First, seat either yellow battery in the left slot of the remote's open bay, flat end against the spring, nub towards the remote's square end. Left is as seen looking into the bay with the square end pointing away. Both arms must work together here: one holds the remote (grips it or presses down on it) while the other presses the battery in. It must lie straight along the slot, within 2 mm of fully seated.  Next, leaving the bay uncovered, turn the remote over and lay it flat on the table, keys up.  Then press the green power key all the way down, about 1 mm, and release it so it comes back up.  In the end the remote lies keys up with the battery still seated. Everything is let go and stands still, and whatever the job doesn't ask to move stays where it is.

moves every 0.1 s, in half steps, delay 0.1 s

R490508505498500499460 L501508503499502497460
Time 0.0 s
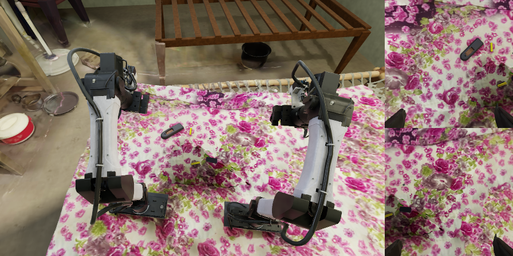C558 R586647352503588548600500492092 L452648364505589545599500489092

R482516511497500501460 L502516505498506495460
R459536522494502500460 L506536515494512487460
R441552530491504501473 L511550523494518481460
R419572538487508502485 L518574534490528473460
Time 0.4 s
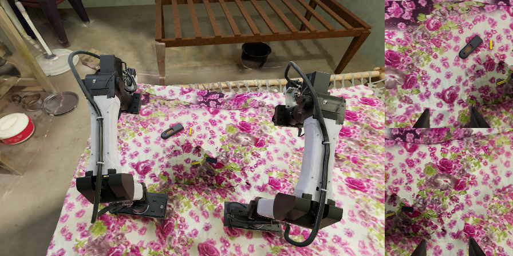C558 R579651355501589546600501497029 L451654365509591541599496487022

R410584545485512501500 L526588536488534466478
R405594550483514500500 L531598540488540462500
R406596550483518500500 L534600542487544457500
R405596550483518500500 L536600544489546454500
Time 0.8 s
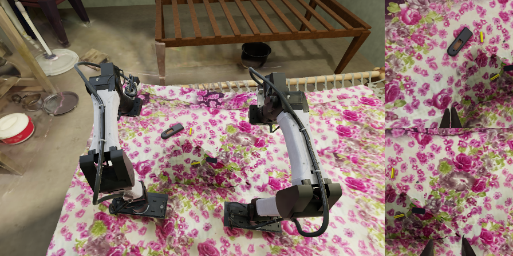C558 R561666364500592538600501498026 L453672371530592527594477475000

R401594548485516501500 L535600546491546452500
R399594548484516503500 L535600546493544453500
R397594547482514502500 L533598545495544452500
R398590551485514501500 L532596547497542453500
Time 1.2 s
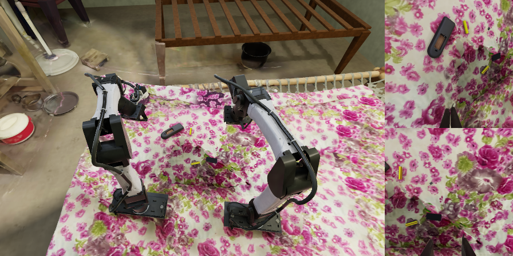C558 R543684371500597526600501496026 L457692376554584506579452462000

R392576562491512501500 L528590554500540451500
R394568567496512501500 L527576556505536455500
R395568570497512501500 L527572556507532460500
R408576565497512501500 L532564549509522467500
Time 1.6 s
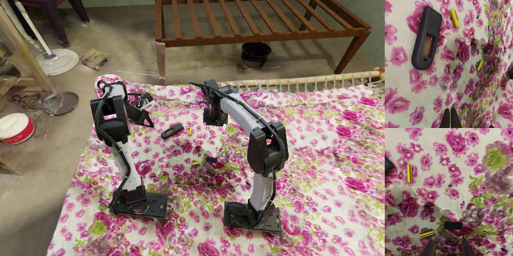C558 R526699379501599517600500494026 L461711381570570486559432456000

R416582560500510500500 L536560542509516474500
R434576549502508501500 L540544531511512481500
R448566541504506501500 L540532526513508486500
R465544532504506499500 L532518524516506491500
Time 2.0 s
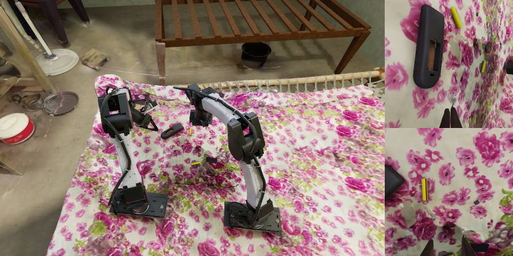C558 R515713386502599514600499491026 L464720383575563481550427454000

R476528528506506500500 L526510517511504491500
R482510521506504500500 L520506509507502492500
R486498516506502500500 L516506508505500491500
R488494515506502500500 L515504505505500493500
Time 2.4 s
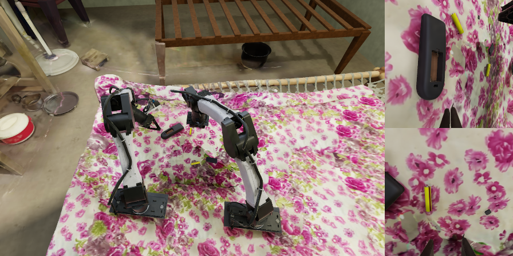C558 R513719388502599513599499490026 L466722385575564482548429449000

R489496513506502500500 L515504505503500492500
R489496513506502500500 L513502505503500492500
R489496513506502500500 L514500507503500492500
R489496513506502500500 L514502507503500492500
R489496513506502500500 L513502506503500492500
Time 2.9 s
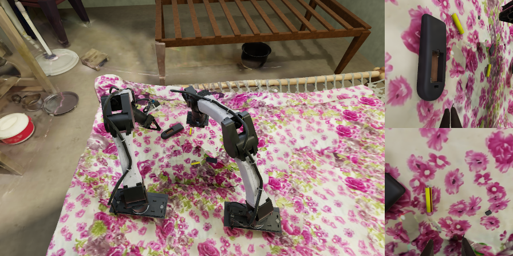C558 R513719388502599514599499489026 L466722385575563483548429449000

R492496510 L513502505503500492500
R495498507 L513502506503500492500
R499500504 L513502505503500492500
L513502505503500492500
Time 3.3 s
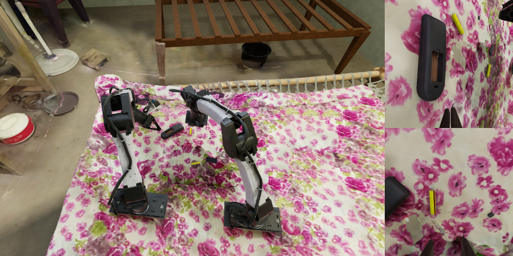C558 R512718389502599516599500489026 L466722385575563483548429449000

L513502505503502492500
L513502505503502492500
L513502506503500492500
L513500506503500492500
L513500506503500492500
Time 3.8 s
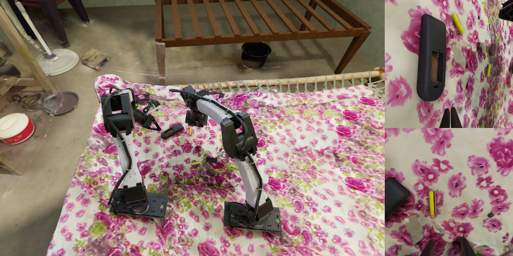C558 R512718389502599516599499489026 L467722385576563482548428449000

L513500506502500494500
L513500506502500494500
L513500506502500494500
L513500506502500494500
L513500506502500494500
L511500506502500494500
L509502505
L504500506
L502498505
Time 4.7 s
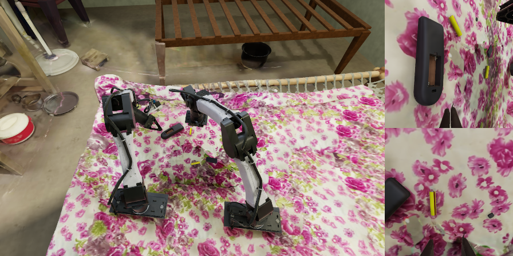C558 R512718389502599516599499489026 L468723385577562482547427450000

L501500504
L501500504
R494512506 L506512502
R488526511 L509522499503502497500
R476554519 L516538491
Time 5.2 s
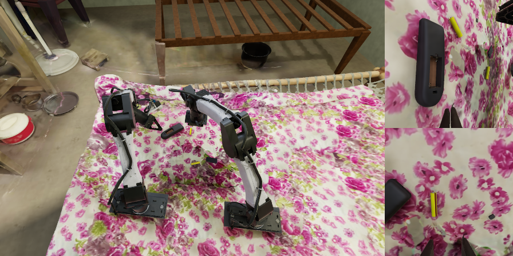C558 R510720391502599517599500489026 L468724386577562484547428448000

R468574525 L519550483499504497500
R472574520 L515542486
R481566512500502500500 L510530489
R491542507 L504518495
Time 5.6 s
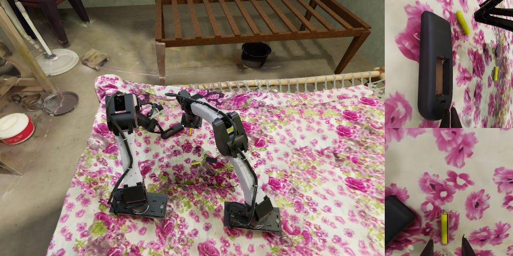C558 R506733394502599516599500489026 L471730384577561482545428447000

R499528504 L501512496
R503520499498502499500 L498516493498502499500
R506520494 L497520490497502501500
R507518492495502496500 L493524489498504506500
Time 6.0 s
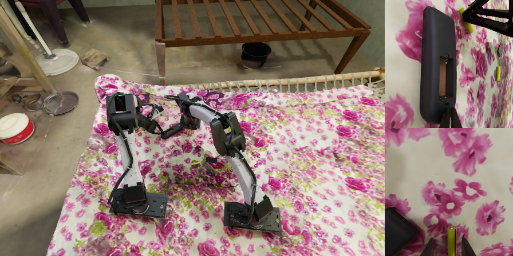C558 R505736396501598518599501488026 L471732384577561482545428448000

R506512494 L491530484497506508500
R504504495 L491528484495506507500
R503500497 L491528484495506507500
R503500497 L491528484495506507500
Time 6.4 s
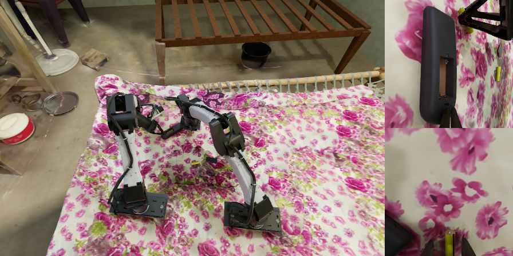C558 R505737395502599517599500488026 L471732384577561482545428448000

R504502495 L491528484495506507500
R505502493 L491528484495506507500
R505502493 L491528484495506507500
R505502493 L491528484495506507500
R505502493 L491528484495506507500
R505502493 L491528484495506507500
R505502493 L491528484495506507500
R505502493 L491528484495506507500
R504502495 L491528484495506507500
R503502497 L491528484495506507500
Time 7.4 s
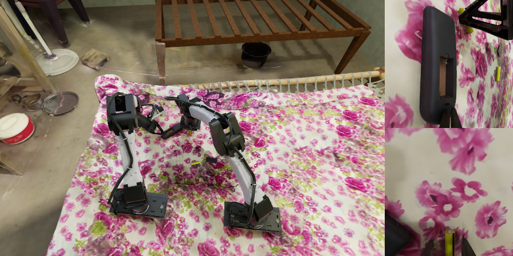C558 R505737395502599516599500488026 L471732384577561482545428448000

L490528486495506507500
L490530486495506507500
L490530486497506508500
L490530486497506508500
L491528484495506507500
R503502499498500499481 L491528484495506507500
R501502498500500500481 L491528484495506507500
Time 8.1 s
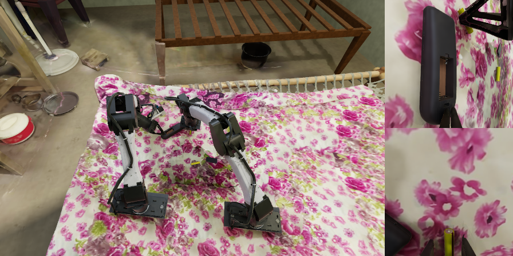C558 R505737395503599516599499488015 L471732384577561482545427448000

R500502500500500500493 L491528484495506507500
L491528484495506507500
L491528484495506507500
L491528484495506507500
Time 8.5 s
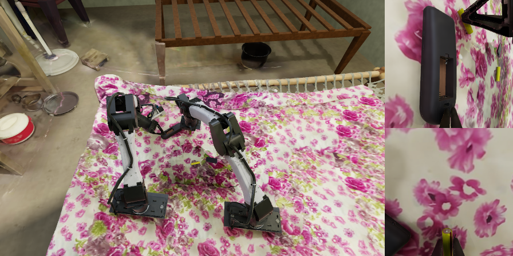C558 R505737395503599516599499488009 L471732384577561482545427448000

L491528484495506507500
L491528484495506507500
R500492500 L491528484495506507500
R500484500 L491528484495506507500
R497462503501502503500 L490528486495506507500
R492444506504504506500 L490530486495506507500
R476428509513514513500 L490530486497506508500
R463412508519524517500 L490530486497506508500
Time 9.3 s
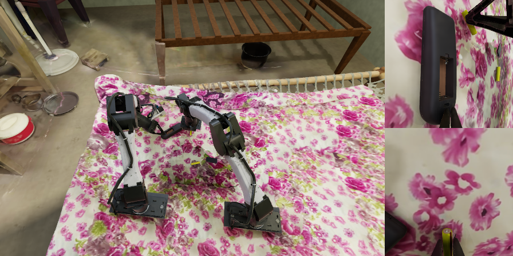C558 R506736393504599513599498485009 L471732384577561482545427448000

R447406505527536526500 L491528484495506507500
R437404504533548533500 L491528484495506509500
R439418494531556534500 L491528484495506509500
R444432489529562533500 L491528484495506507500
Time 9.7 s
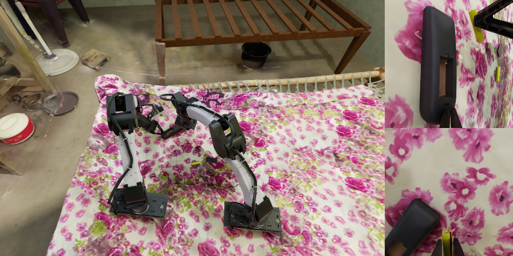C558 R495728394495596528594514468009 L471732384577561482545427448000

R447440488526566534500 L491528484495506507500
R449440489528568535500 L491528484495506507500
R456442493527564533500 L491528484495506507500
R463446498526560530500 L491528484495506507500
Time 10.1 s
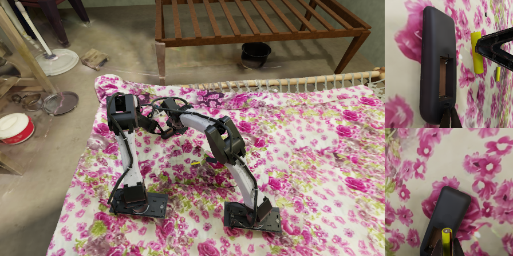C558 R485725392491590542577533446009 L471732384577561482545427448000

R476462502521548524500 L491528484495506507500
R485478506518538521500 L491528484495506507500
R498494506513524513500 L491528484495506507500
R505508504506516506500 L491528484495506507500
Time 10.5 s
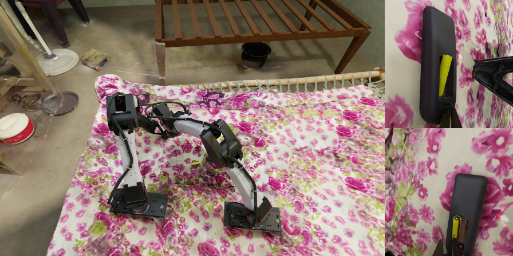C558 R479725392491585552561546436007 L471732384577561482545427448000

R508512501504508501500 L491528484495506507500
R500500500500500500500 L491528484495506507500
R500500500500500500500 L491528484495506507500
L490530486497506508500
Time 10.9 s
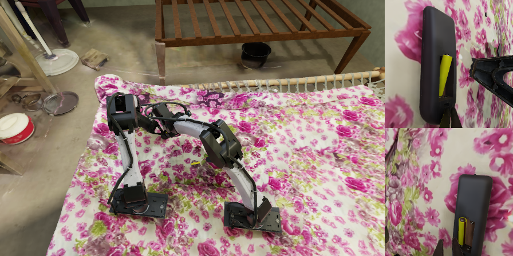C558 R479724393491584553559548435007 L471732384577561482545427448000

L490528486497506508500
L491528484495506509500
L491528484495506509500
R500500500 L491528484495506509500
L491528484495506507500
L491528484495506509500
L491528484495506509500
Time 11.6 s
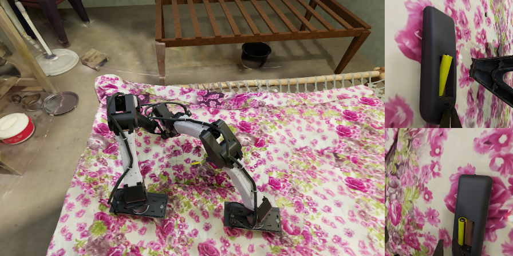C558 R479724393490584554559548435007 L471732384577561482545427448000

L491528484495506509500
R503502497 L491528484495506507500
R503502497 L491528484495506507500
R503504497 L491528484495506509500
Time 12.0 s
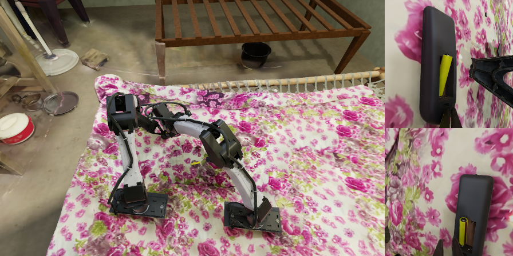C558 R479724393490584554558549435007 L471732384577561482545427448000

R503504497 L491528484495506509500
R503504497 L491528484495506509500
R503504497 L491528484495506509500
R503502497 L491528484495506507500
R503502497 L491528484495506509500
R503502497 L491528484495506509500
R503502497 L491528484495506507500
R503502497 L491528484495506507500
R503502497 L491528484495506509500
L491528484495506509500
L491528484495506509500
L491528484495506509500
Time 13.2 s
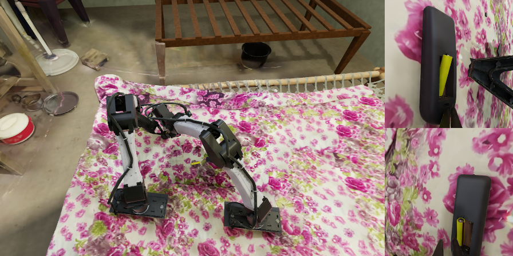C558 R479725393491584553559548435007 L471732384577561482545427448000

R500502500501500498509 L491528484495506507500
R500504500501500498510 L491528484495506509500
R502514501503502497505 L491528484495506509500
R502522501505502493500 L491528484495506507500
R504532499505502491500 L491528484495506509500
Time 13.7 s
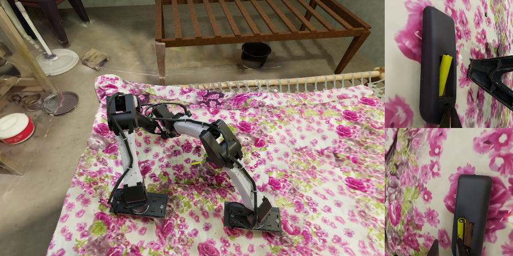C558 R479725393491583555559549435016 L471732384577561482545427448000

R507540498506504489500 L491528484495506509500
R509536499503504491500 L491528484495506509500
R509528499503504491500 L491528484495506509500
R508518503502502494500 L491528484495506509500
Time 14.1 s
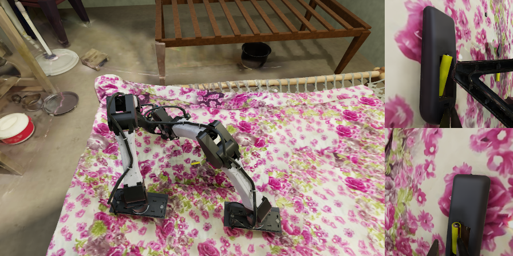C558 R479729393494582556560548436016 L471732384577561482545427448000

R506512502 L491528484495506507500
R506512500 L491528484495506509500
R506512500 L491528484495506509500
R506510500 L491528484495506509500
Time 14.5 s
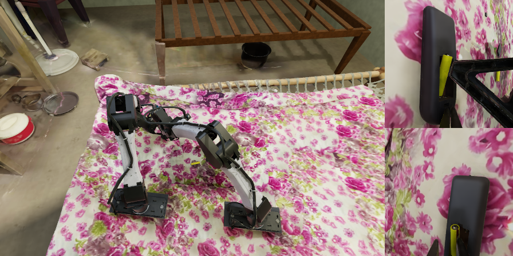C558 R479729393494582557560548436016 L471732384577561482545427448000

R504510501 L491528484495506509500
R504510501 L491528484495506509500
R504510501 L491528484495506509500
R504510501 L491528484495506509500
R504510501 L491528484495506509500
R504510501 L491528484495506509500
R504510501 L491528484495506507500
R504508501 L491528484495506509500
R502504501 L491528484495506509500
L491528484495506509500
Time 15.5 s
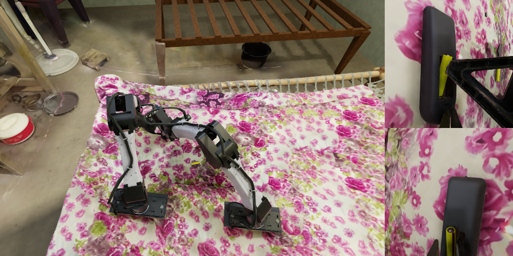C558 R480731393495582557560548436016 L471732384577561482545427448000

L491528484495506507500
L491528484495506507500
R499500502 L491528484495506509500
R499502502 L491528484495506509500
R499506502 L491528484495506509500
R497510501 L491528484495506509500
R499512502 L491528484495506509500
R499512504 L491528484495506509500
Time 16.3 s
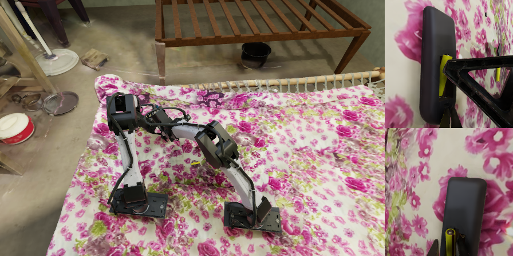C558 R479732393496582557560548436016 L471732384577561482545427448000

R497506503 L491528484495506507500
R497502503 L491528484495506507500
R497502503502500501491 L491528484495506509500
R497502503502500501491 L491528484495506509500
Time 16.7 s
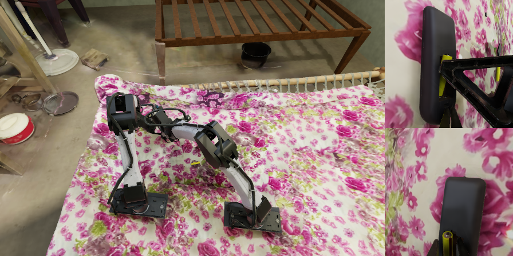C558 R479733393496582557560548436011 L471732384577561482545427448000

L491528484495506509500
L491528484495506509500
L491528484495506509500
L491528484495506509500
L491526484495504507500
L493526485495504507500
L493526485495504507500
L491526484495504507500
L491526484495504507500
L491526484495504507500
L491526484495504507500
L491526484495506507500
L491526484495506507500
L491526484495504507500
R500492500 L493526485495504507500
R500486500 L491526484495504507500
R503468499 L491526484495504507500
R505450498 L491526484495504507500
R508426496 L491526484495504507500
R508400496 L491526484495504507500
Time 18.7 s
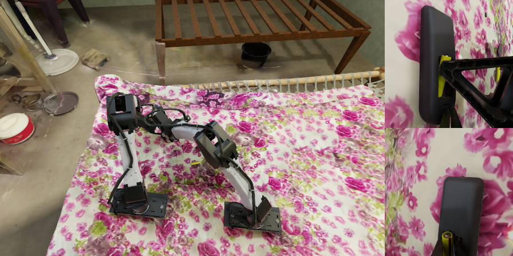C558 R480733392497582556561546436010 L471732384578560482544427448000

R506390502501496511500 L491526484495506507500
R502384507500494517500 L491526484495506509500
R499402508497490522500 L491526484495506509500
R504424506493486521500 L491526484495506509500
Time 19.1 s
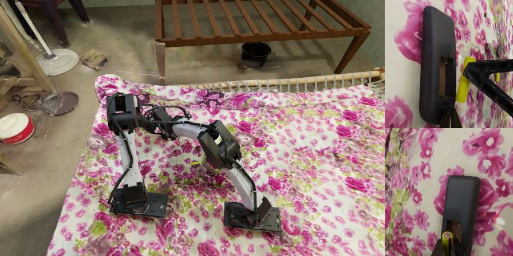C558 R480726391495584555561546435010 L471732384578560482544427448000

R507460505492486518500 L491526484495506509500
R503484499492486516500 L491526484495506509500
R495496496494488513500 L491526484495506509500
R493504495495492509500 L491526484495506509500
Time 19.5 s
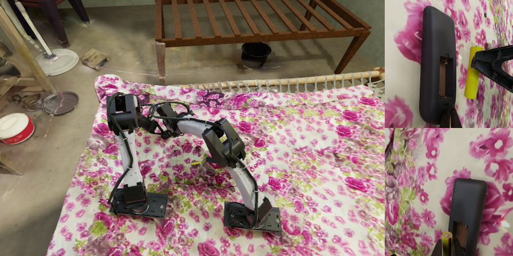C558 R481725393485585551560549436010 L471732384578560482544427448000

R497504497495494507500 L491526484495506509500
R505512493495496502500 L491526484495506509500
R510514491494496500500 L491526484495506509500
R511512491494496498500 L491526484495506509500
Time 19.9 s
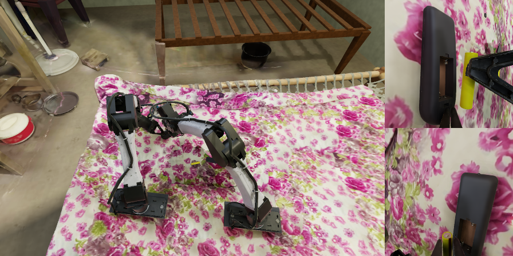C558 R479726393482584551559551437010 L471732384578560482544427448000

R511506493494496498500 L491526484495506509500
R511504493 L491526484495506509500
R511504493 L491526484495506509500
R510504495 L491526484495506509500
R511504493 L491526484495506509500
R510504495 L491526484495506509500
R510502495 L491526484495506509500
R510502495 L491526484495506509500
R510502495 L491526484495506509500
R510500495 L491526484495506509500
R510502495 L491526484495506509500
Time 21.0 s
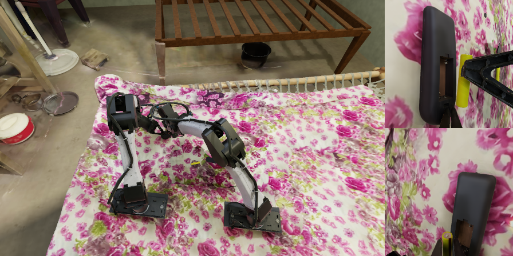C558 R479726393481584551559551438010 L471732384578560482544427448000

R510502495 L491526484495506509500
R508500494 L491526484495506509500
R508500494 L491526484495506509500
R508500494 L491526484495506509500
R508500494 L491526484495506509500
R508500494 L491526484495506509500
R508500494 L491526484495506509500
R503496497 L491526484495506509500
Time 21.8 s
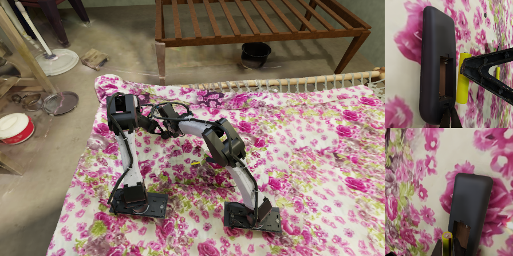C558 R480727393482585549560549437010 L471732384578560482544427448000

R501492498 L491526484495506509500
R500490500 L491526484495506509500
R500490500 L491526484495506509500
R500490500 L491526484495506509500
R499494502 L491526484495506509500
R497496501 L491526484495506509500
R497504501501500503500 L491526484495506509500
R497512503502500505500 L491526484495506509500
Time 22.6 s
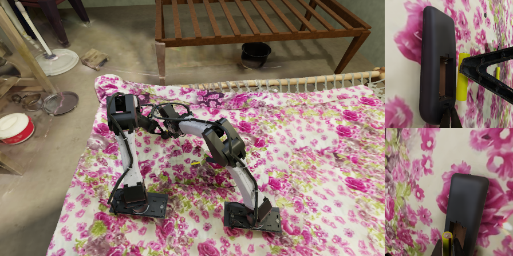C558 R480728392482585549561549437010 L471732384578560482544427448000

R495514502 L491526484495506509500
R497514503 L491526484495506509500
R497512501 L491526484495506509500
R497512501 L491526484495506509500
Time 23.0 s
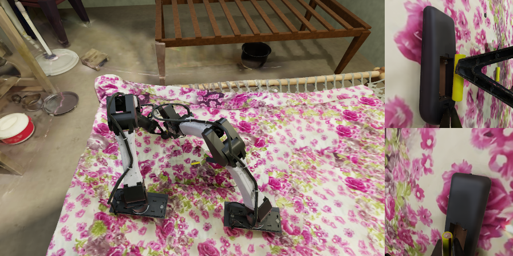C558 R480729393480584550560551438010 L471732384578560482544427448000

R499512502 L491526484495506509500
R500512500 L491526484495506509500
R499512502 L491526484495506509500
R500512500 L491526484495506509500
R497512501 L491526484495506509500
R497512501 L491526484495506509500
R499510502 L491526484495506509500
R497510501 L491526484495506509500
R497510501 L491526484495506509500
R497510501 L491526484495506509500
R497510501 L491526484495506509500
R497510501 L491526484495506509500
R499508502 L491526484495506509500
R497504501 L491526484495506509500
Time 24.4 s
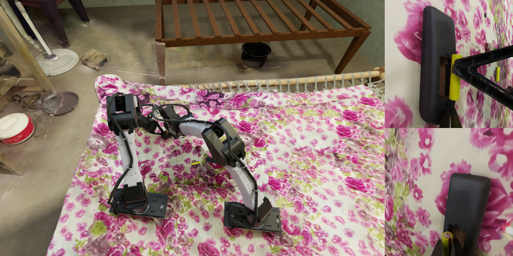C558 R480730392480585549560550438010 L471732384578560482544427448000

L491526484495506509500
L491526484495506509500
L491526484495506509500
R497500501 L491526484495506509500
R497502501 L491526484495506509500
R497508501 L491526484495506509500
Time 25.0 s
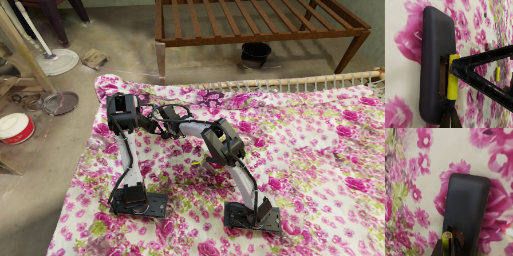C558 R480730393480585549560551438010 L471732384578560482544427448000

R496512501 L491526484495506509500
R496514499499500502500 L491526484495506509500
R494514500499498504500 L491526484495506509500
R492510497 L491526484495506509500
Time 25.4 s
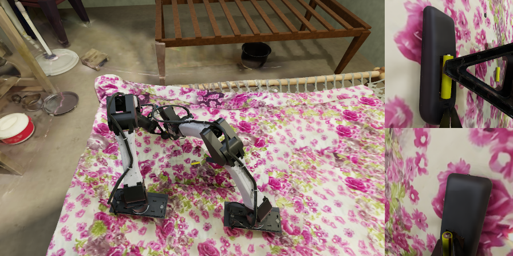C558 R479732393479584550559552438010 L471732384578560482544427448000

R496512494495498502500 L491526484495506509500
R498510495 L491526484495506509500
R496508494 L491526484495506509500
R496506494 L491526484495506509500
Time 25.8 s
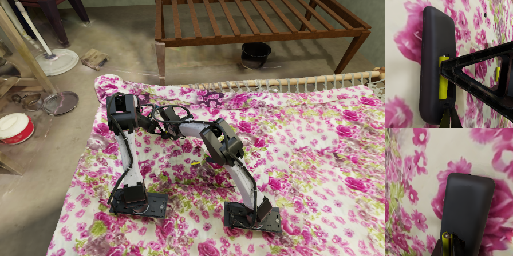C558 R479733393478584549559551438010 L471732384578560482544427448000

R496506494 L491526484495506509500
R496506494 L490526486495506509500
R496506494 L491526484495506509500
R496506494 L491526484495506509500
R496506494 L491526484495506509500
R497504497 L491526484495506509500
R499504497 L491526484495506509500
L491526484495506509500
L491526484495506509500
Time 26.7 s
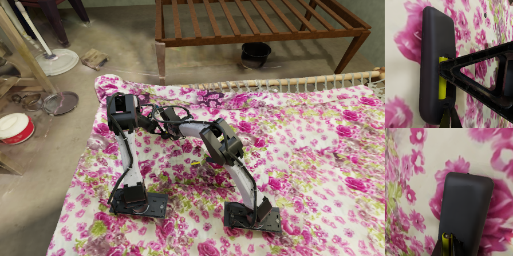C558 R479734393478585549559551438010 L471732384578560482544427448000

L491526484495506509500
L491526484495506509500
R499502497 L491526484495506509500
R497502497497498501500 L491526484495506509500
R498504495 L491526484495506509500
R498504495 L490526486495506509500
R498504495 L491526484495506509500
R498506495 L491526484495506509500
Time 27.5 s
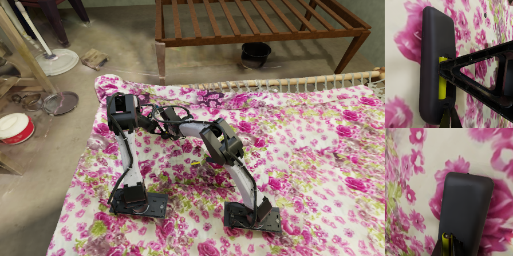C558 R479734393478585548559551437010 L471732384578560482544427448000

R499504496 L491526484495506509500
R499504496 L491526484495506509500
R499504496 L491526484495506509500
R499504496 L491526484495506509500
R499504496 L491526484495506509500
R499504496 L491526484495506509500
R499504496 L491526484495506509500
R499504496 L491526484495506509500
R499504496 L491526484495506509500
R499504497 L491526484495506509500
R499504497 L491526484495506509500
R499504497 L491526484495506509500
R499504497 L491526484495506509500
R499504497 L491526484495506509500
R499504497 L491526484495506509500
R499504497 L491526484495506509500
R499504497 L491526484495506509500
R499504497 L491526484495506509500
R499504497 L491526484495506509500
R499504497 L491526484495506509500
R499504497497500501504 L491526484495506509500
R499504497 L491526484495506509500
R499504497 L491526484495506509500
L491526484495506509500
L491526484495506509500
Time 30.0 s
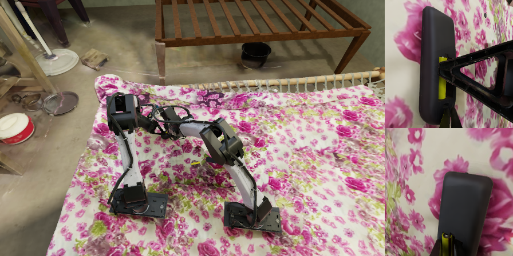C558 R479734393477585548559551437012 L471732384578560482544427448000

L491526484495506509500
L491526484495506509500
L491526484495506509500
R501486496 L491526484495506509500
R502470494 L491526484495506509500
R504458495 L491526484495506509500
R505448493 L491526484495506509500
R504416506505500504500 L490526486495506509500
R503386522511502506500 L490526486495506509500
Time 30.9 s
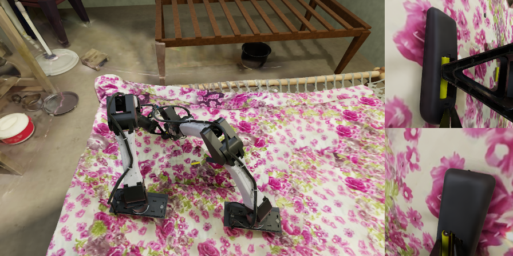C558 R480733391477587544559548435012 L471732384578560482544427448000

R505372535514504507500 L488526485497506509500
R505362548518506508500 L487526487497506509500
R500400542518506508487 L487526487497506509500
R499434540521504507487 L487526487497506509500
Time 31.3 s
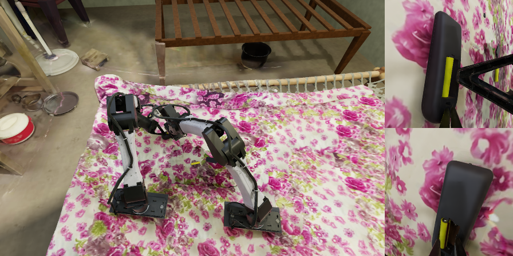C558 R481731388479590538561543433007 L471732384578560482544427448000

R491456531521502507500 L487526487497506509500
R489474519518502504500 L487526487497506509500
R496484511513500500500 L487526487497506509500
R498488512513502500500 L487526487497506509500
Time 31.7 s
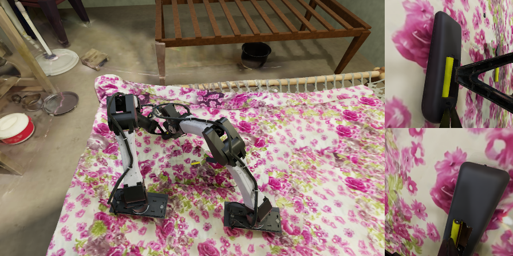C558 R479730390475587542559548435000 L471732384578560482544427448000

R499486510511502498500 L487526487497506509500
R501484509510502497500 L487526487497506509500
R504478512511502498500 L487526487497506509500
R506474515511504498500 L487526487497506509500
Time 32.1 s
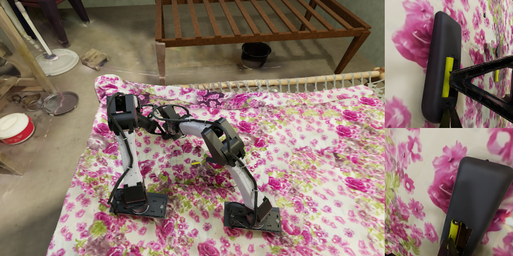C558 R478731390475587542560548436000 L471732384578560482544427448000

R505474517511504498500 L487526487497506509500
R504472518511504498500 L487526487497506509500
R504472518511504498500 L487526487497506509500
R504472518511504498500 L487526487497506509500
R504472518511504498500 L487526487497506509500
R504470518511504498500 L487526487497506509500
R505472517511504498500 L487526487497506509500
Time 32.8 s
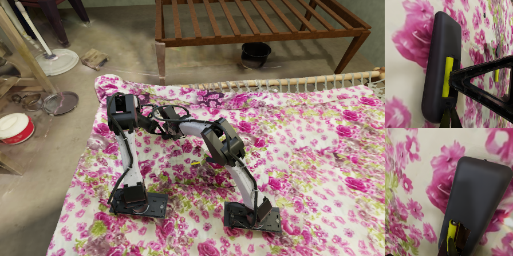C558 R478732390475587542560548436000 L471732384578560482544427448000

R503472516511502499500 L487526487497506509500
R503472516509502499500 L487526487497506509500
R502472513509502499500 L487526487497506509500
R502472513509502499500 L487526487497506509500
R502472513509502499500 L487526487497506509500
R502472513509502499500 L487526487497506509500
R502472513509502499500 L487526487497506509500
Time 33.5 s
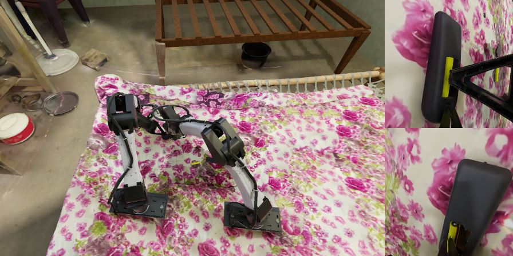C558 R479732390476587543560548436000 L471732384578560482544427448000

R502474513508502501500 L487526487497506509500
R499474510508500501500 L487526487497506509500
R497476509506500502500 L487526487497506509500
R495476507506500502500 L487526487497506509500
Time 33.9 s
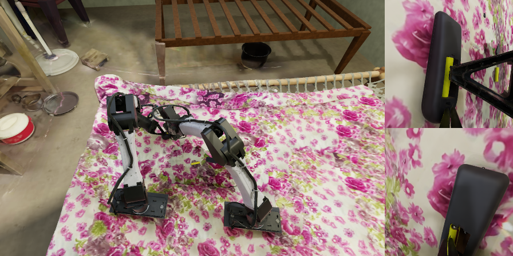C558 R479732391478587544560548436000 L471732384578560482544427448000

R495476507505498504500 L487526487497506509500
R495476507505498504500 L487526487497506509500
R495476507505498504500 L487526487497506509500
R497486503503500503500 L487526487497506509500
R497498501502500501500 L487526487497506509500
R501502498 L487526487497506509500
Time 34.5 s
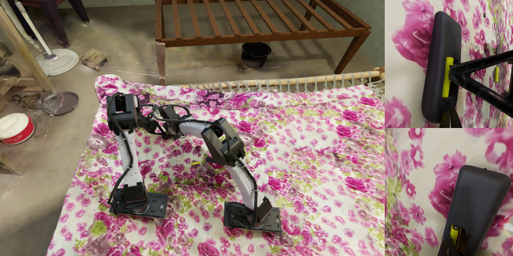C558 R479731391478586545560549436000 L471732384578560482544427448000

R501506496 L487526487497506509500
R503510492 L487526487497506509500
R506514489 L487526487497506509500
R506512489 L487526487497506509500
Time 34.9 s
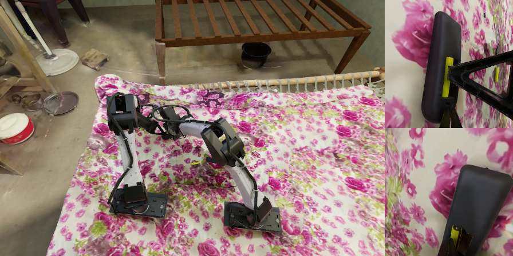C558 R479732391477586546559550437000 L471732384578560482544427448000

R505508491 L487526487497506509500
R508516488494500498500 L487526487497506509500
R511524487493500495500 L487526487497506509500
R515534482491500495500 L487526487497506509500
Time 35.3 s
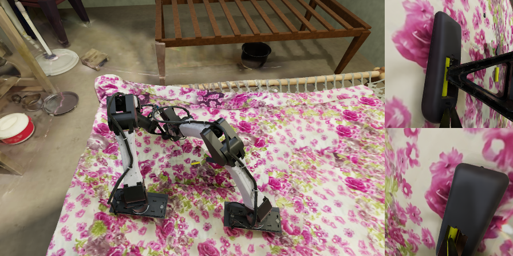C558 R479733390477586545560549436000 L471732384578560482544427448000

R520544479488500492500 L487526487497506509500
R520544479490500492500 L487526487497506509500
R518542479490500492500 L487526487497506509500
R518542479490500492500 L487526487497506509500
R518542479490500492500 L487526487497506509500
R517542481490500492500 L487526487497506509500
R518542479490500492500 L487526487497506509500
R517540481489500494500 L487526487497506509500
R517540481490500492500 L487526487497506509500
R517542481490500492500 L487526487497506509500
R517540481489500494500 L487526487497506509500
R517540481489500494500 L487526487497506509500
R517542481490500492500 L487526487497506509500
R517540481490500492500 L487526487497506509500
R517540481489500494500 L487526487497506509500
R517540481489500494500 L487526487497506509500
R517540481490500492500 L487526487497506509500
R517542481490500492500 L487526487497506509500
R517540481489500494500 L487526487497506509500
R517540481489500494500 L487526487497506509500
R517540481489500494500 L487526487497506509500
R517540481490500492500 L487526487497506509500
R517540481490500492500 L487526487497506509500
R517540481489500494500 L487526487497506509500
R517540481489500494500 L487526487497506509500
R517542481490500492500 L487526487497506509500
R508520490494500498500 L487526487497506509500
R499500497499500502500 L487526487497506509500
R495482502501500504500 L487526487497506509500
R492464506504500506500 L487526487497506509500
R489446507507500509500 L487526487497506509500
R486428510509500511500 L487526487497506509500
R485424506511498512500 L487526487497506509500
R484426503511498512500 L487526487497506509500
R487456495506498508500 L487526487497506509500
R491480490502498505500 L487526487497506509500
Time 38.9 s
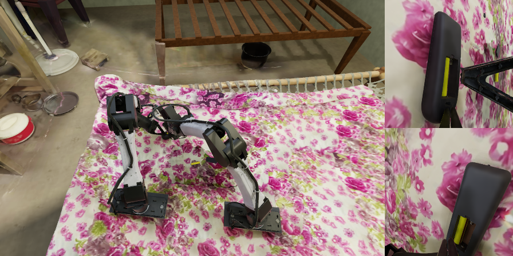C558 R478727390475584547559552438000 L471732384578560482544427448000

R493500489 L487526487497506509500
R497508490499498502500 L487526487497506509500
R498504495 L487526487497506509500
R497504497 L487526487497506509500
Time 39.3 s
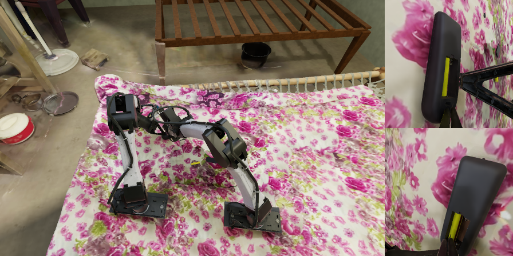C558 R479729388475585547560551438000 L471732384578560482544427448000

R497502497 L487526487497506509500
R496500499 L487526487497506509500
R494498500 L487526487497506509500
R494498500 L487526487497506509500
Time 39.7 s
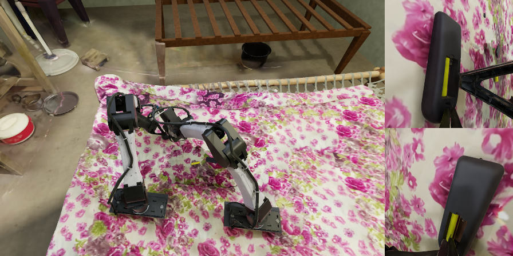C558 R479730388475585547560551438000 L471732384578560482544427448000

R494498500 L487526487497506509500
R494498500 L487526487497506509500
R494498500 L487526487497506509500
R496498499 L487526487497506509500
L487526487497506509500
L487526487497506509500
L487526487497506509500
R496502499 L487526487497506509500
R496506499 L487526487497506509500
R496512499 L487526487497506509500
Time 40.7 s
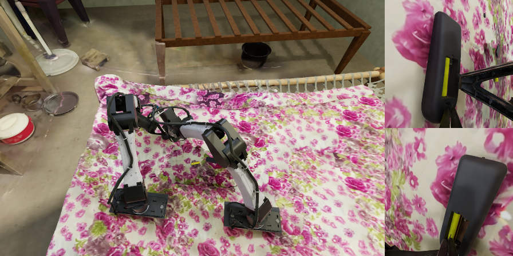C558 R478729388474584547559552439000 L471732384578560482544427448000

R499522497 L487526487497506509500
R499528496 L487526487497506509500
R499534496 L487526487497506509500
R502534494495500496500 L487526487497506509500
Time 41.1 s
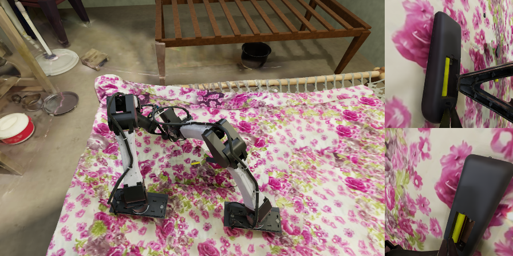C558 R477730389473583549558554440000 L471732384578560482544427448000

R502532494495500496500 L487526487497506509500
R503532492493500495500 L487526487497506509500
R507538492491500495500 L487526487497506509500
R508546490491500495500 L487526487497506509500
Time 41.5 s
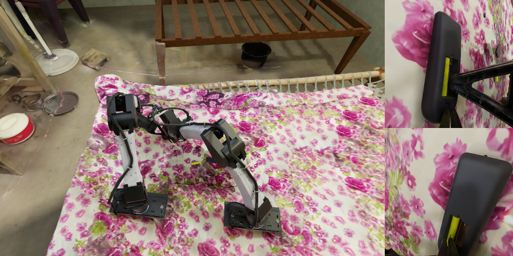C558 R478733388474584547559552439000 L471732384578560482544427448000

R510548489489500494500 L487526487497506509500
R508538490491500495500 L487526487497506509500
R508536490491500495500 L487526487497506509500
R507534492491500495500 L487526487497506509500
R507534492491500495500 L487526487497506509500
R507536492491500495500 L487526487497506509500
R507534492493500495500 L487526487497506509500
R507534492491500495500 L487526487497506509500
R508536490491500495500 L487526487497506509500
R507536492491500495500 L487526487497506509500
R507536492491500495500 L487526487497506509500
R507534492491500495500 L487526487497506509500
R507536492491500495500 L487526487497506509500
R507534492493500495500 L487526487497506509500
R507534492491500495500 L487526487497506509500
R508536490491500495500 L487526487497506509500
R507536492491500495500 L487526487497506509500
R507534492491500495500 L487526487497506509500
R507534492491500495500 L487526487497506509500
R507534492493500495500 L487526487497506509500
R507534492493500495500 L487526487497506509500
R508536490491500495500 L487526487497506509500
R508536490491500495500 L487526487497506509500
R507536492491500495500 L487526487497506509500
R507536492491500495500 L487526487497506509500
R507534492491500495500 L487526487497506509500
R504518495496500499500 L487526487497506509500
R500500500500500500500 L487526487497506509500
R501494498 L487526487497506509500
R500490500 L487526487497506509500
R500472500 L487526487497506509500
R499454502 L487526487497506509500
R500428500 L494512494499502504500
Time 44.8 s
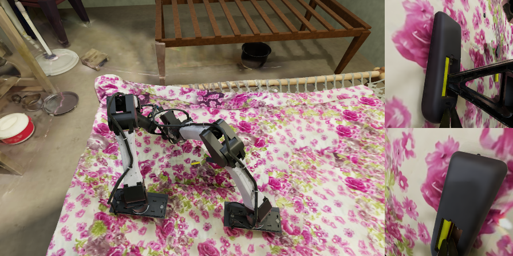C558 R479734387476586546560550438000 L471732384578560482544426448000

R498408499 L500500500500500500500
R509394486506500506500 L500496500
R517382476511502512500 L498492499
R550388458514506520540 L497482501
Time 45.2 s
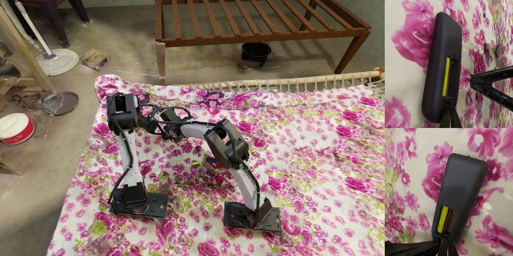C558 R482724383477587544561548437000 L471732384578560482544426448000

R579404449517508525540 L497468501
R612428456518514534540 L499454502505502504500
R631442469517518542533 L500442506511502506500
R650450482520522547523 L504436512524502510540
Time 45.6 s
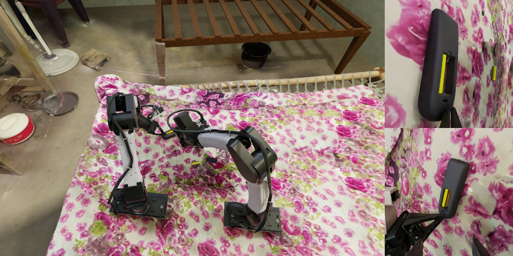C558 R497711375465575557548566443064 L471731383578560480544426449000

R651456480519520549508 L509432511535504516540
R644458476518518551500 L513444513545504522540
R640460474520514553500 L514456507550506528531
R619464475517510550500 L516464503551504530521
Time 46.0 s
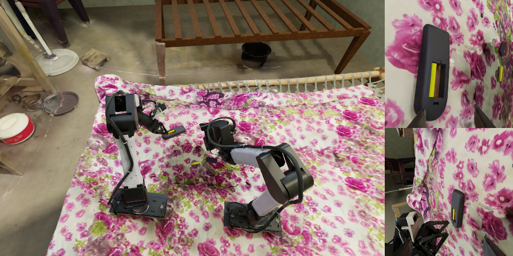C558 R525704374458553574519585450071 L474726384570571492547445431063

R600470473512506544500 L515468501552504533506
R563476477509500535500 L515472501550502532500
R540478482507496528500 L513476500548502532500
R513484487504494518500 L511490504541500529500
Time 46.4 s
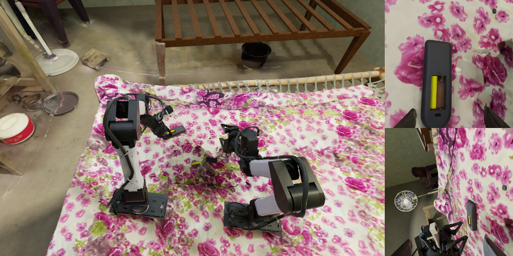C558 R541701371455539580500590456071 L478725385558580513549478416069

R501488492500494513500 L512500508534498524500
R495488496499494508500 L511510512522496516500
R500488500500498506500 L508512513513494511500
R502488501 L503506516508494507500
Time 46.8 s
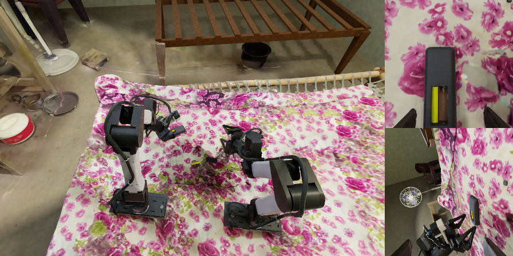C558 R541701370451537579498590456071 L481729386550583525548497413069

R503488503 L503508510503494503500
R503488503 L499508502
R504488501
R503488503
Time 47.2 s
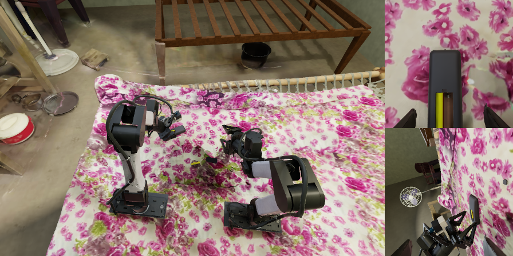C558 R541701370451537579497590456071 L481730387549583526549499413069

R503488503 L499494502
R503488503 L499494502
R503488503 L499494502
R503488503 L499494502
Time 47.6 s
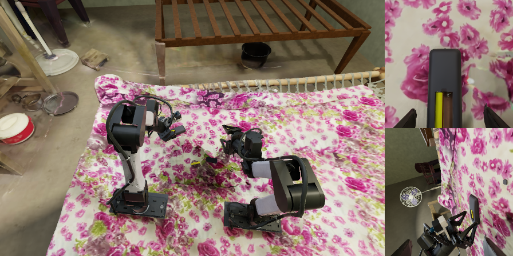C558 R541701370451537579497590456071 L481730387548583526550499413069

R503488503 L499494502
R501490503 L499494502
R501494503 L499494502
R501494503 L501494503
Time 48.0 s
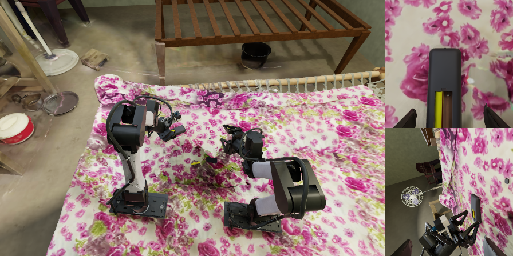C558 R541700370451537579496590456071 L481731387548583526551498414069

R501496503 L501492504
R501496503 L501494503
R501496503 L501494503
R501496503 L501494503
R501496503 L501492503
R501496503 L501494503
R501496504 L501494503
R499496504 L501494503
R499496504 L501494503
R499496502 L501494503
R499496502 L499494502
R499496504 L499494502
R499496504 L499494502
R499496502 L499494502
R499496502 L506498508
R499496504 L510504514506500502500
R499498502 L517516519508500503500
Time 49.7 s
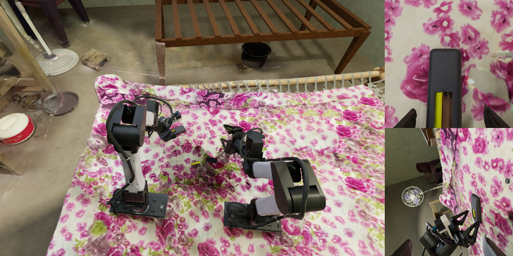C558 R541700370451536579496590456071 L482730388548583528550500414069

L519530517505498504500
R499498504 L513544505
L505554493490498503500
L499548489489498502500
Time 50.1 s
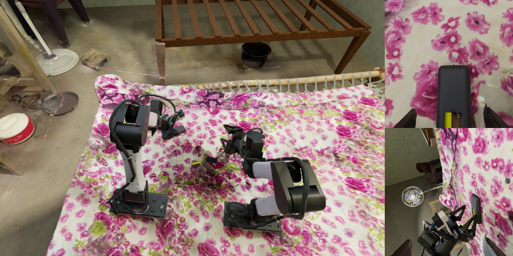C558 R541700370451536579496590456071 L485732392548581533550506414069

L497540490490498503500
L498530493493498502500
L498526493493500502500
L499526491491500501500
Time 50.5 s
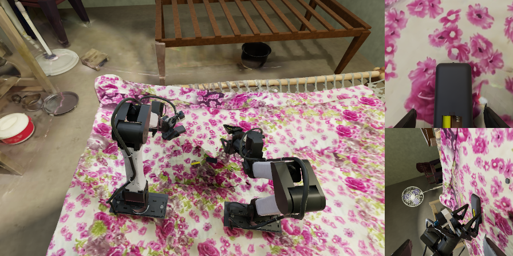C558 R541700370451536579496590456071 L485734392547582533551506414069

R499498502 L499526491491500501500
L499524491493500502500
L499524491493500502500
L499524491493500502500
L499522491494500500500
L499522491494500500500
L499522491494500500500
L499522491491500501500
L499524491491500501500
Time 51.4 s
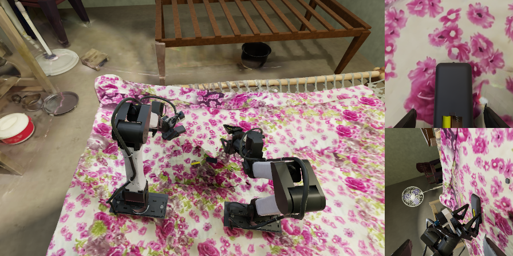C558 R541700370451536579496590456071 L485734392547582532551505414069

L498520493494500500500
L499514496
L499514496
L499514496
L499514496
L499514496
L499514496
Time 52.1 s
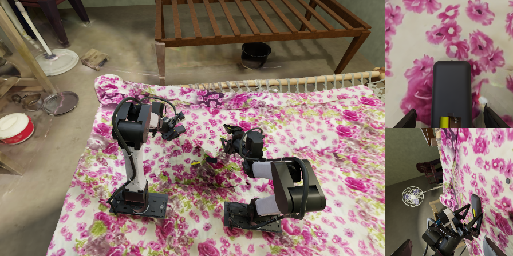C558 R541700370451536579496590456071 L485736391546583531551504414069

L499510496
hold
hold
hold
L500504500498500499489
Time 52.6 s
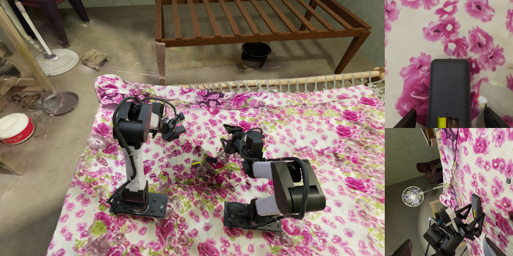C558 R541699370451536579496590456071 L485736391546583531551503414069

L500508500498500499489
L500506500500500500475
L497506501499500502480
L497506503499498502491
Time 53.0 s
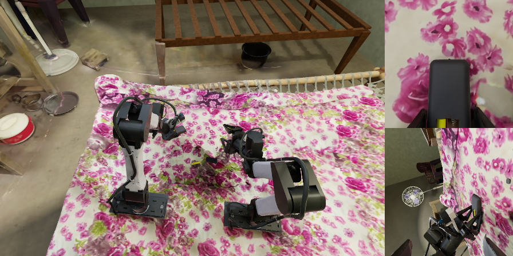C558 R541699370451536579496590456071 L485737391548583530550502414045

L497504503499498502494
L497506503499498502494
L497504503501500503494
L497506503501500503504
L497504503
L497496503
L497488503
L497468503499498502500
L499446504498496499500
L505428510494490492500
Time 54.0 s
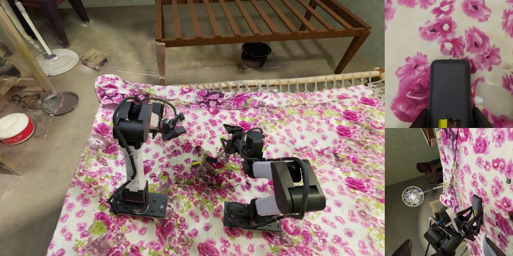C558 R541699370451536579496590456071 L485736388547584526551498414045

L514414526493484483500
L527408539489472471500
L535412540482464460500
L541422533473458455500
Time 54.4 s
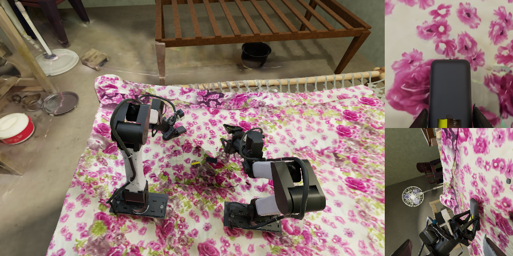C558 R541699370451536579496590456071 L487730388551583521559483421045

L545428528468456451500
L546432526463454447500
L545438522460454446500
L546442520458454445500
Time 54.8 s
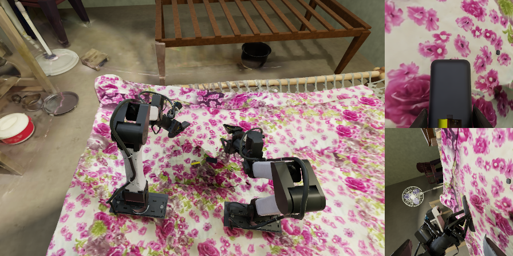C558 R541699370451536579496590456071 L493724390564574519569456442045

L543444521456454444500
L543450517451454445500
L543454511448456444500
R487496502 L542462502443456444500
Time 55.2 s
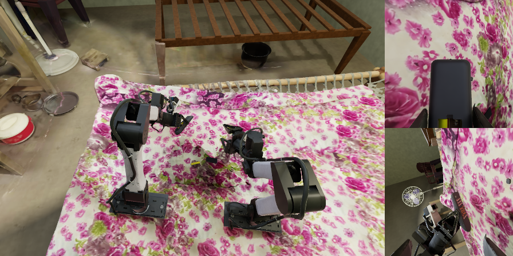C558 R541699370451536579496590456071 L499717395576560525565431468045

R472494501 L539472490439456445500
R440486502 L541476485434458445500
R418484505 L543474485432460445500
R411486518 L541472487432460445500
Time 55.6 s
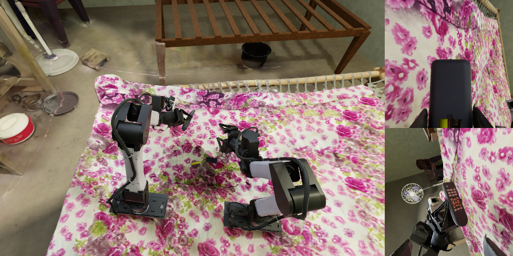C558 R531697370447535577497590457071 L505712397584544532547412498045

R418496529498510499500 L538474488430460446500
R445510536496512499500 L534482486432464451500
R465516541498512499500 L529488489435466454500
R484514535499512497500 L519494494448472467500
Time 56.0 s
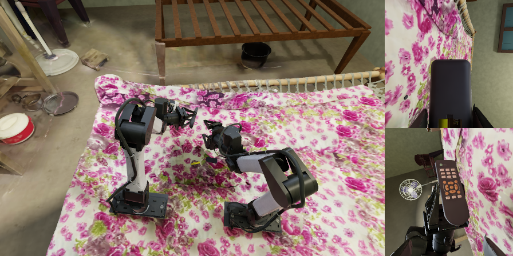C558 R518697375448535578497590457071 L511707396588529538520406526045

R490512524499508497500 L511500499457476477500
R496506511 L503500503473482486500
R499504504 L501500504484488492500
L499502502491492497500
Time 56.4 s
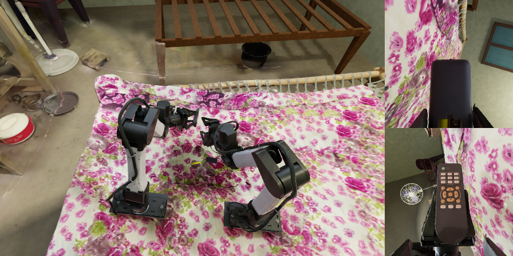C558 R517698378450536579496590457071 L512707396587527541508410543045

R498504499
R498504499
R498504499
R498504499
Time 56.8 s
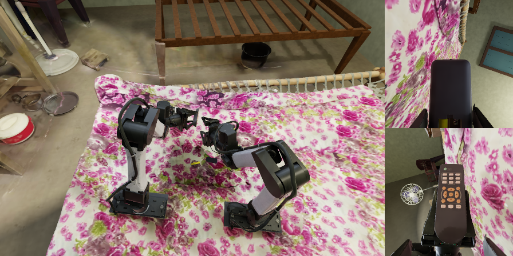C558 R517698379451536579496590457071 L512707396587528541507411545045

R498504499
R498504499
hold
hold
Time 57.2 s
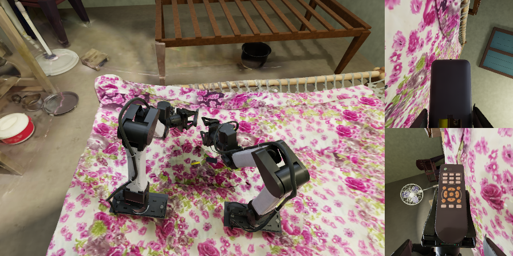C558 R517698379451536579496590457071 L512707396586528542507411545045

hold
hold
hold
hold
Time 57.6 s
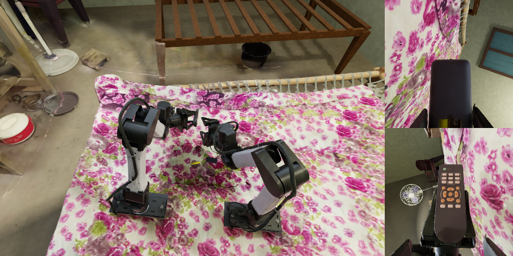C558 R517698379451536579496590457071 L512707396586528542507411545045

hold
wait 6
R497502503
R493504508
R485508518
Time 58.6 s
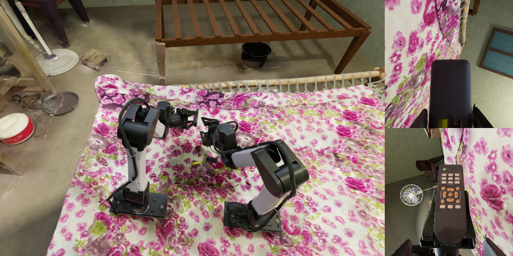C558 R517699379451536579496590457071 L512707396586528542507411545045

R479512524498498499500
R477514530
R476514532
R481514523
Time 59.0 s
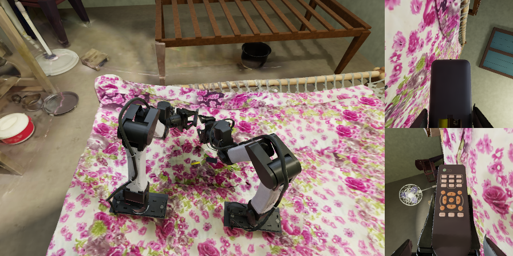C558 R513701384450537579497590456071 L512707396586528542507411545045

R487512514
R495506507
R499502504
hold
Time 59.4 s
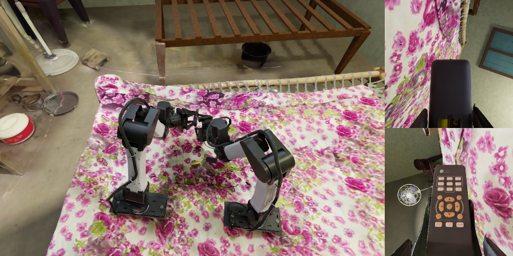C558 R511702386450537578497590456071 L512707396586528542507411545045

hold
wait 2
R500502500498500499467
R500500500498500499467
R500500500500500500485
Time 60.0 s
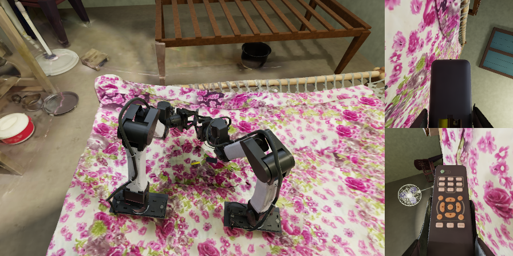C558 R511702386450537578497590456049 L512707396586528542507411545045

R502496501500500500495
R502498501500500500495
R502496501500500500494
R500496500500500500504
R502496501
L500500500500502500533
L500500500500502500533
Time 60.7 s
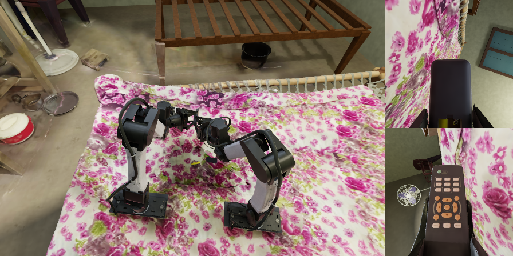C558 R511702386450538578497589455044 L512707396586528542507411545060

L500500500500502500517
hold
R499496502
R499494502
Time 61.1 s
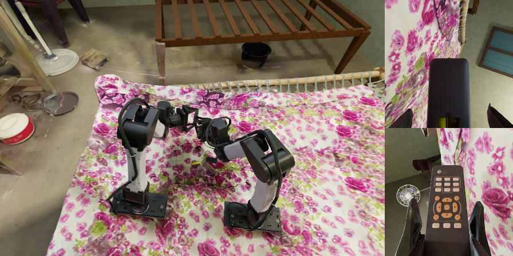C558 R511703386450538578498589455044 L512707396587528542507411545077

R499494502 L494500500
R500496500 L488496498
R502496501 L474492491
R500496500 L461490484
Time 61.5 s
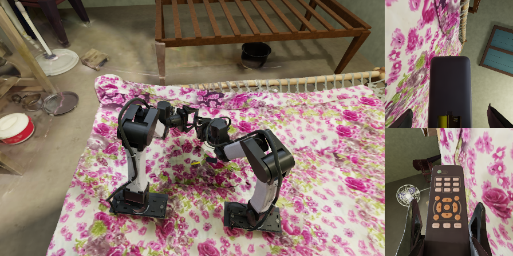C558 R511703386450538578498589455044 L512706395587528541507411545077

R498498499504498495500 L442490478499498502500
R494500500506494489500 L435490473
R484508497509488475500 L435490475500504513460
R476514496514482460500 L435492480500510519460
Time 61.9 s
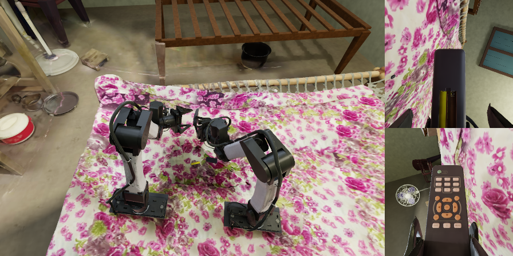C558 R510703386451539577501589455044 L503705390586532540509414550056

R468520493519476445500 L438488495506516532460
R467524493524472436500 L442476520516522539462
R467526493527470429500 L443472537525530549474
R466528495530468426500 L440478545527534556500
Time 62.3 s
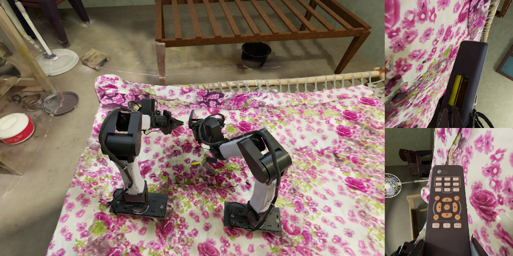C558 R504707384452548574531588464044 L494705386582551525528426561000

R467526497531468424500 L434492549525534562500
R469528498531468424500 L430514550519534566500
R472528497531470424500 L425534544512532570500
R473528497529470423500 L420538542507530572500
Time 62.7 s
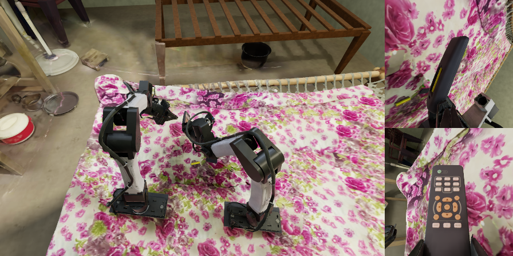C558 R497711382458555572565574482044 L486700389569572513558435550000

R473528497529470423500 L419536540502530573500
R475526500529470423500 L419536538499530571500
R475526500529468423500 L418536535496530573500
R475526498529468423500 L421536532494530572500
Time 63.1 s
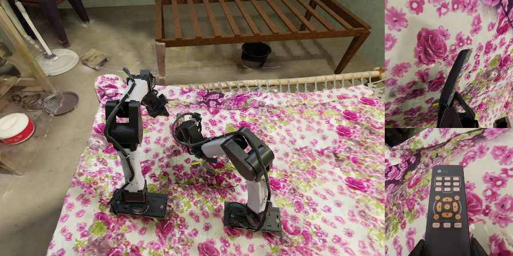C558 R491716381466560572589546503044 L476701393543590503582459540000

R479528499527472427500 L431546523491528569500
R479532499524474430500 L436556514488526566500
R490540499520480441500 L454570510487520555500
R498546499516484453500 L469576510488516547500
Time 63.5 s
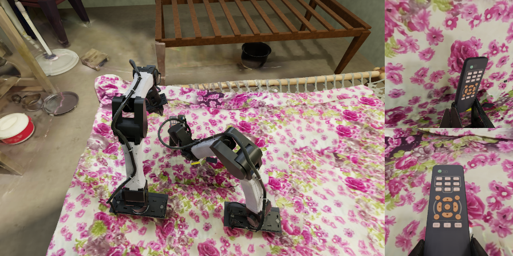C558 R486721380475561575597514520044 L469706395516598494595486529000

R506548502511490468500 L487568519495510532500
R504542506509494480500 L501558528500506523500
R502530505506498489500 L504546531504502514500
R501522503505498493500 L503538527502498511500
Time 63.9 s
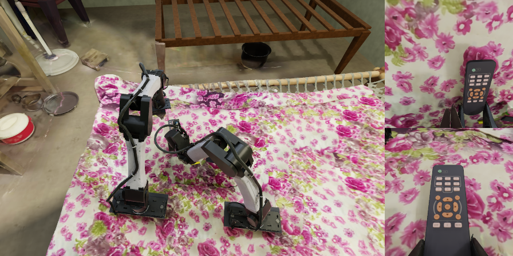C558 R486728380479561576597502525044 L470713396506600492597496523000

R499512502 L497530520501496509500
R500506500 L494526517501496509500
R500504500 L493524514501496509500
L493524514499496508500
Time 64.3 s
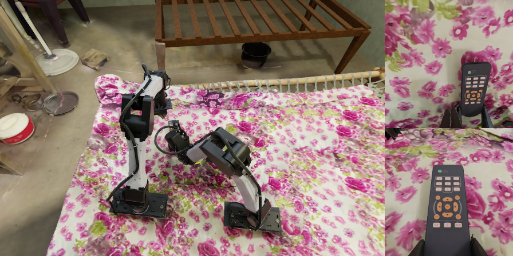C558 R486729380479561577597502525044 L470714397505600493597497523000

L494524511499496508500
L494524511499496508500
L494524511497496508500
L494524511497496508500
L494524511497496508500
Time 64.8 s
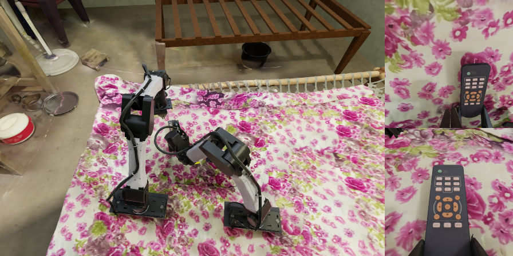C558 R486730380479561577597501525044 L470714397505600493597497522000

L493524508497496508500
L493524508497496508500
L494520506497496508500
L495514507500496506500
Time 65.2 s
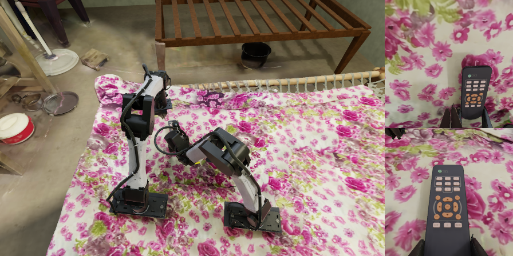C558 R486730380480560577597500525044 L470715398504600493597498523000

L495514507500496506500
L496514505500496506500
L496514505498496506500
L496514505499496504500
L495514507
L496514505
L496514505
L496514505
L496514505
L496514505
L496512505
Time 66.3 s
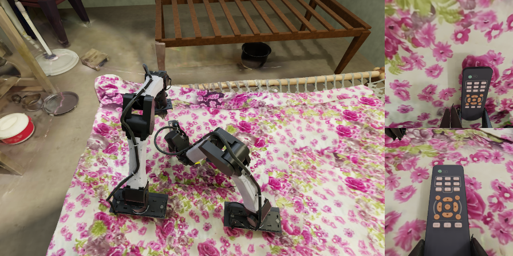C558 R486730380480560577597500525044 L470716398503600492597499524000

L496508505
L498502506
L499500504
hold
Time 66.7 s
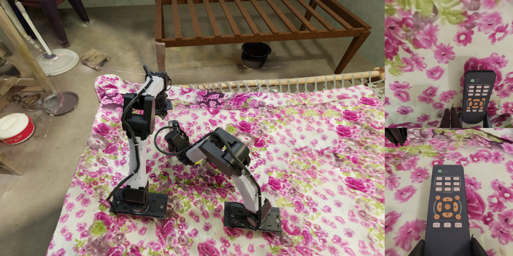C558 R486730380480560577597500525044 L470717398502600492597500525000

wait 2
R500502500 L503506503
R502506501 L505510504
R502512501 L513524505
R503518499 L519534507
R504522499499502497500 L523542506
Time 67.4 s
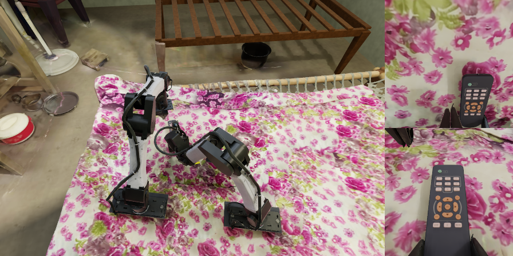C558 R486731380479560577597500525044 L471720400502600493597500525000

R504520499 L526546505
R504514499 L526544505499498502500
R504508501 L524542504
R504504501500502500526 L518532502
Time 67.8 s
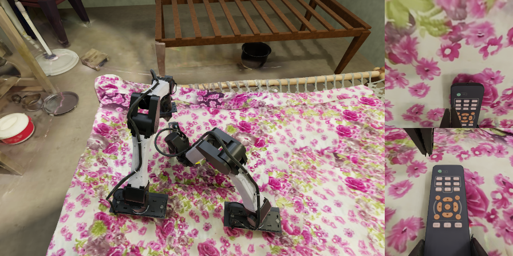C558 R486734380480561577597500525044 L476727402502600494597500524000

R504504501501502498526 L511524499
R504504501501502498514 L504512499
R504504499 L501504503
R505506498
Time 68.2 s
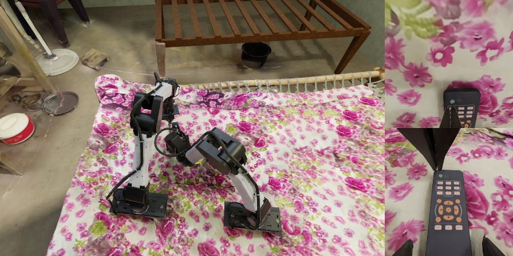C558 R486733381480560578597499525069 L477730401501600492597501525000

R505506498
R505506498
R506508496
R505506498
R505508498
R506508496
R505506498
R506508496
R505506498
R506506496
R506506496
R506506496
R505506498
R505506498
R505506498
R505506498
R505506498
R503506497
R503506497
R503506497
R503506497
R503506497
R503506497
R503506497
R503504497
R503504497
R503504497
R503504497 L501504498
R503504497 L503506499498498499500
R503504497 L503512497
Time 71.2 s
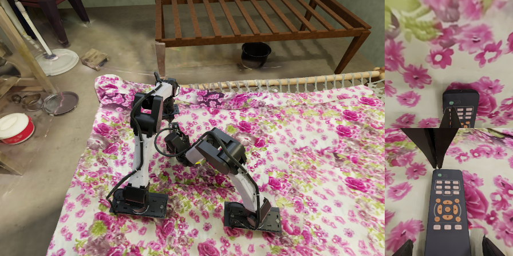C558 R486734381481560578597499524069 L477730402501600493597500525000

R503502497 L504518495496496501500
R503504497 L504520495
R503504497 L503518497
R503502497 L501512498
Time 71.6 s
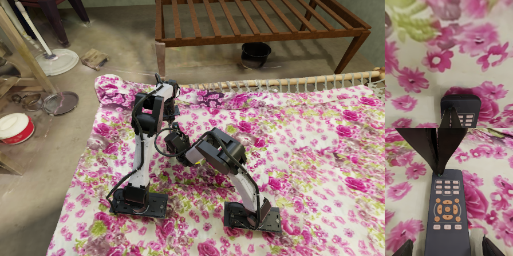C558 R486734381481560578597499524069 L478733402501600492596501526000

R503502497 L499508496
R503502497 L497514490496500501500
R503502497 L496520486493500502500
R503502497 L496524482491500501500
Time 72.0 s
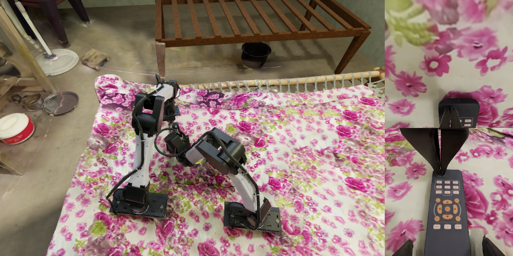C558 R486734381481560578597499524069 L478734402501600492596501526000

R503502497 L496526480490500503500
L496526482491500501500
L496526482491500501500
L496526480491500501500
L496524482491500501500
L496524482491500501500
L496526482491500501500
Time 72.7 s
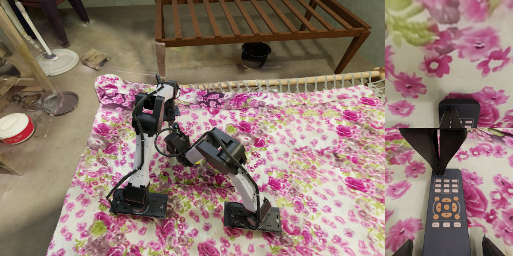C558 R486734380481560578597499524069 L478734402501600492596501526000

L496524482491500501500
L496526482491500501500
L496526482491500501500
L496524482491500501500
L496524482491500501500
L496526482491500501500
L495530477489500502500
L493534477489500502500
L495532477489500502500
L493532477489500502500
L498516489496500501500
L500500500500500500500
R498494499499500502510 L502476507503500499500
R499488497499500502510 L504452514507500498500
R500474494501500503505 L502440513507500498500
R499458491 L500434506
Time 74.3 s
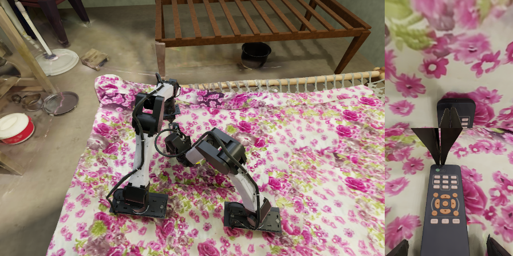C558 R487736379482562577597498524079 L478732404501600493596501526000

R498434489 L500418506
R495416490504500506500 L501404509507500498500
R497404484506500506500 L495390509509500499540
R499400478507502509500 L489380507511500498540
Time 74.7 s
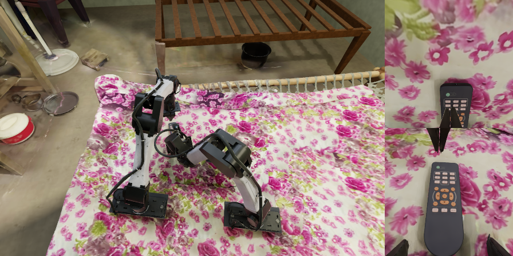C558 R488728376482563576597497525079 L478724403500599490596502526017

R500410475506502508500 L484378503511500498540
R502418475506502506500 L478384501511500498521
R502434482506502506500 L477422498509500499511
R503448486504502506500 L472458495503500499500
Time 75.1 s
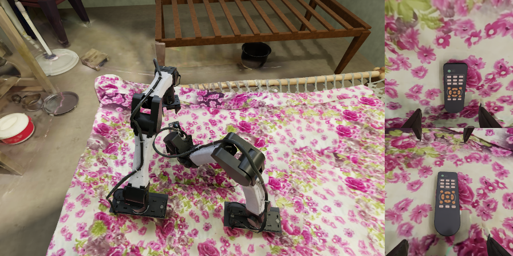C558 R489717370481562576597497526079 L478712403501600492596501527059

R502464494504502506500 L473474493
R500474500504502506500 L477476494
R499478504502502505500 L484476497
R499478504502502505500 L485476495
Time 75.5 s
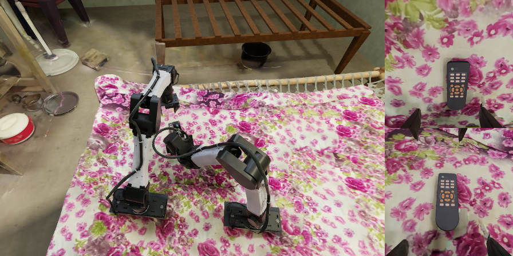C558 R489715369482562576597497525079 L476711402501600491596502527059

R496478505504502506500 L487476500
R495474507504502506500 L490478499
R496476505504502506500 L490476499
R494476506504500506500 L490476499
R494476506504500506500 L490478499
R494476504504500506500 L490476499
R494476504504500506500 L490478499
R494476504504500506500 L490478499
R494476506504500506500 L490476499
R494476504504500506500 L490476499
R494478504505500504500 L490478499
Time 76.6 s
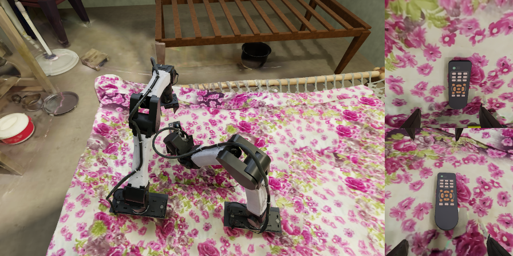C558 R490715369482562576597498525079 L476711402501600490596502526059

R494480504 L490478499
R496482505 L490478499
R496482505 L490478499
R496482505 L490476499
R496482505 L492478499
R496482505 L496482499
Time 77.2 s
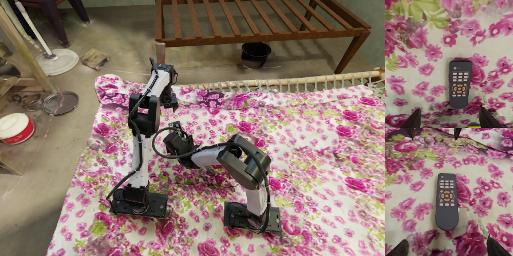C558 R489714369482562577597498525079 L475710402501600491596502527059

R496484505 L499488497
R497488503 L499490497
R499494504 L499490497
R499496502 L499490497
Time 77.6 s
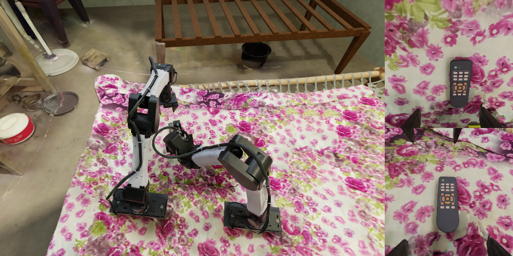C558 R489713369481560577597499524079 L475709402501600492596501527059

R499496502 L499490497
R499496502 L499490497
R499496502 L499490497
R499496502 L499492497
R499496502 L499496497
hold
L499502497
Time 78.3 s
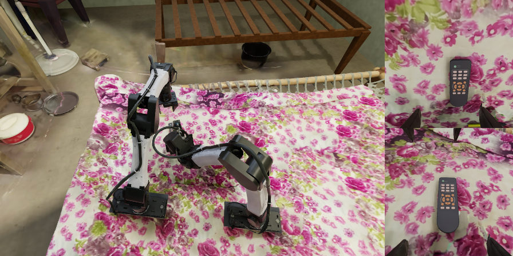C558 R489712370481560578597499524079 L475708402501600493596501526059

L499502497
L499502497
hold
hold
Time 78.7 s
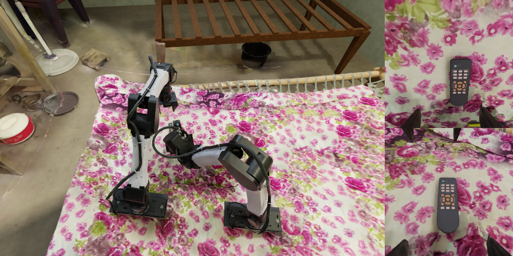C558 R489712370481560578597499525079 L475708402501600492596501526059

done
